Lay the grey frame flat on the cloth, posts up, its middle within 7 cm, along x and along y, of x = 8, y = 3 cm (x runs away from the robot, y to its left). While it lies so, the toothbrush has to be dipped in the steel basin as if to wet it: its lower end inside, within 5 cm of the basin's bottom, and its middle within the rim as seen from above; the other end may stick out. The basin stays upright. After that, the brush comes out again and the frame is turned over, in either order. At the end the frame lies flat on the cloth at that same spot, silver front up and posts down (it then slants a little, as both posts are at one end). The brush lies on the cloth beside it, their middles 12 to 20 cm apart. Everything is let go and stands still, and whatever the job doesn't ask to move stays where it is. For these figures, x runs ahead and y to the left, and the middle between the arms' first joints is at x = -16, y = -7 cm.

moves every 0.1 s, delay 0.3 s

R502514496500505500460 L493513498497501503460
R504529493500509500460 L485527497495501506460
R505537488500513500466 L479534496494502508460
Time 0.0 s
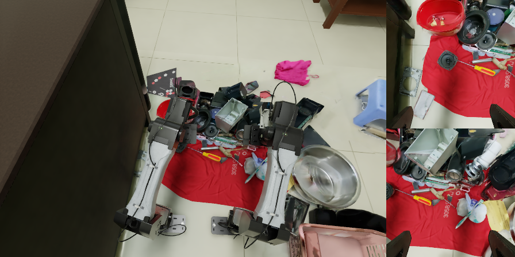C559 R564668345502586550600501494093 L489671348502588547600499497093

R504524489500511499483 L483521496497503507474
R505523489501512499492 L482518496498504507486
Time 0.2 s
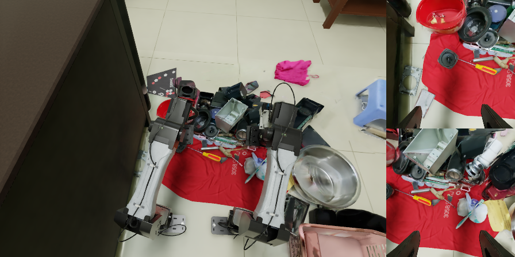C559 R564672345502587550600502493062 L488674347501590544600501497063

R507528491502513498500 L479521497498504508500
R507536487500515499500 L475529495496504510500
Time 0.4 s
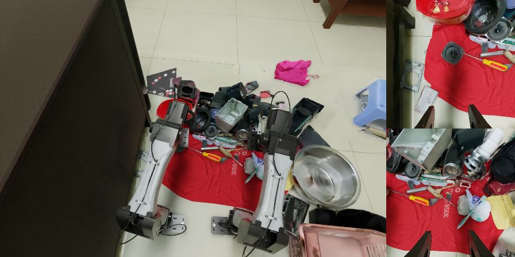C559 R565679343504587548599503487041 L485681347497592539600504497036

R505525490500512499500 L481520497497504509500
R506525491501513498500 L480520497497504509500
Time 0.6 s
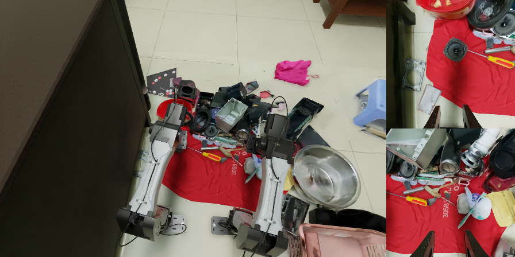C559 R565681342506587549599503483037 L484684346496593537600506496028

R507528491502514498500 L478522498498504510500
R508536487501515498500 L474530495495504511500
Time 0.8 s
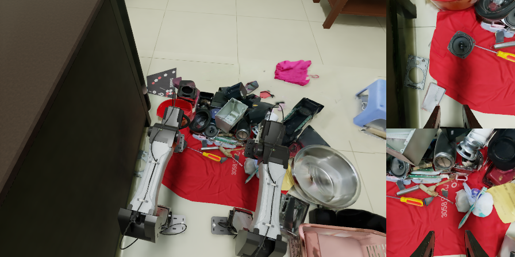C559 R566688340509588548597503477037 L481690345493594534599509494028

R507525490501512498500 L479520496497503509500
R507525491500513498500 L479520497497503509500
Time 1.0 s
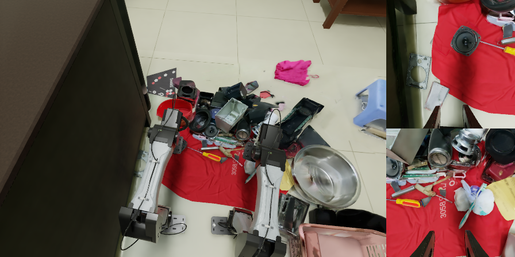C559 R566693339512588547596503471037 L479694345491595531599512492028

R508528492501514498500 L478524498497504510500
R508536488501516498500 L474531496494504511500
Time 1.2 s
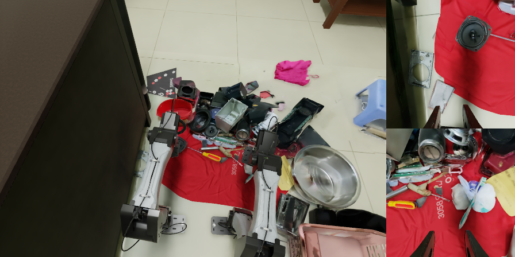C559 R567701336515588545593502464037 L475701344486595526598517490028

R507526490501512498500 L479521497495504510500
R507524490501513498500 L479523498495504510500
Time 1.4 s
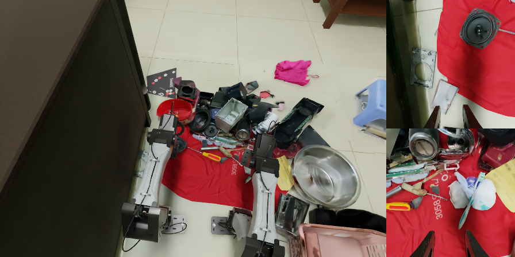C559 R568705335518588544591502458037 L472705343483595524597520489028

R509527492502514497500 L477528499494504511500
R508534489501515497500 L474533496492503511500
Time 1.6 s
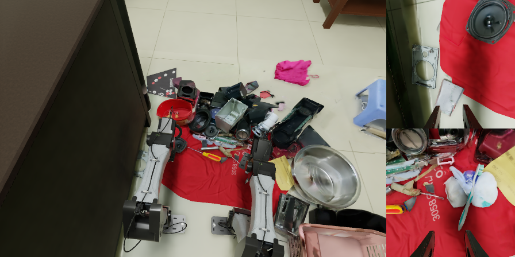C559 R569712333521589541588502452037 L469711342480595521596524487028

R508526491501512498500 L478526496493503510500
R507520492501511498500 L481520497494503509500
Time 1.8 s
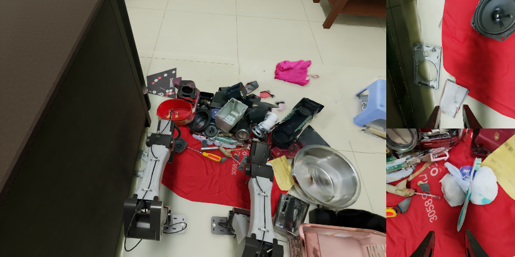C559 R569716332523588541585502447037 L467715342476595520595527485028

R507516495502510497500 L483517498496503508500
R507517494501510497500 L483517498496502508500
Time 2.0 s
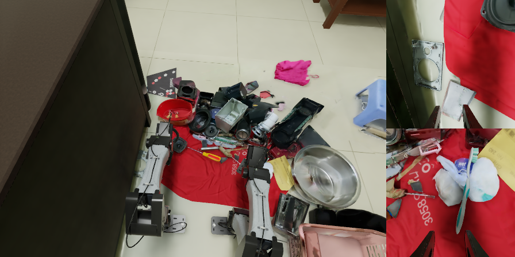C559 R570723330526589538581501442037 L463721342472595516594530483028

R506514495501509497500 L485514497496502507500
R506512496501507498500 L487511498496502506500
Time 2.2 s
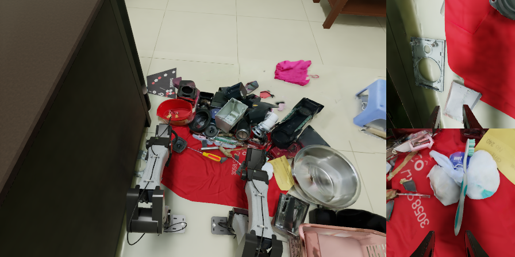C559 R570726329528589537579501438037 L461724341470594514593533481028

R505510497501506498500 L488509499497502505500
R505509497500505498500 L489508500498502505500
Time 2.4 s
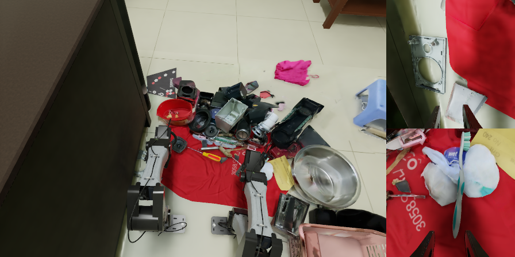C559 R571729328530588536576501435037 L460727341467594512592535480028

R505508497500505497500 L490507500498501505500
R505508497500505497500 L490507499497501505500
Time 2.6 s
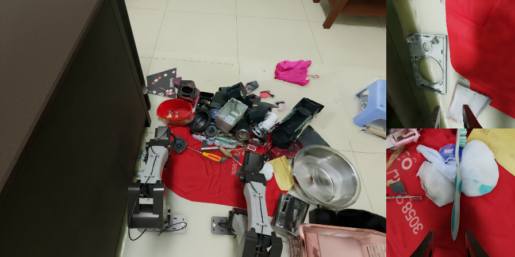C559 R571731327531588535574501433037 L459729340466593511591536479028

R505508497500505497500 L490507500498501505500
R505506498500503497500 L491505500498501504500
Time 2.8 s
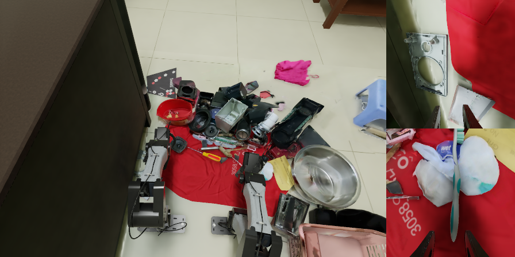C559 R571733327531588534573501431037 L458731340465593510590537477028

R504503499500502498500 L492502500499501503500
R503500499 L494500500
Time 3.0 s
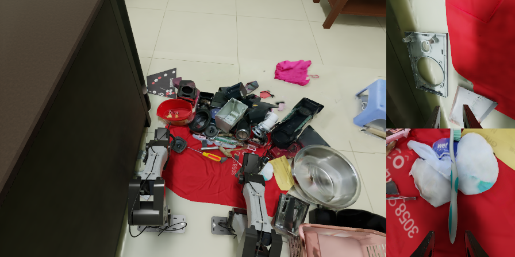C559 R572734326532588534571501430037 L457732340464593509590538477028

R503500500 L494500500
R503499500501501497500 L495499501
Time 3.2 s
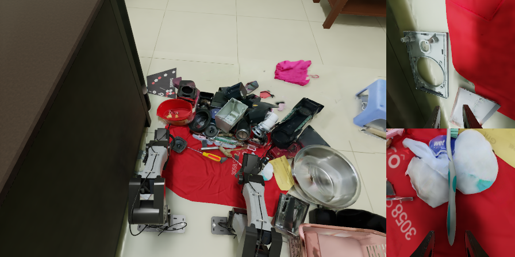C559 R572735326533589533570501429037 L456733340463592509589538476028

R503499500 L495499501
R503499500 L496499501
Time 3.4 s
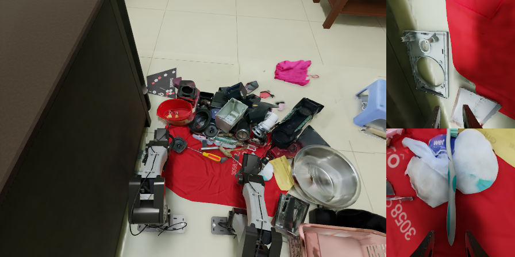C559 R572736326533589533570500429037 L456733340463592509589538476028

R502499500 L497499501
hold
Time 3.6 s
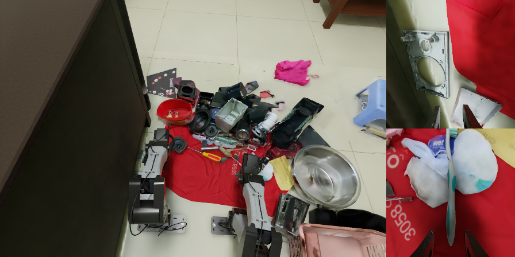C559 R572736326533588533570500429037 L456733340462592508589538476028

hold
hold
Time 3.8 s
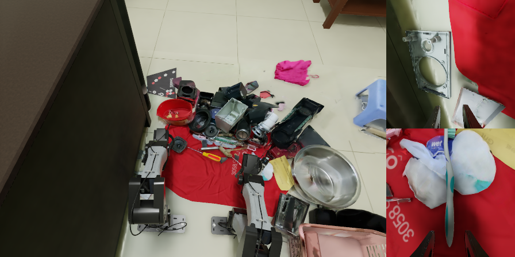C559 R572736326534588533570499428037 L455733340462592509589539475028

hold
hold
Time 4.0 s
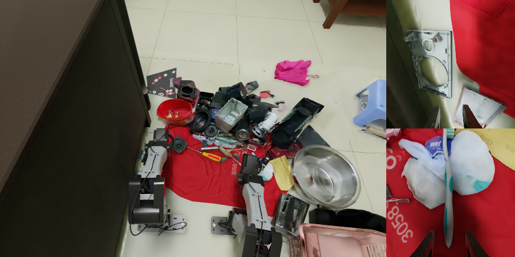C559 R573736326535588533570499428037 L455733340461592509588540475028

hold
R501505501500500500495 L496508501500500501500
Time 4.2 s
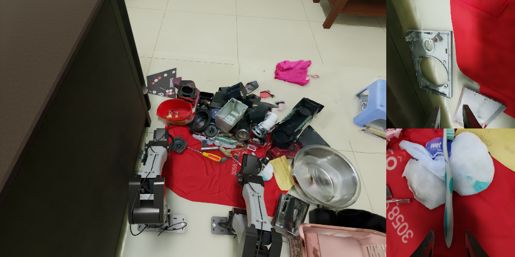C559 R573736326535588533570499428037 L455733340461592509588540475028

R502509502500500500495 L491517502
R502513501 L488524499499501502500
R502515499497501501500 L488524496498501503500
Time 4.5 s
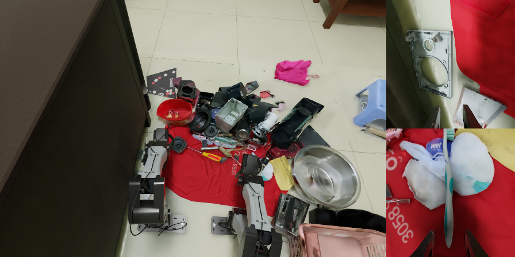C559 R573736326536587534570499428036 L455733340461591509588540476028

R502511498497501501500 L492516496497502502500
R502510498 L493513496497502502500
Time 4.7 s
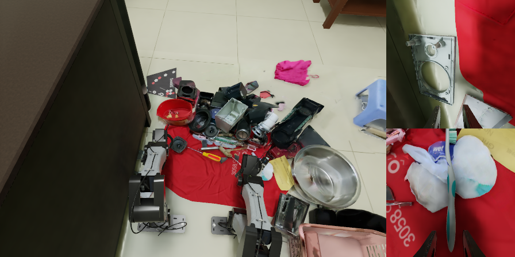C559 R573736327536586535570500428032 L454735342460591511588541477028

R502509500 L493512499
R502510499 L494513498499501502500
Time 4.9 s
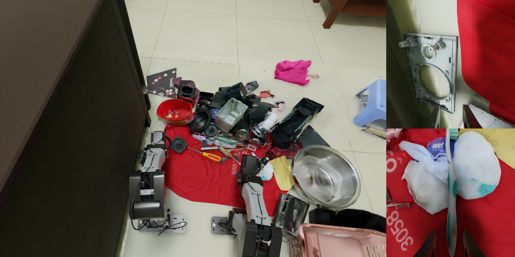C559 R573738327536587535570500428032 L451739342459591511588542477028

R502509498 L495512497
R502507497 L497508497
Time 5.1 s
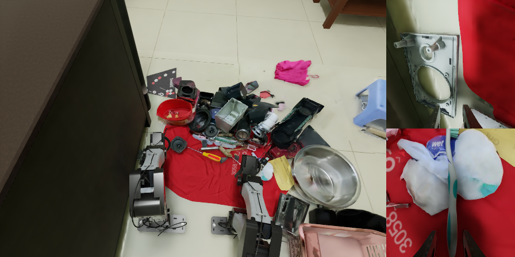C559 R573739328536587535570500428032 L450742342458590511587543476028

R502507498 L497507497
R502508499 L498508498
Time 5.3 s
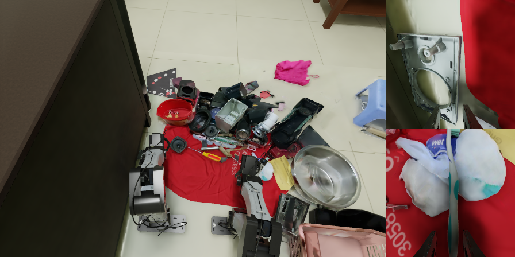C559 R573741328536587535570500428032 L449744342457590511587544476028

R503509498 L499509497
R503510497 L499510497
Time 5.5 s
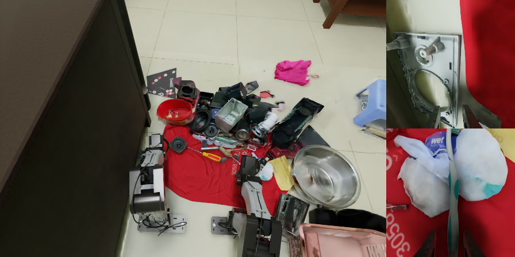C559 R573741328536587535570500428032 L448745342457590511586544476028

R503508497 L499507497
R502506497 L501507495
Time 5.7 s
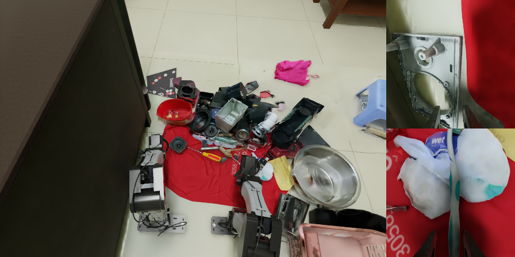C559 R573742329536587535570500428032 L448746342457589511586545476028

R502504497 L502508494497500499500
R502503498 L502508494497500499500
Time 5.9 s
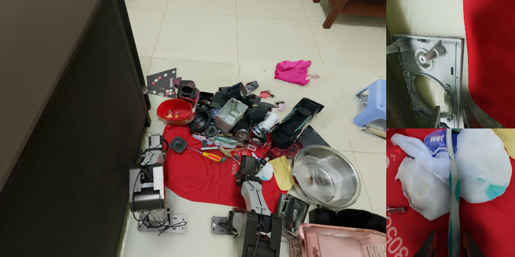C559 R574743329536587535569500428032 L447746343456589512586546476028

R502503498 L502508494497500499500
R502503498 L503508493497500499500
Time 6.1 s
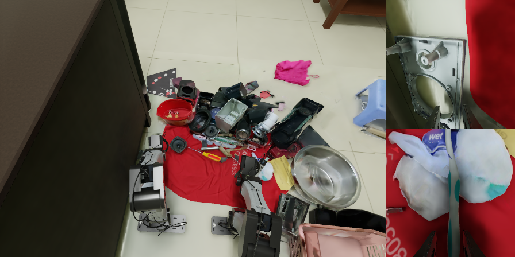C559 R574743329536587534569500428032 L447746343456589513586546476028

R501502499 L503508493497500498500
L503508493497500498500
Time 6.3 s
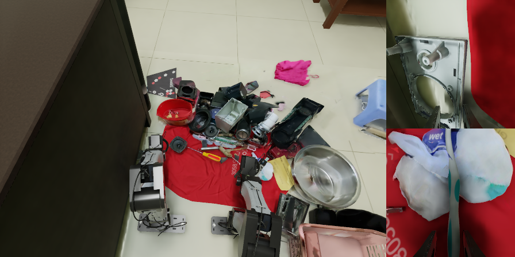C559 R574744328536587534569500428032 L447746343455588513585547477028

L503508493497500498500
L503508493497500498500
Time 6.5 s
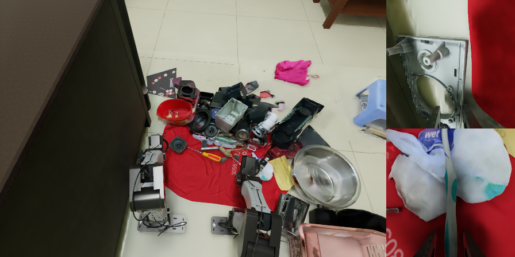C559 R574744328536587533569499428032 L447746343455588513585547477028

L503508493497500498500
L503508493497500498500
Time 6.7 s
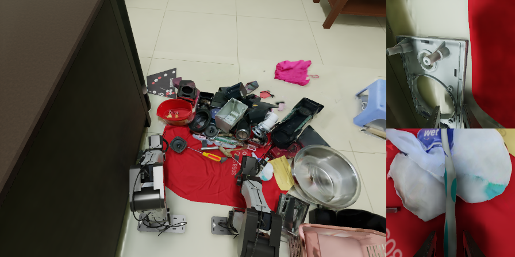C559 R574744328536588533569499428032 L447746343455588513585547477028

R500499500500501500468 L503507493497500498472
R500499501501501500468 L503508493497500498472
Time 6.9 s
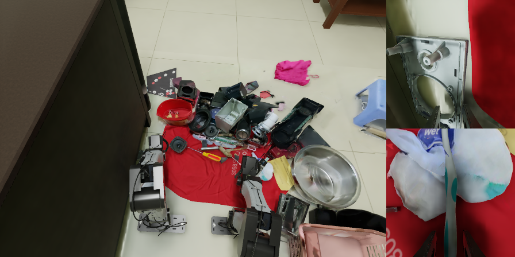C559 R574744328535588533569499428032 L447746343455588513585547477028

R500499501501501500490 L503504497498500498492
R500499500500501500490 L503504497499500498493
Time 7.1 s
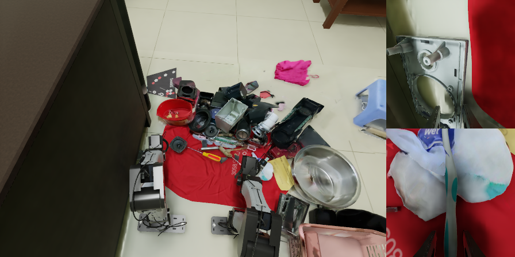C559 R574744328535588533569499428032 L447746343455588513585547477028

R500499500500501500490 L503504497499500498493
L503504497
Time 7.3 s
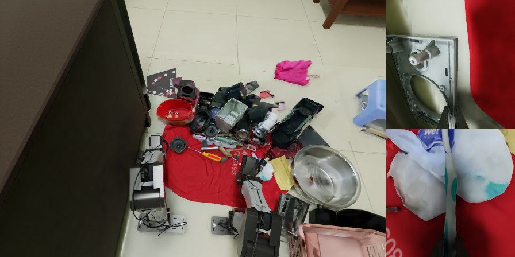C559 R574744328535588533569499428011 L447747342454588511585547476009

L503504497
L503503497
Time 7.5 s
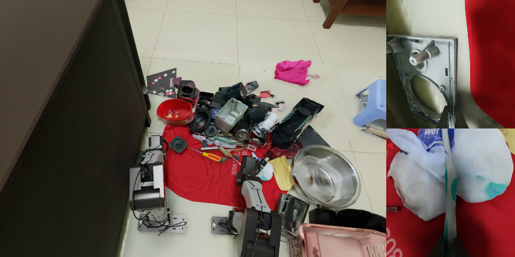C559 R574744328535588533569499428011 L447747342454588511585547476009

L503503497
L503504497
R501489502508500498490 L505489501506502500493
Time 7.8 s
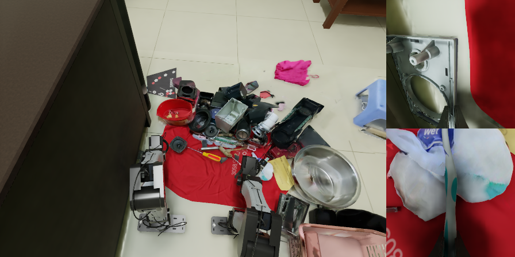C559 R574744328535588533569499428011 L447747342454588511585547476009

R502479502515500496490 L507474504512503501493
R501468501517500495490 L517469504514502501493
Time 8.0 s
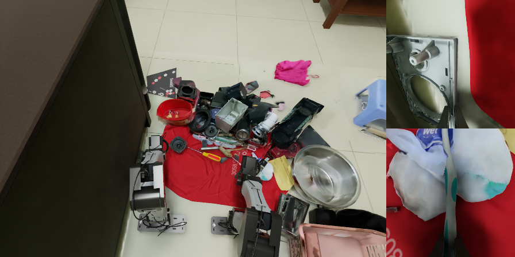C559 R574744328535588533569499427011 L447747342454588511585547476009

R500464498513500496490 L525466507514501501493
R501473497508500498490 L523474506511499501493
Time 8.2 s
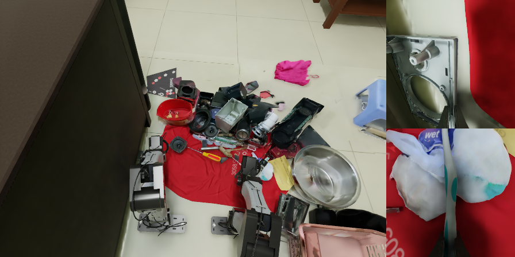C559 R574742328536586537569502427011 L447747341455588512585547476009

R502466503506500498490 L523481502508495501493
R501456507505499499490 L527485501506492502493
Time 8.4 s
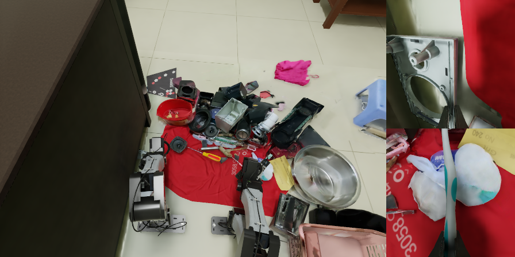C559 R574736328538581544569508428011 L450743341456588518585548476009

R501450508505499499490 L530485503506491501493
R506449507505500499490 L532483509507489501493
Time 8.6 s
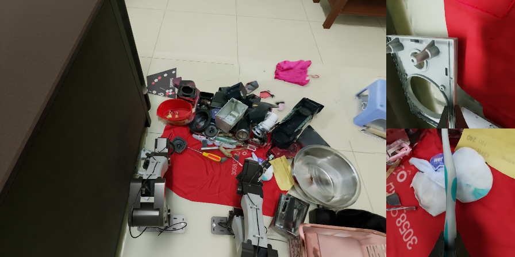C559 R574733326539580546569508428011 L455741340457588520585547476009

R510451504503501500490 L534482512508488501493
R512455503 L534483513509488501493
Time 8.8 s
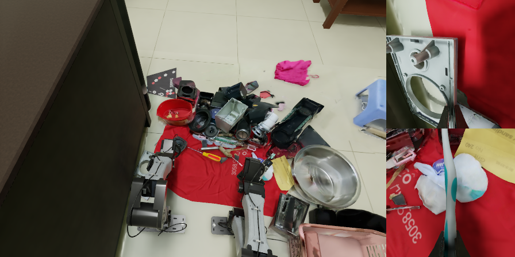C559 R574727326539580546569508428011 L459742337456588516585547474009

R521465501501501501490 L535484511509488500493
R530476497498501502490 L536485511509488500493
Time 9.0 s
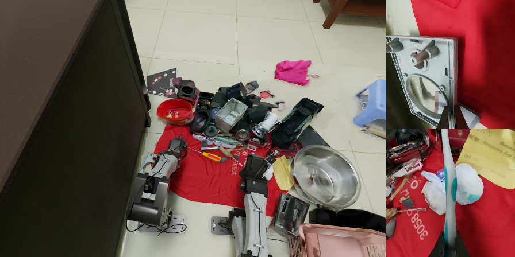C559 R574722327539580546568509427011 L463742335456589513585546475009

R532485495496501503490 L537486511509489499493
R532490495496499504490 L539487510508489498493
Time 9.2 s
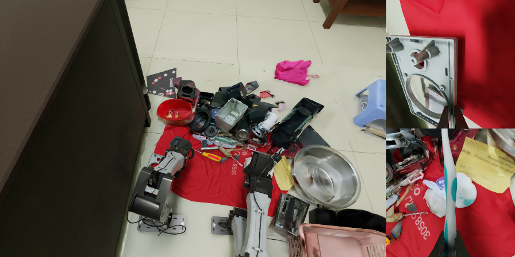C559 R578712326541579546565510425011 L470741334454588510585547478009

R534493495496498504490 L541488508507489497493
R534494495496498504490 L542489507506489496493
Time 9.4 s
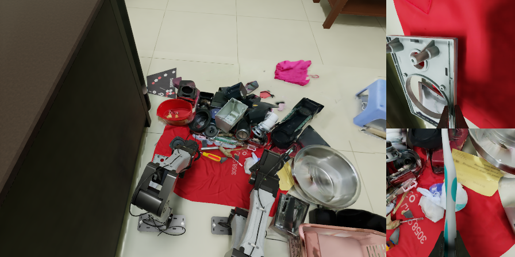C559 R583709325542580543561510422011 L474741334453588508585548480009

R534495496496498504490 L543491506506489496493
R536495496497498504490 L544492505505489496493
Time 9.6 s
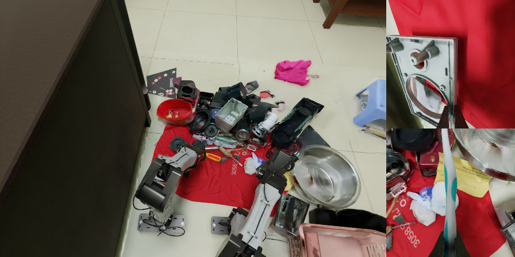C559 R591709322541584536556508418011 L480740333451587505586549483009

R536495495497499503490 L543492504505490496493
R537495495497499503490 L537498504505491496493
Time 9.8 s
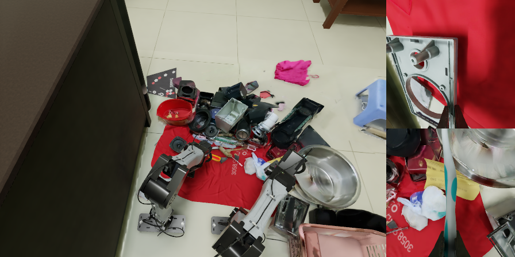C559 R596709321540586533554507416011 L484740333451587503586549485009

R537495495497500503490 L530502505506493496493
R536495495497500502490 L524505505505494497493
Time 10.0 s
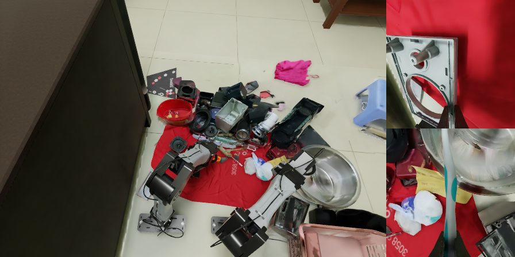C559 R604710319537589528551506414011 L491740332451587499587549489009

R525495497 L520501507505496497493
R522495498499499501490 L517500510506498496493
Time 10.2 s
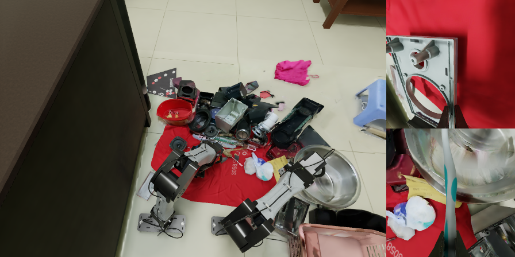C559 R610710317535590524548504413011 L496741331452588497587548492009

R520494498499499501490 L515500511506499496493
R521495499499500501490 L513500510506499497493
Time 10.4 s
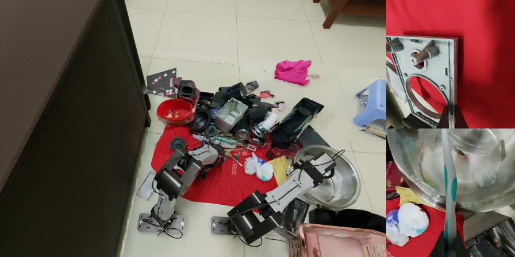C559 R616710316534592521546503411011 L497743330451587495587548494009

R518496499 L510500509505500498493
R515496499500499500490 L510499508505500498493
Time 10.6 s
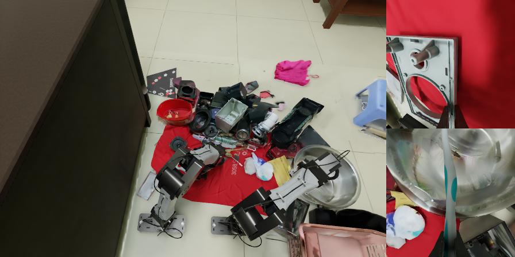C559 R618710315534592519546502411011 L498744330452588495588548495009

R513495499 L509499507504500499493
R512495500501499500490 L508500507504501499493
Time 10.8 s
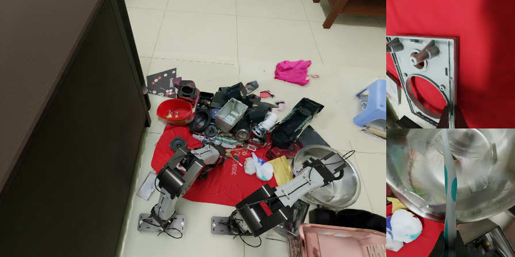C559 R622710314533593517544501410011 L499745330453588495588547496009

R512495500500499500490 L508501507503501499493
R511496500 L508502506503501499493
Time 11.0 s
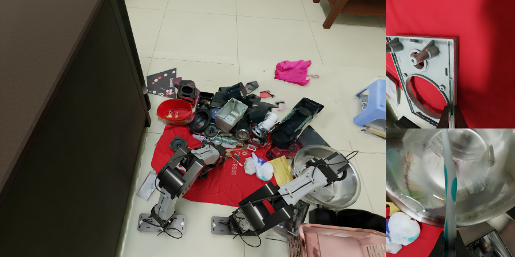C559 R624710314532593516544501410011 L499745330453588496588547497009

R511497500500499500490 L507501505503501499493
R508496499 L507500505503501499493
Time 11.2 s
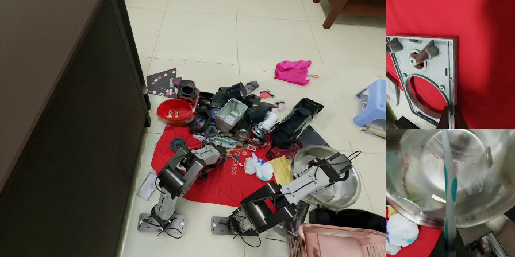C559 R625710313532594516543500410011 L499746331453588496588547497008

R506496500 L507500505503501499493
R505496500 L507500505503501499493
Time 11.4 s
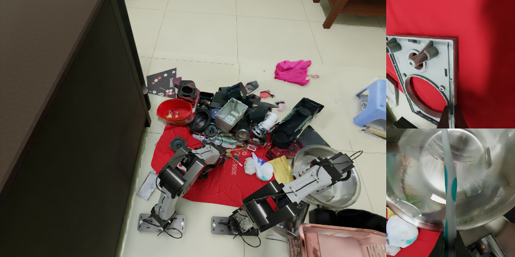C559 R626710313531594515543500410011 L499746331453588496588547497008

R505496501 L507500505503501499493
R505496501 L507500505503501499493
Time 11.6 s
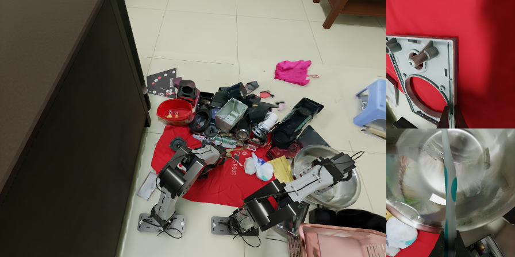C559 R627710313531594515543500410011 L499746331453588496588547497008

R504496501 L507500505503501499493
R503497501 L507500505503501498493
R501498501 L507500505503501498493
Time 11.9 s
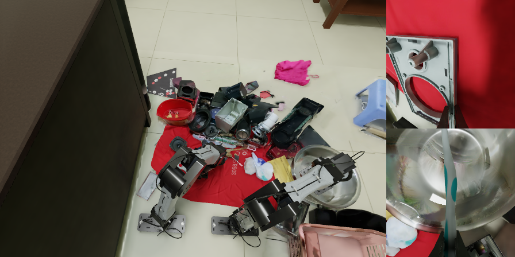C559 R627710313531594515543500410011 L499746331453588496588547497008

L507500505503500498493
L506500505502500498493
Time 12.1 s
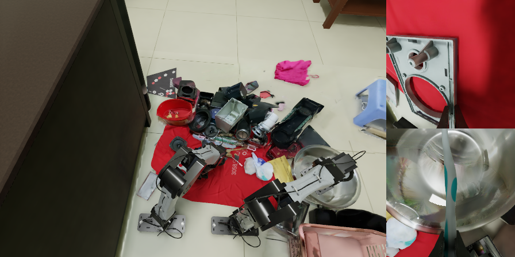C559 R628710313531594515543500410011 L499746331452588497588547497008

L507500505503500498493
L507500505503500498493
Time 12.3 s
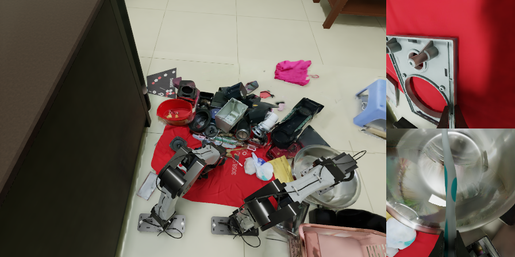C559 R628709313532594515543499410011 L500746331452588497588548497008

L507500505503500498493
L507500505503500498493
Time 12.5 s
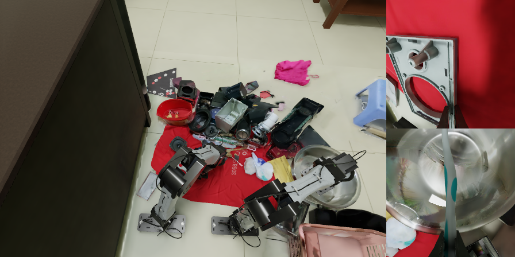C559 R628709313532594515544499410011 L500746331452588497588548497008

R505506502497500506490 L503497503501500499529
R509511503494500511490 L500494500500500500529
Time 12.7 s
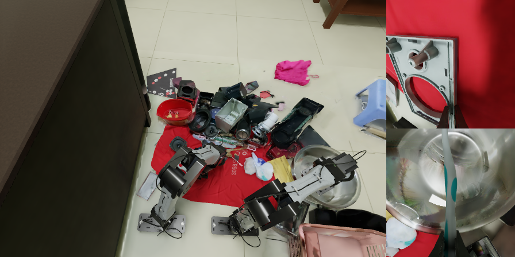C559 R628709313532594515544500410011 L500746331452588497588548497008

R513517506493500515490 L501498500504501494520
R513518506492500516490 L509506500508501484500
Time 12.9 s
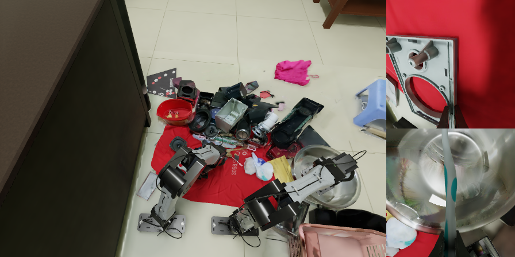C559 R628709313532594515544500410011 L500746331452588497588548497008

R513516507493500515490 L510506500510502480500
R513516507493500514490 L511505500510503478500
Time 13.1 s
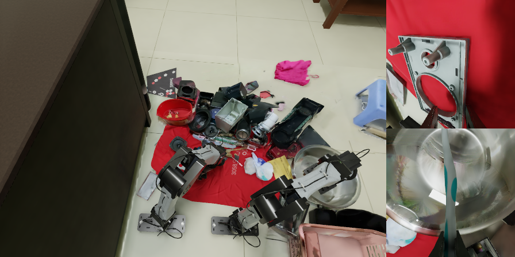C559 R630711314523597511544500410011 L497744331449586498586551496035

R510516505493500514490 L511505499508503479500
R507517504494500513490 L509505496505503481500
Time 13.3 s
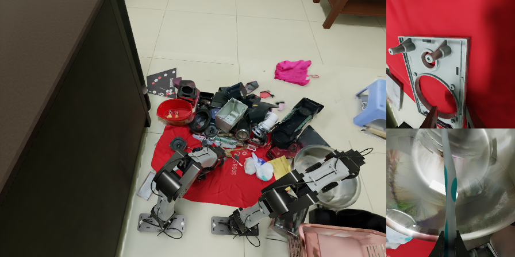C559 R632715315512599506544500410011 L497745331455589505589546498035

R504515502495500510490 L508505494503503485500
R501512501496500508490 L507504493501503487500
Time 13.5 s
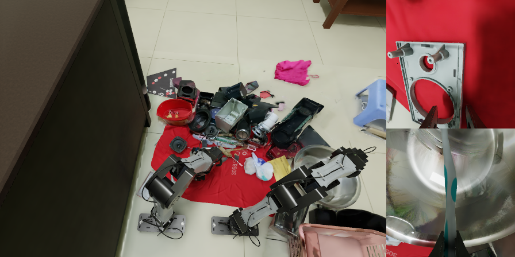C559 R634717316503600502544500410011 L498745332464592514593536500035

R500510500497500507490 L507504493500503488500
R499510500497500506490 L507504493500503489500
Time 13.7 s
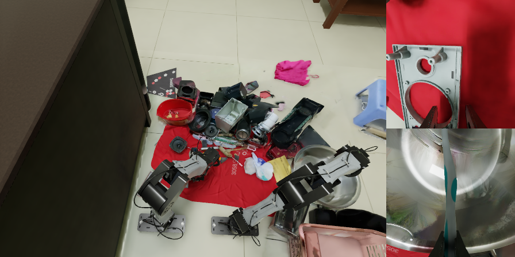C559 R635719316497600499544500410011 L499745333471594518595530501035

R499511500497500507490 L507503493500503489500
R498511499496500507490 L506503492500504490500
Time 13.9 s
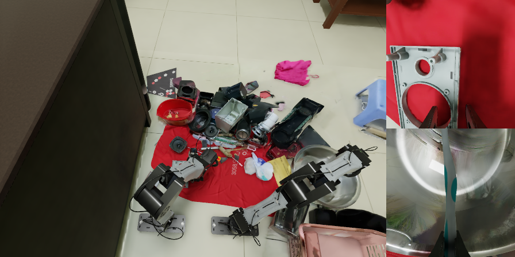C559 R636722316492600496544500410011 L499745333477595523597523501035

R499509500497500505490 L506503492499504491500
R498507499498500503490 L506503492501504488500
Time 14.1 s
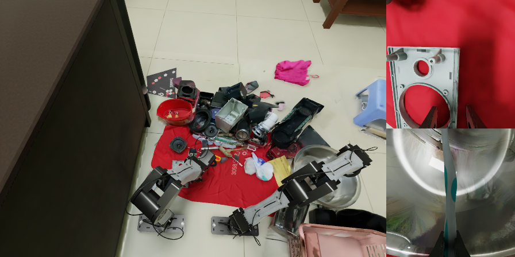C559 R636723317489599495544500410011 L499746333480595525598520501035

R498504499 L506503492504505484500
R498502499 L505502491502505487500
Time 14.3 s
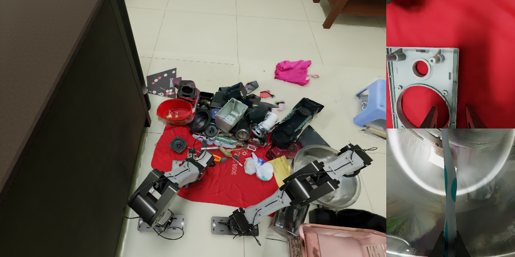C559 R636724317485599493544500410011 L499746333484595527599516502035

R498502499 L504502491499505493500
R498502499 L504501493497504497500
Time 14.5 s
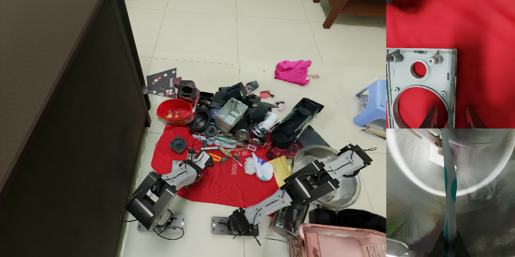C559 R636725317484598493544500410011 L500746333491594531600510501036

R498503499 L503501493497504498500
R498503499 L503501493497503498500
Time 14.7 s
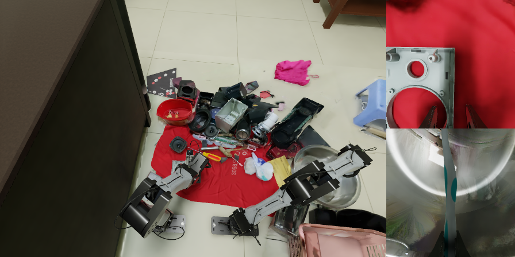C559 R636725317484598493544500410011 L500746333496594534600504501036

R498502500 L503501493497503497500
R498502500 L503501493497503497500
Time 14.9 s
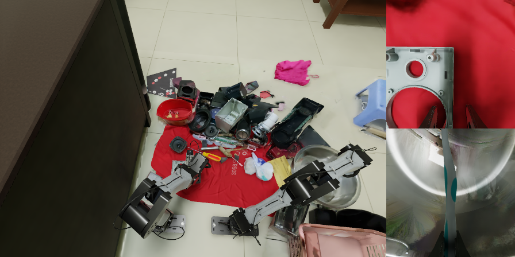C559 R636725317484598493544500410011 L500746333497594534600503500036

L503501493497503498500
L503501493497503498500
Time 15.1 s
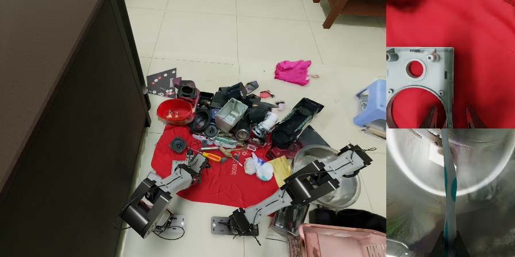C559 R636725317483598492544500410011 L500746333497594534600503500036

L503501494498503498500
L503501493498503498500
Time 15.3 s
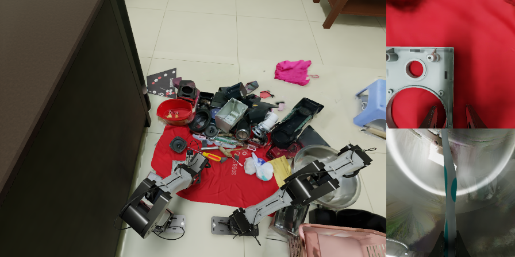C559 R636725316483598492544500410011 L500746333497594534600503500036

L503501493497503498500
L503501494497503498500
L503501494498503498500
L503501494498503498500
R495489498504500493490 L501500494497503498464
R491476496507500486490 L500500494497503498464
R486459494510500480490 L497499495498503500488
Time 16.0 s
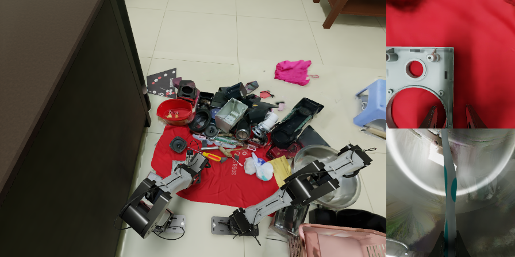C559 R636725316483598492544500410011 L500746333497594534600503500036

R487443494513500474490 L497499496499502500495
R482445496513497475490 L497499496499502500494
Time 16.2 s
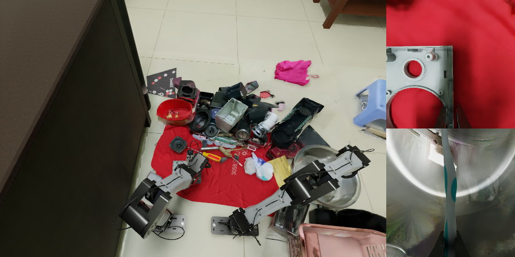C559 R634727316484598493544500410011 L501747333500594533600500499010

R475455497512495478490 L497499496499501500494
R466472502510489483490 L497488497505500496494
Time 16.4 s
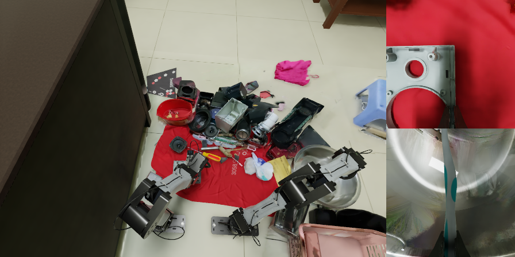C559 R633725315490599496544500410011 L501747332500595533600500498007

R460482507509484487490 L499476499513499492494
R467488509506485491490 L501474503513499492494
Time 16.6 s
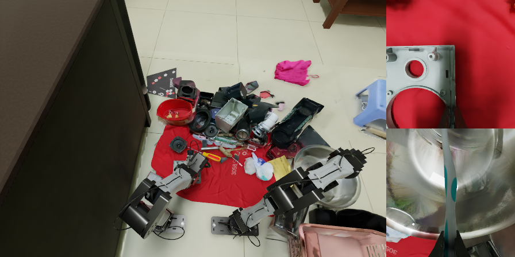C559 R630714314509599505544500410011 L501747332501595532600500498007

R468492510506483493490 L505468510512498489494
R465496512505481494490 L506468511510497486494
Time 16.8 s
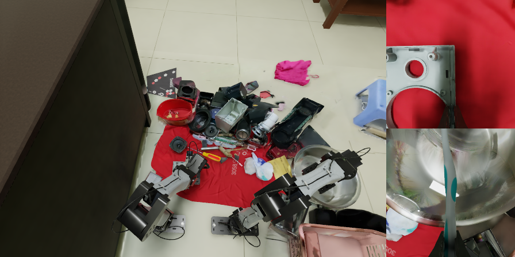C559 R624710313517598510547501412011 L500746331502594534600499498007

R467497512505482495490 L506470510508497486494
R467495513506481494490 L508472510503498483494
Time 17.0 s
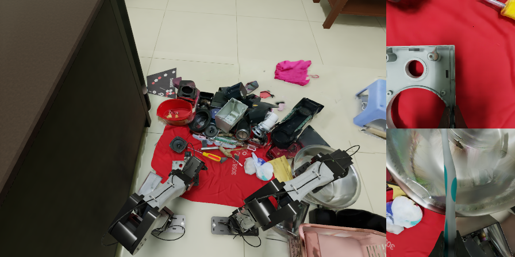C559 R619710315520597514554502416011 L500742331507592540600493497007

R464497514506480493490 L509474510498498481494
R467496512505482494490 L512473512499500482494
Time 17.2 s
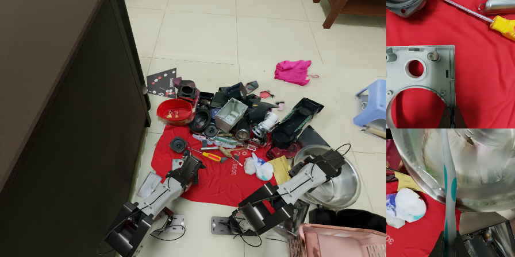C559 R613710316519597518561502421011 L501738332512589544599487499007

R466496512506482494490 L518464516501501480494
R464499511506481494490 L519459519501502478494
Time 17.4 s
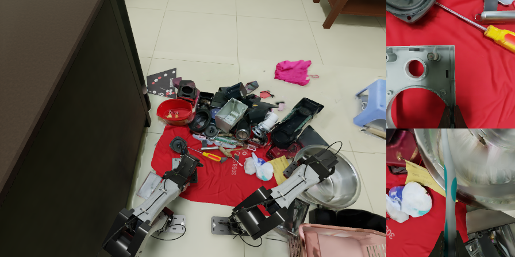C559 R608711318519596521568503426011 L500736332517588543598480502007

R467499510505482495490 L518461518502502480494
R467500509505482495490 L518461518501502479494
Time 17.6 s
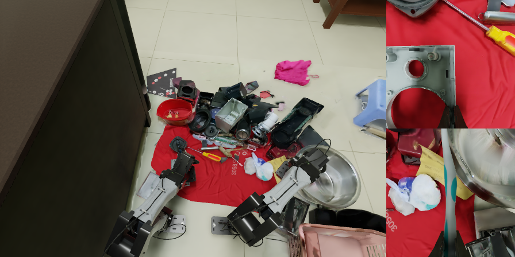C559 R602711320519595525574503433011 L500735332523589540596473506007

R464503508505481495490 L518462516499502479494
R466503506504483496490 L516464516500502481494
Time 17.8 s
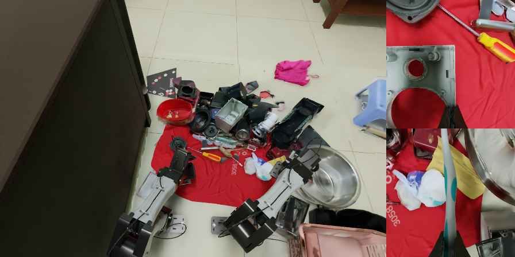C559 R596712321518594528580503440011 L501732334531587539593464508007

R466504504504482496490 L517462517500502480494
R465507503503481497490 L516461516500501478494
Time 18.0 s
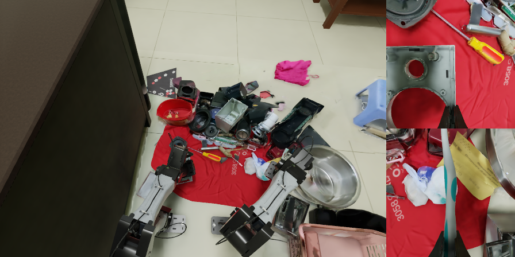C559 R591713322517593531585502447011 L502729336538585537589456509007

R467508501503482497490 L515462516500501480494
R467509500503482497490 L515461516500501479494
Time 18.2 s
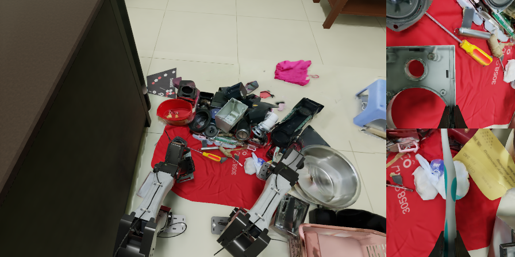C559 R585715323515593534590502455011 L503726337545582535585448511007

R464511498502482498490 L515461516499500479494
R466511497502483498490 L513462516499500480494
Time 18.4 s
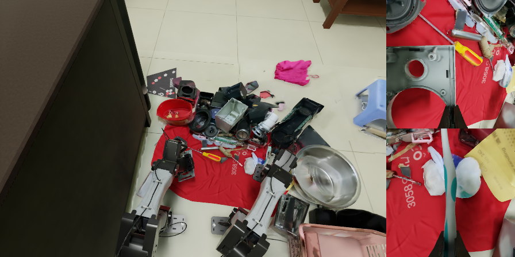C559 R579717323512593535593502464011 L505723338552578534580441513007

R467512496502483498490 L513460515499500479494
R466514494501483498490 L513459516498500478494
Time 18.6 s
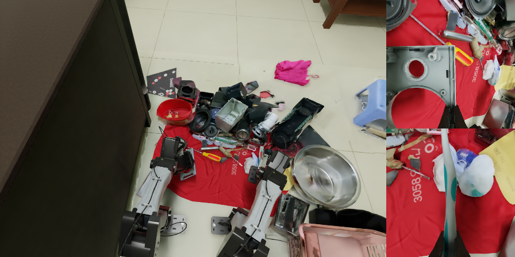C559 R573719323509593536596501473011 L506721340559574532574435515007

R469514494501485498490 L513461515499500479494
R469514495501486498490 L513460515499500479494
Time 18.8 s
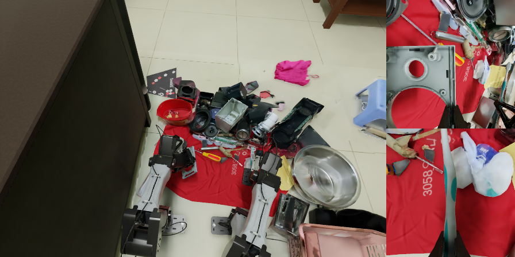C559 R567721322505593536599501483011 L507718341565570531568429517007

R468515494501486498490 L512458516499500478494
R471514494501487499490 L511459516499500480494
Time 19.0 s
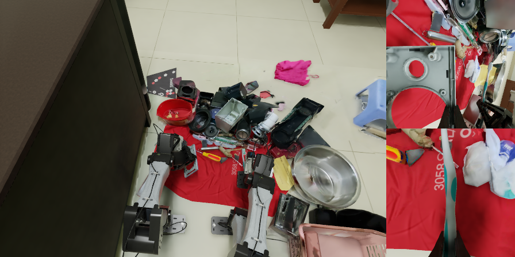C559 R562724321502593536600501491011 L508716342570566530563425519007

R471515494501488499490 L511458515498500479494
R469517494501488499490 L510458515498500479494
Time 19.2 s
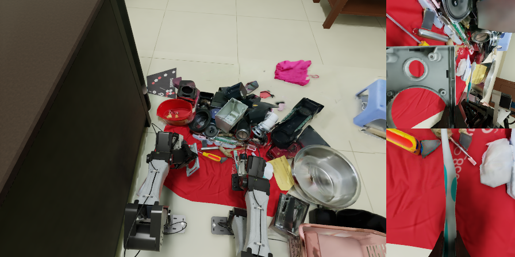C559 R556726320498593535600501502011 L509713343575560528556420522007

R471516494501489499490 L509459514498499479494
R480518493501493499490 L509460513497500479494
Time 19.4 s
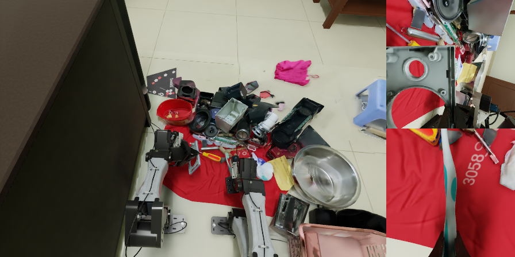C559 R548730318494594534599502514011 L511709345581552527546415525007

R487518495502497499490 L509463511495500480494
R492518494501499499490 L508468508493500482494
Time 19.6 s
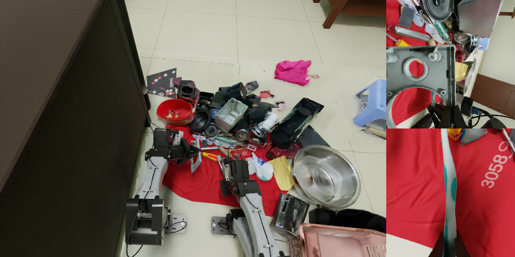C559 R542733317490594532597502524011 L512706347585544528537411527007

R495513496 L506474505493501485494
R497510498 L505479502492501486494
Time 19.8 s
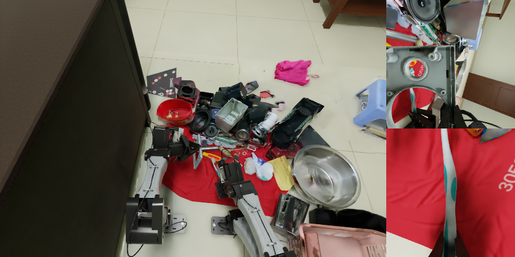C559 R538737316489594531596502529011 L513701349589536529529408526007

R499509499503501499490 L504483502493501488494
R500508499503501499490 L504486501492501489494
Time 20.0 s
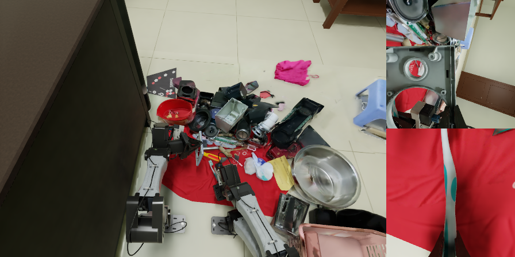C559 R537739314488595530595502531011 L514698351591531529523406527007

R501507499503501499490 L503487501492501490494
R500507500503501499490 L503488501493501490494
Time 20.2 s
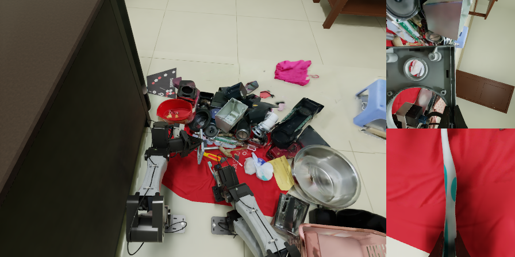C559 R536742313488595530595502531011 L514694352593524529516405528007

R500506500503501500490 L503488501493501491494
R500506500503501500490 L503490501492501491494
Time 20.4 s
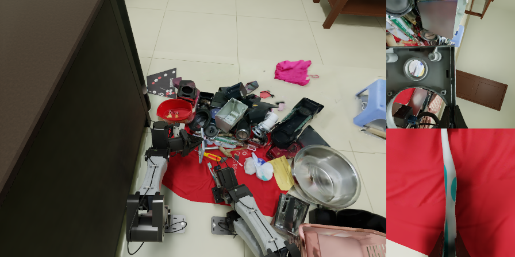C559 R536743312489595530595502531011 L515693353594520528511405530007

R500503501503501500490 L502492500493501494494
R500500503503500499490 L502495499494501496494
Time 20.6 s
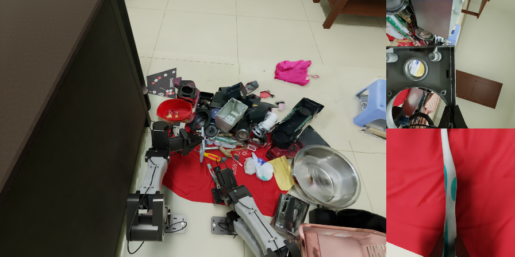C559 R536745312489595530595502531011 L515691353595516528507405531007

R501500502503500499490 L502495499496501497494
R501499503503500500490 L501495499
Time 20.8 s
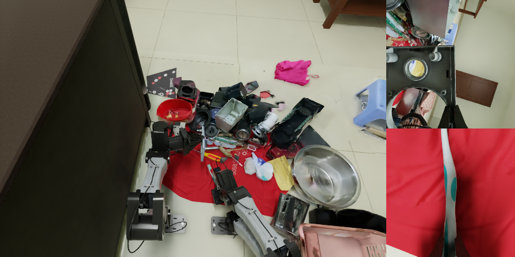C559 R536746312489595530595502530011 L516690354595514528504406533007

R501499503503500500490 L501495500
R501499502503500499490 L501494500
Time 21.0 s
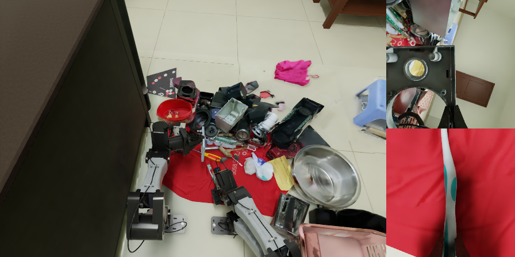C559 R536746312489595530595502530011 L516690354595513528503406535007

R501500502 L501495500
L501495500
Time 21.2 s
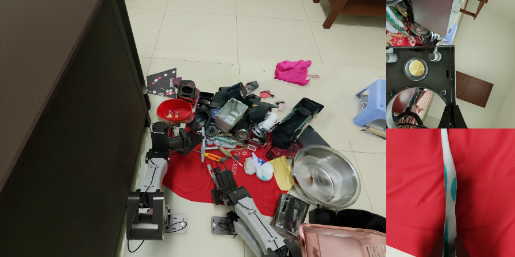C559 R536746312489595530595502530011 L516690353595513528502407537007

L501496501
L501496501
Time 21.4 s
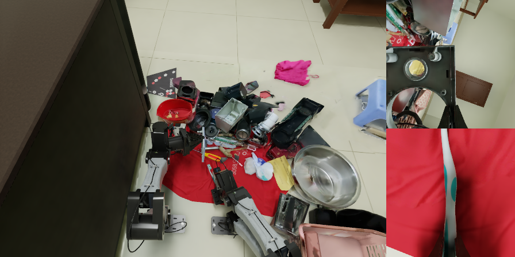C559 R536746312489594531595501530011 L516690353595513527501407538007

L500497501
L500497501
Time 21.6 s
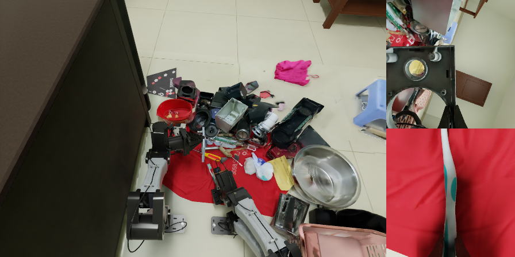C559 R536746312489594532595500530011 L516690353596512527501408538007

L500497501
L500497501
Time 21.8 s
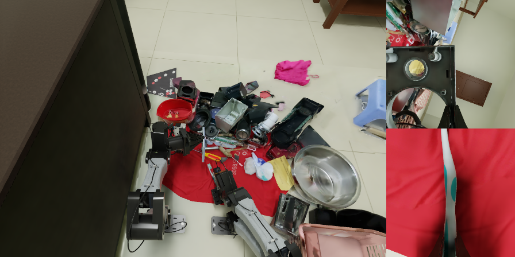C559 R536746312490594532595500530011 L516690353596512527501408538007

L500497501
L500497501
L500497501
L500498501
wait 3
R500500500500500501526
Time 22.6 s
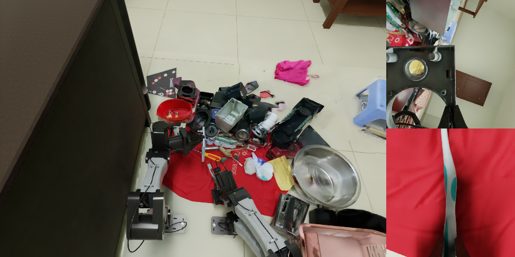C559 R536746312490594532595500530011 L516689353596512527501407538007

R500500500500500501526
R500500499500500501518
hold
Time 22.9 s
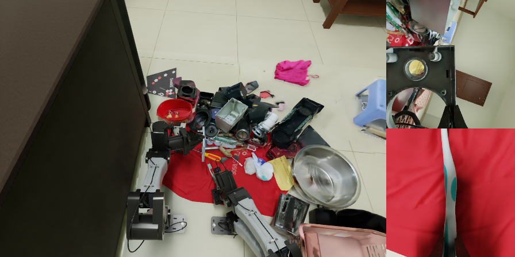C559 R536746312490594532595500530011 L516689353596512527501407538007

hold
hold
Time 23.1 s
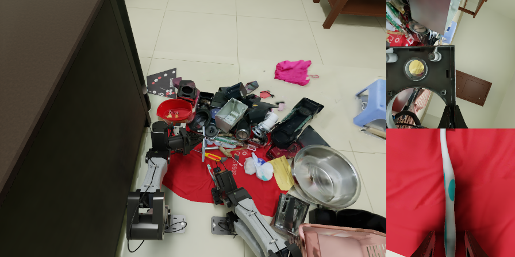C559 R536746312490594533595500530036 L516689353596512527501407538007

R499489500506500503500
R499477501514500506500
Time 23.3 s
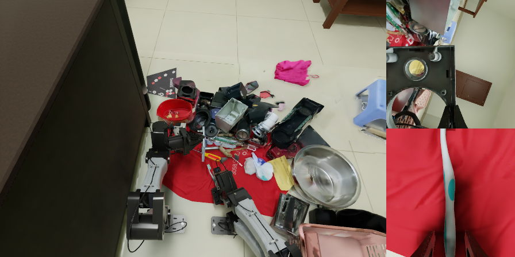C559 R536746312489594533595500530036 L516689353596512527501407537007

R497470506515502511500
R497470509511504515500
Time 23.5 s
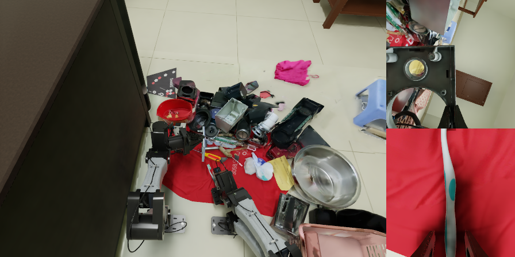C559 R536746312489594533595500531036 L516689353596512527501407537007

R496475511501504518500
R490473515497502522500
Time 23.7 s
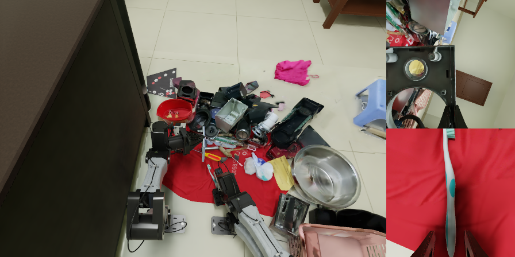C559 R536743312487591539595501531036 L516689353596512527501407537007

R486470517495500524500
R483470518495499525500
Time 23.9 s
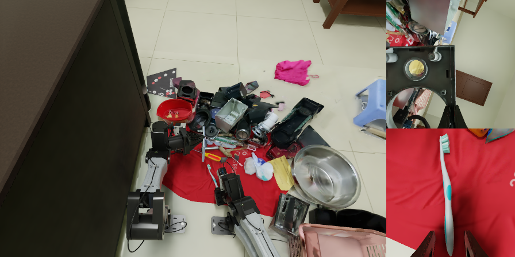C559 R537739313483587546596505527036 L516689353596512527501407537007

R483468520497499526500
R484468522497500526500
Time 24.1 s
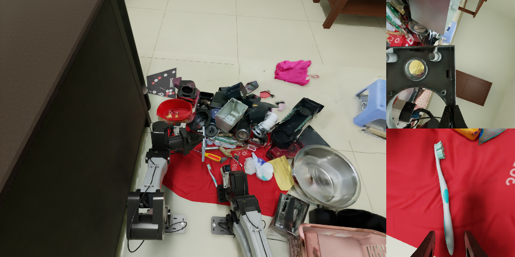C559 R537737315475587543597518519036 L516689353596512527501407537007

R485467522498501526500
R487467523498502526500
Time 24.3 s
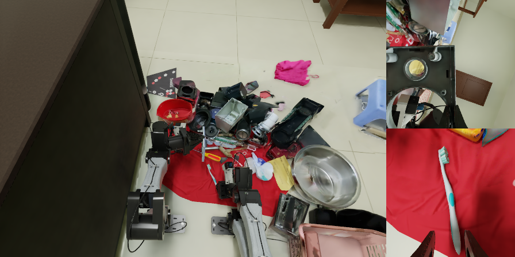C559 R536734317466586539594531514036 L516689353596512527501407537007

R488467522497503526500
R489467522496503526500
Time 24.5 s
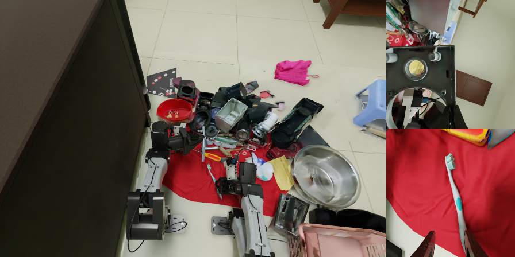C559 R535732319456583535590543510036 L516689353596512527501407537007

R490468521496504526500
R491467523496505525500
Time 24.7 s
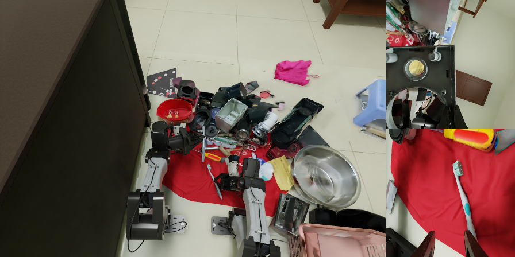C559 R534729321449579534585552507036 L516689353596512527501407537007

R492467523496505525500
R492468523495506526500
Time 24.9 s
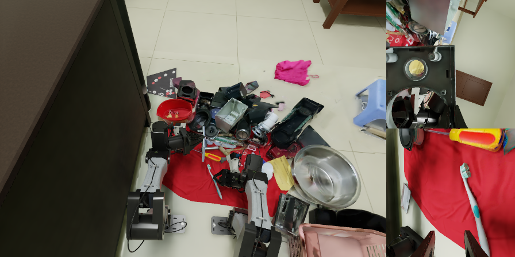C559 R532727324438573530576565499036 L516689353596512527501407537007

R493468523494507526500
R494468522493507526500
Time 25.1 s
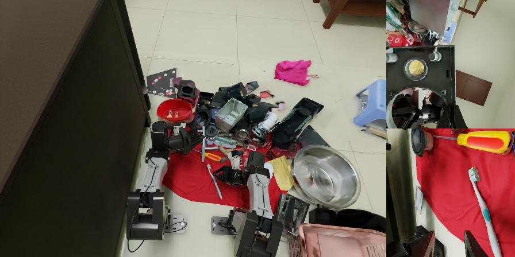C559 R531724325432568529570571496036 L516689353596512527501407537007

R495468523493507526500
R496468523494508526500
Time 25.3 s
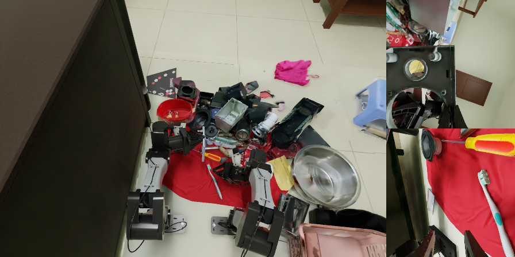C559 R530721329424559528558581489036 L516689353596512527501407537007

R496468523493508526500
R497467524493508527500
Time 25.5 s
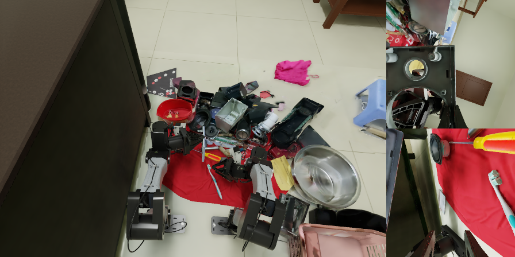C559 R529718331418551528547586482036 L516689353596512527501407537007

R495467525492508527500
R493468524491507527500
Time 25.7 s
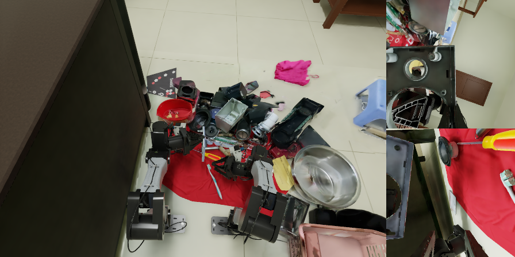C559 R528715333414542528536590476036 L516689353596512527501407537007

R484474517490505523500
R476483505486502520500
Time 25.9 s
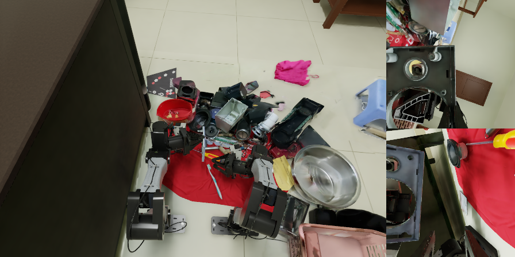C559 R527713337411533531525593472036 L516689353596512527501407537007

R473487496479501517500
R481495494475501515500
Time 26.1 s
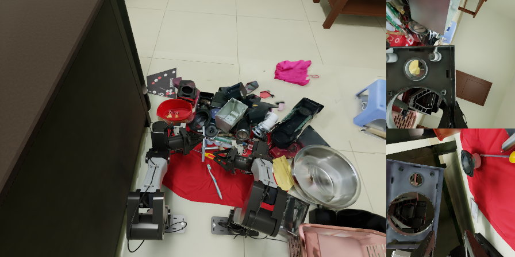C559 R528709342410526536517595475036 L516689353596512527501407537007

R485500496478501511500
R487501499484501506500
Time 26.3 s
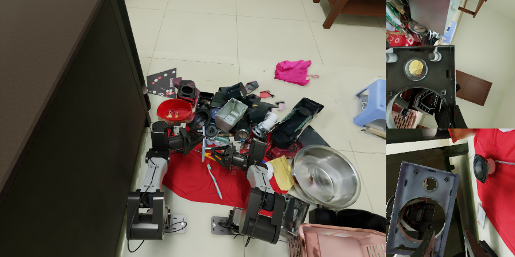C559 R524706345409516538510598482036 L516689353596512527501407537007

R488501500488500504500
R490501502492501502500
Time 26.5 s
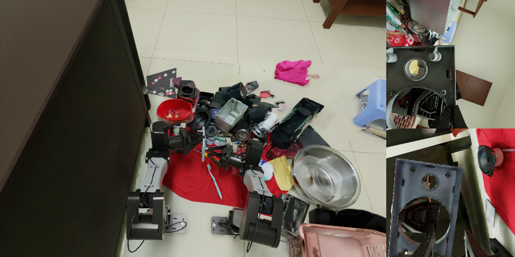C559 R521705344408513537503596474036 L516689353596512527501407537007

R491501503495501501500
R490503503495501501500
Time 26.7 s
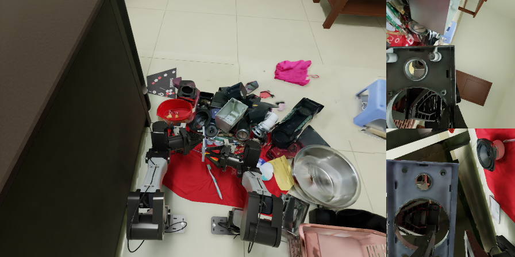C559 R519705344407513535501594467036 L516689353596512527501407537007

R491503503496501500500
R494504502495501500500
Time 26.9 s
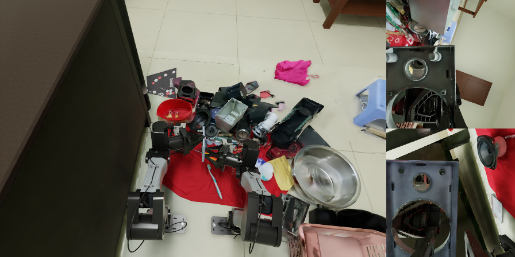C559 R518705344407513535500594466036 L516689353596512527501407537007

R497504502497501500500
R498503502
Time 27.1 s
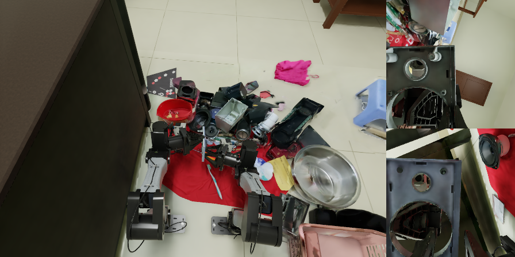C559 R516705344407512535500594466036 L516689353596512527501407537007

R498503502
R498503501
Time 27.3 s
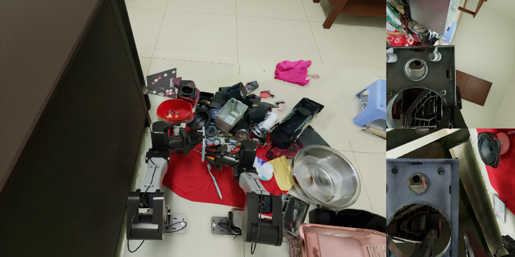C559 R515705344407513535500593464036 L516689353596512527501407537007

R498503501
R498502501
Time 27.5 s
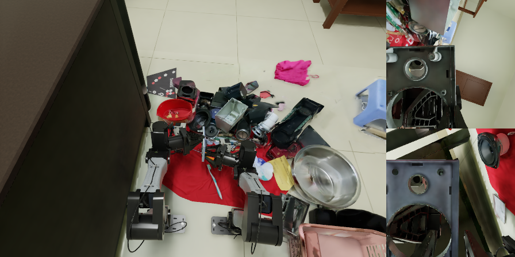C559 R515705345407513535499593464036 L516689353596512527501407537007

hold
hold
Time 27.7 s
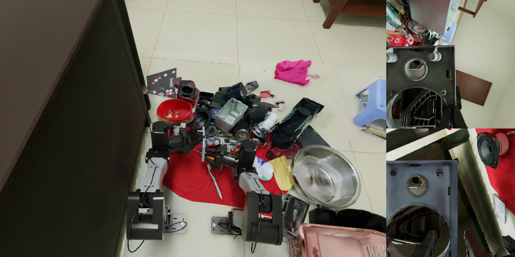C559 R515705345407513535499593463036 L516689353596512527501407537007

hold
hold
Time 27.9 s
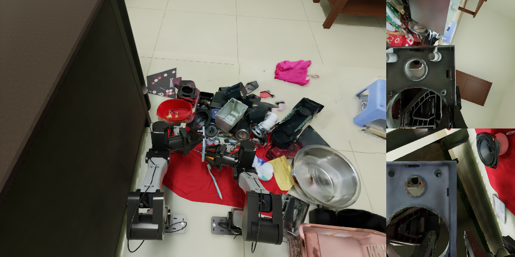C559 R514706345407513535499593463036 L516689353596512527501407537007

hold
R500502499500500500464
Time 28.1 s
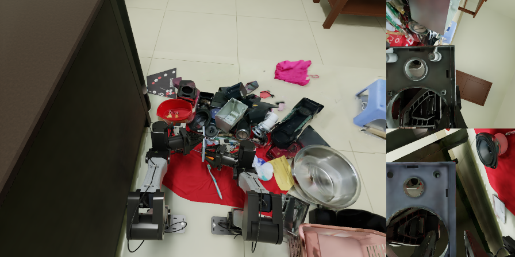C559 R514706345407514535499593462036 L516689353596512527501407537007

R500503499500500500464
R500503499499500500489
R500501499500500500494
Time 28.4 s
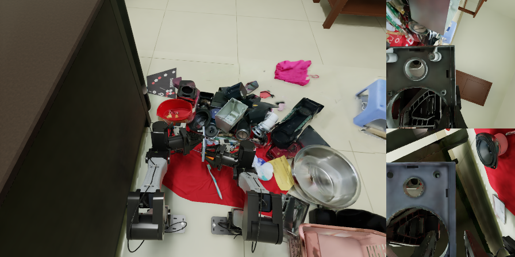C559 R514706345407514535499593463024 L516689353596512527501407537007

R500501499500500500494
R500501499500500500494
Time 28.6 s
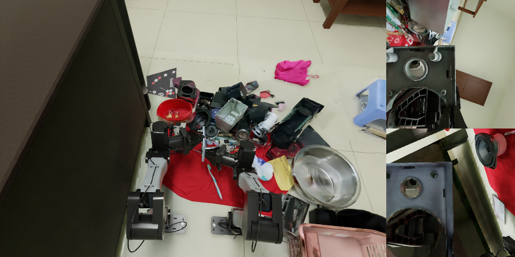C559 R514706345407514535499592462008 L516689353596512527501407537007

hold
hold
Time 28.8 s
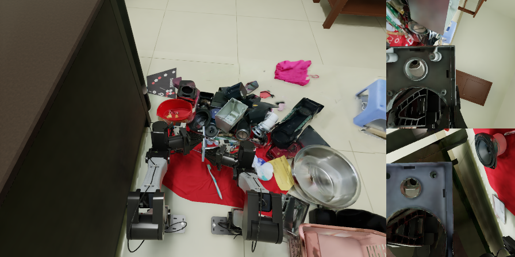C559 R514706345407514535499592462008 L516689353596512527501407537007

hold
hold
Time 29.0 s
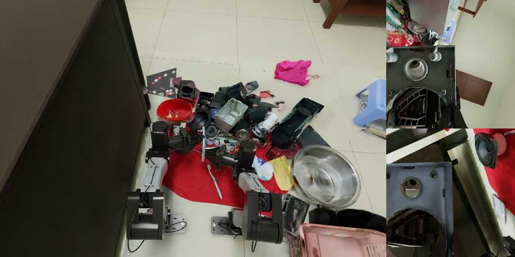C559 R514706345408514536499592462008 L516689353596512527501407537007

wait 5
L500500500500500500526
L500500500500500500526
L500500500500500500518
R500496502
R501496502
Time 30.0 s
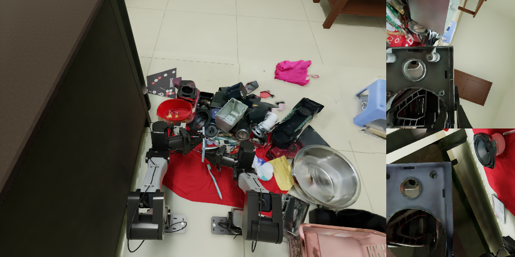C559 R514707344408514535499592461008 L516689353596512527501407537023

R500496502
R506498502502500496494 L488499500501500501500
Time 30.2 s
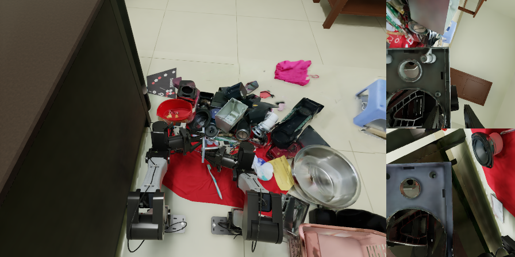C559 R514708344408514535499592461008 L516689353596512527501407537031

R512500501502499493494 L475499500501500503500
R508499502511498485494 L473492499509500510500
R503497504520497479494 L478482499520503517500
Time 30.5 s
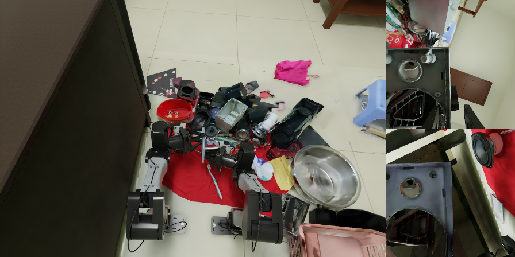C559 R514709344407515535499591459008 L515690353596512527501408538032

R499500504524496475494 L484479498528505522500
R496505504522496473494 L484482502532504525500
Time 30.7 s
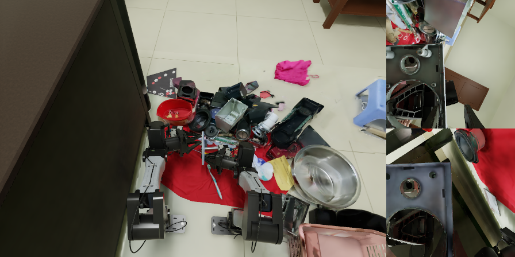C559 R515712341407521532502586449008 L511692353595517528502412548032

R495508504519497472494 L483488503529503527500
R496509505517498471494 L482490501525502528500
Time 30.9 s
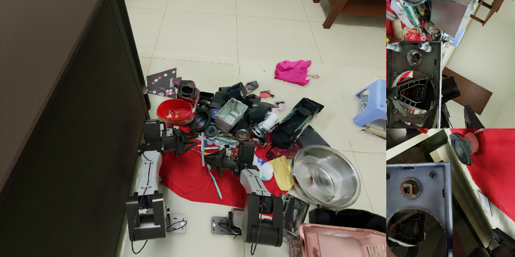C559 R515713341409528531511588454008 L508689351594523526508413548032

R498509506515499471494 L481490501523502528500
R499510506514499472494 L481489500522501528500
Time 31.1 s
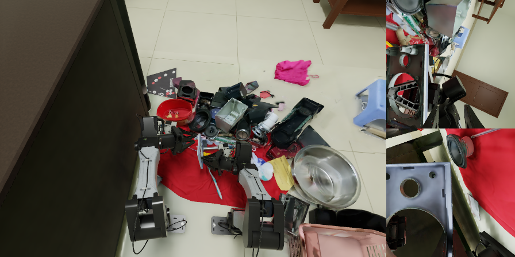C559 R514715339412538530525589461008 L506686351591531528519409537032

R499510506514500472494 L480488499521501528500
R499509506513500472494 L480487497519500528500
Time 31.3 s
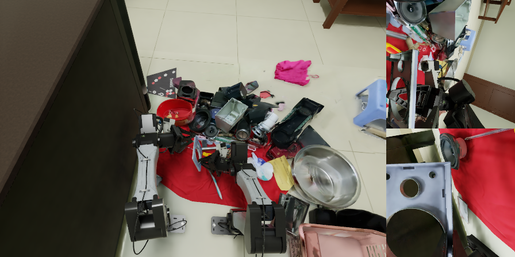C559 R512717338417548530538586467008 L504684350587540530531410530032

R500509507512501472494 L480487497518500528500
R501509508512502473494 L480488497516500528500
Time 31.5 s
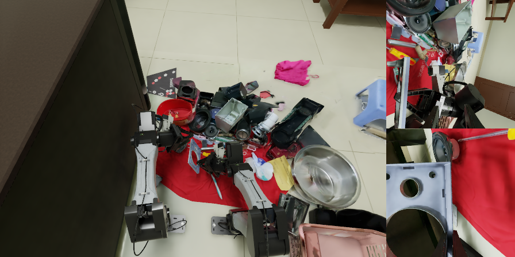C559 R511719337422555530548583471008 L502683350583546532540412524032

R501508509513502473494 L480488496515500528500
R501507508512502473494 L481488496515500528500
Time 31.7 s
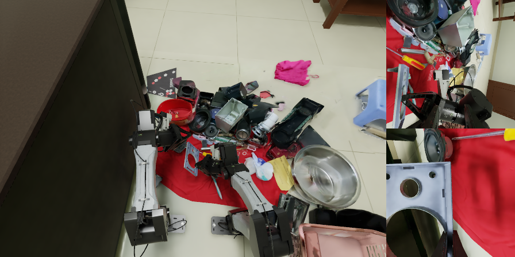C559 R509723335432567530563575477008 L498681350574556537554417515032

R501506509512503473494 L482488495515500528500
R501508510512503473494 L481488494514500528500
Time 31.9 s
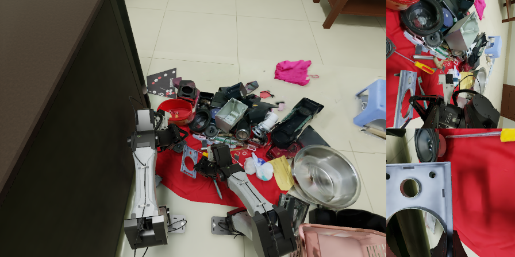C559 R507726334440574531573566482008 L495679349566562542565424510032

R502509509512504473494 L486492495510500520500
R502508509512505473494 L490495497506500513500
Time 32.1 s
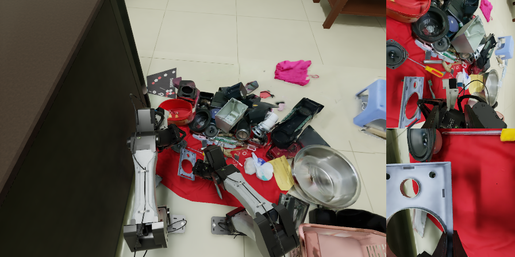C559 R506728333450580532582556487007 L493677349557567547574433505032

R501507510512505474494 L495498498503501507500
R500505511513506475494 L498497498502501504500
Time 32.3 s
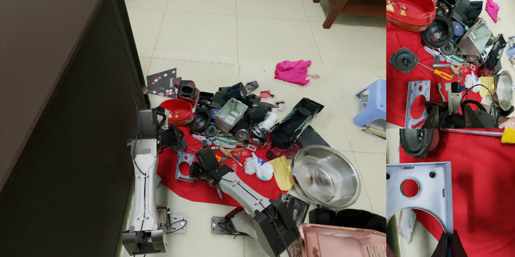C559 R504731332460585534589545492007 L491675348549571551582442502032

R500508510513506476494 L499497498502501503500
R500508511513506479494 L500496498502502502500
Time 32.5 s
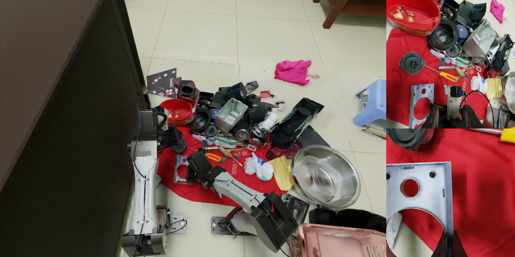C559 R503734330472589536595531496007 L489675348545572553585447501032

R502505511511506484494 L501497498
R502502512509506491494 L501497498
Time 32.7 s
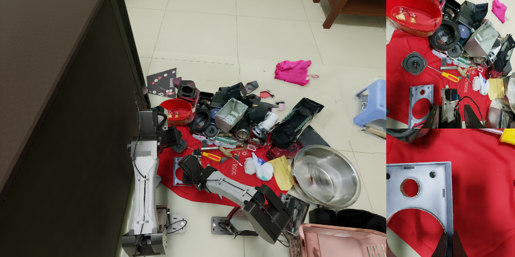C559 R503736330481590538598521499007 L489675348544573553585448501032

R501501513508506496494 L501498499
R499501512507505499494
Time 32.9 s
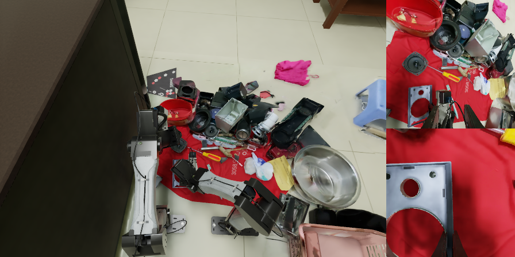C559 R502740329495590542600506501007 L488675348543573553586449500032

R499502509506504499494
R501504506504504499494
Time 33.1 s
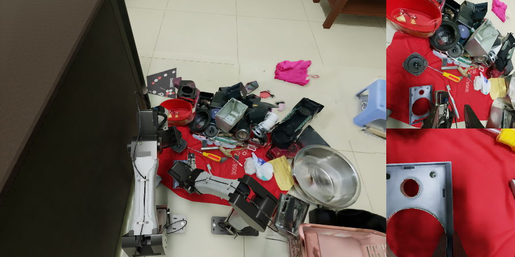C559 R503742329500590544600500500007 L489675348543573553586450499032

R503506505503504499494
R503508504503504499494
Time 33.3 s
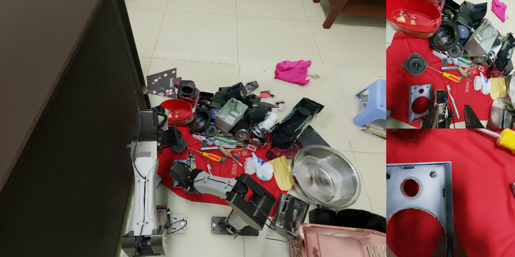C559 R502742330501589546600500499007 L489674348543573554586450499032

R505507503503503498494
R507506501502503497494
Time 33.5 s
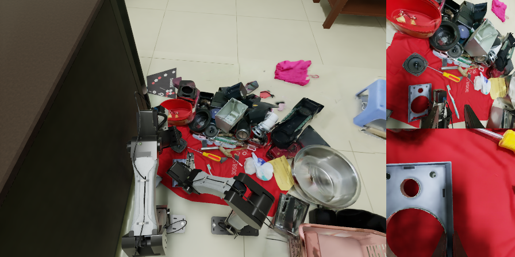C559 R501743331500588547600500499007 L489674348543573554586450499032

R507503501502503498494
R506502502502503498494
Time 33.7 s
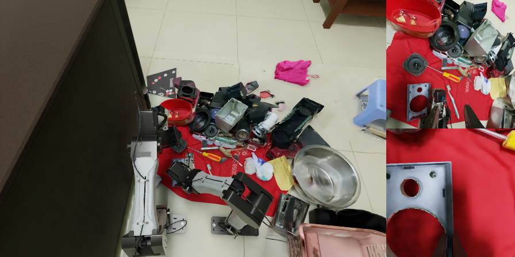C559 R501744332500588548600501499007 L489674348543573554586450499032

R506502501502503498494
R506502502502503498494
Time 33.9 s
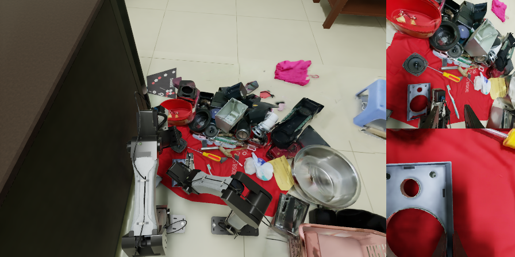C559 R501744332500588548600500499007 L489674348543573554586450499032

R505502501502503499494
R504502501
R503502500
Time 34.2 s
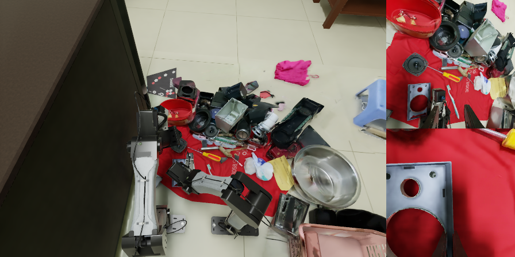C559 R501744332501588548600500499007 L489674348543573554586450499032

R502502499
hold
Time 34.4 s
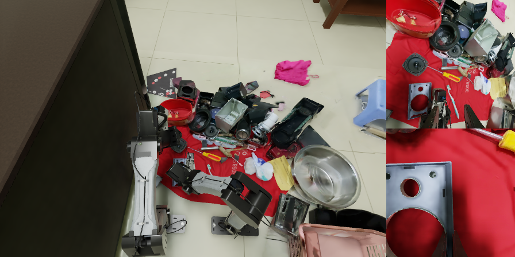C559 R502744332502587549600499497007 L489674348543573554586450499032

hold
hold
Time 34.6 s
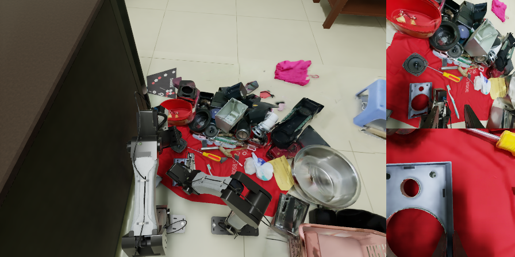C559 R502745332503587550600499496007 L489674348543573554586450499032

R500501499499500499528
R500501499499500499528
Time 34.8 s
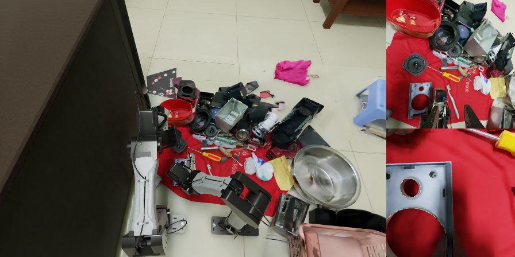C559 R502745332503586550600499496007 L489674348543573554586450499032

R500500499499500500518
R498498501
R498497501
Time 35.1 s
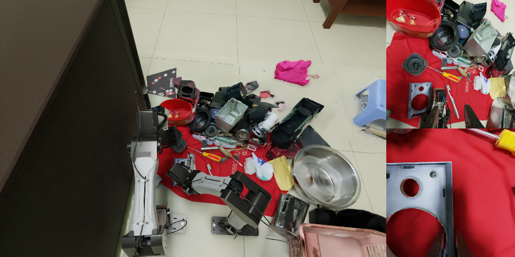C559 R503745332503587550600499496025 L489674348543573554586450499032

R498497501
R497483502504500506500
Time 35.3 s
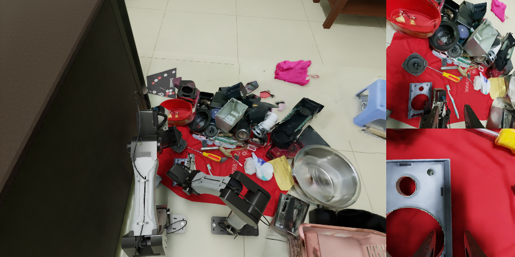C559 R503746332504587549600498496034 L489674348543573554586450498032

R496468503508500512500
R502453501510500513500
R509448499508500511500
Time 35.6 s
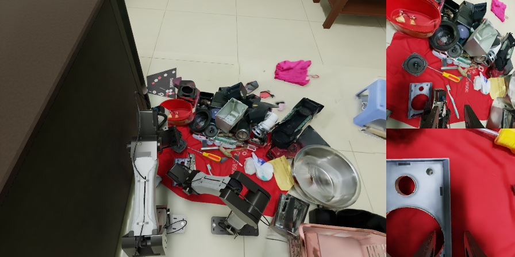C559 R503745332504587549600498496034 L489674348543573554586450498032

R518446497505500507500
R522444497503500504500
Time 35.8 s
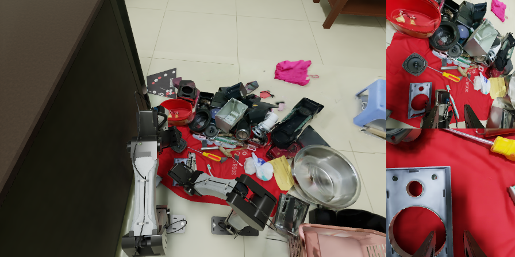C559 R503740332499585553600504496034 L489674348543573554586450498032

R521437501503499504500
R517430505504499505500
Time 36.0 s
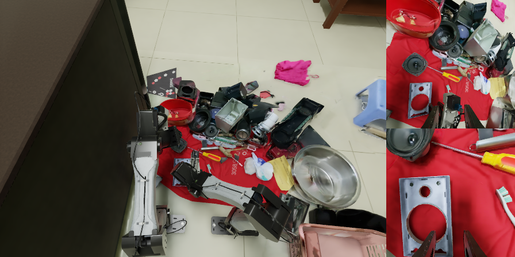C559 R504733331495583556600509496034 L489674348543573554586450498032

R508449506504498505500
R499470507504498505500
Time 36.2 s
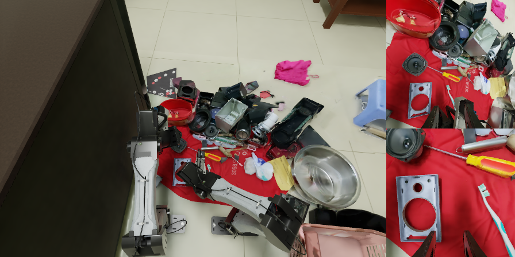C559 R511725328496584555600508495034 L489674348543573554586450498032

R497487505502498502500
R498491504
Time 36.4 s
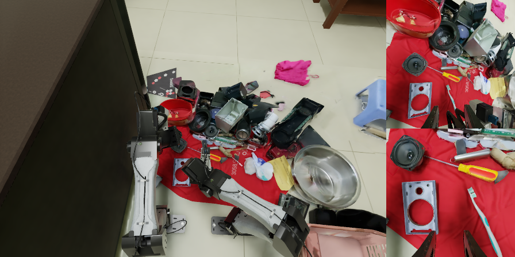C559 R514717328496583555599508495034 L489674348543573554586450498032

R499491504
R498490505
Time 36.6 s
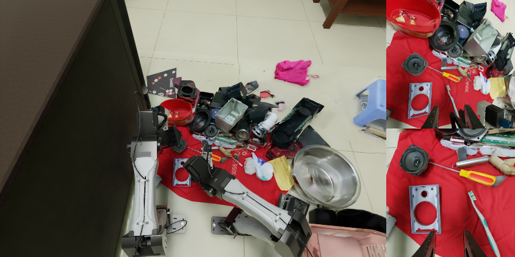C559 R514712328493582557599511496034 L489674348543573554586450498032

R498491504
R499493503
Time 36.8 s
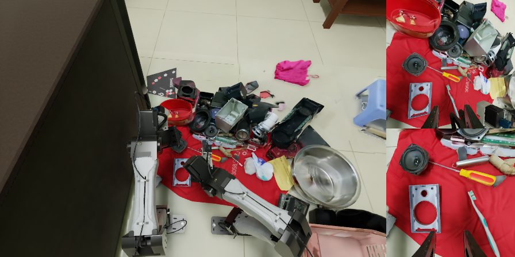C559 R514712328493582557599511496034 L489674348543573554586450498032

R500497501
R500498501
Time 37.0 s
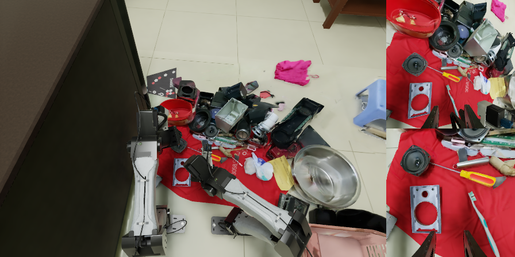C559 R514711329493582557599511496034 L489674348543573554586450498032

hold
hold
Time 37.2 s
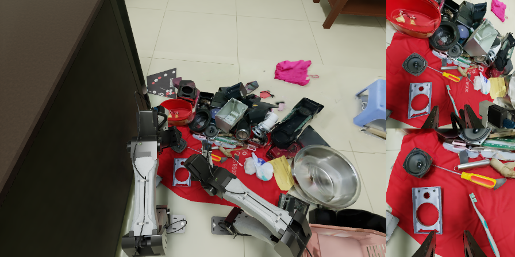C559 R514710329492582557599512497034 L489674348543573554586450498032

hold
hold
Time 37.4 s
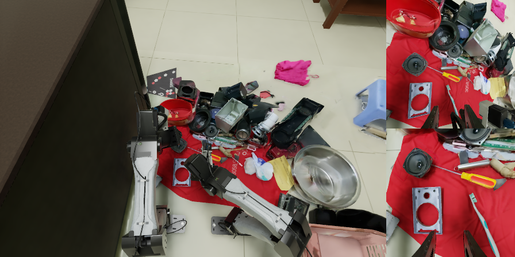C559 R514710329492581557599512497034 L489674348543573554586450498032

hold
hold
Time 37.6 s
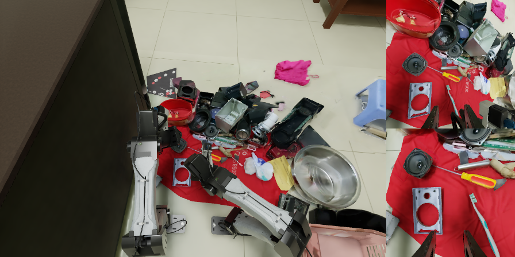C559 R514710329492581557599512497034 L489674348543573554586450499032

hold
hold
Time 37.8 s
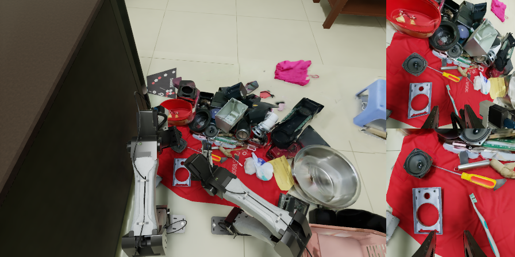C559 R514710329492581558599512497034 L489674348543573554586450499032

hold
hold
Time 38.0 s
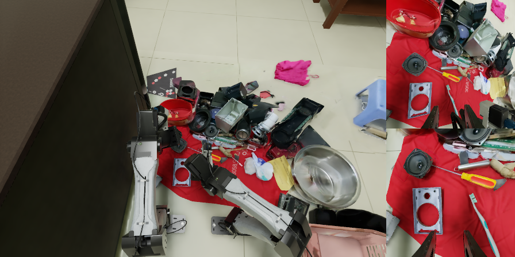C559 R514709329492581558599512497034 L489674348543573554586450499032

hold
hold
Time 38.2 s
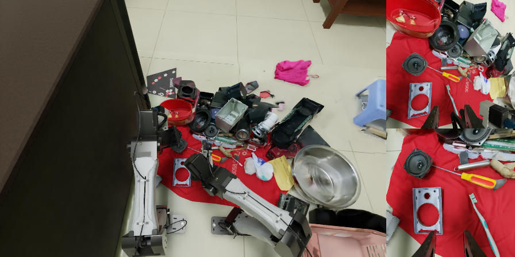C559 R514709329492581558599512497034 L489674348543573554586449499032

hold
hold
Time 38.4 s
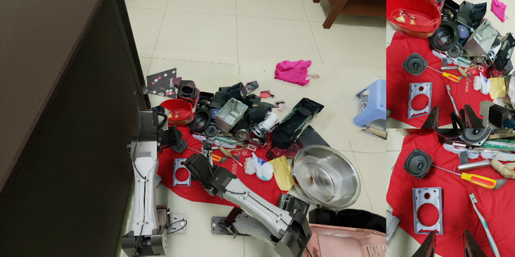C559 R514709329492581558599512497034 L489674348543573554586449499032

done
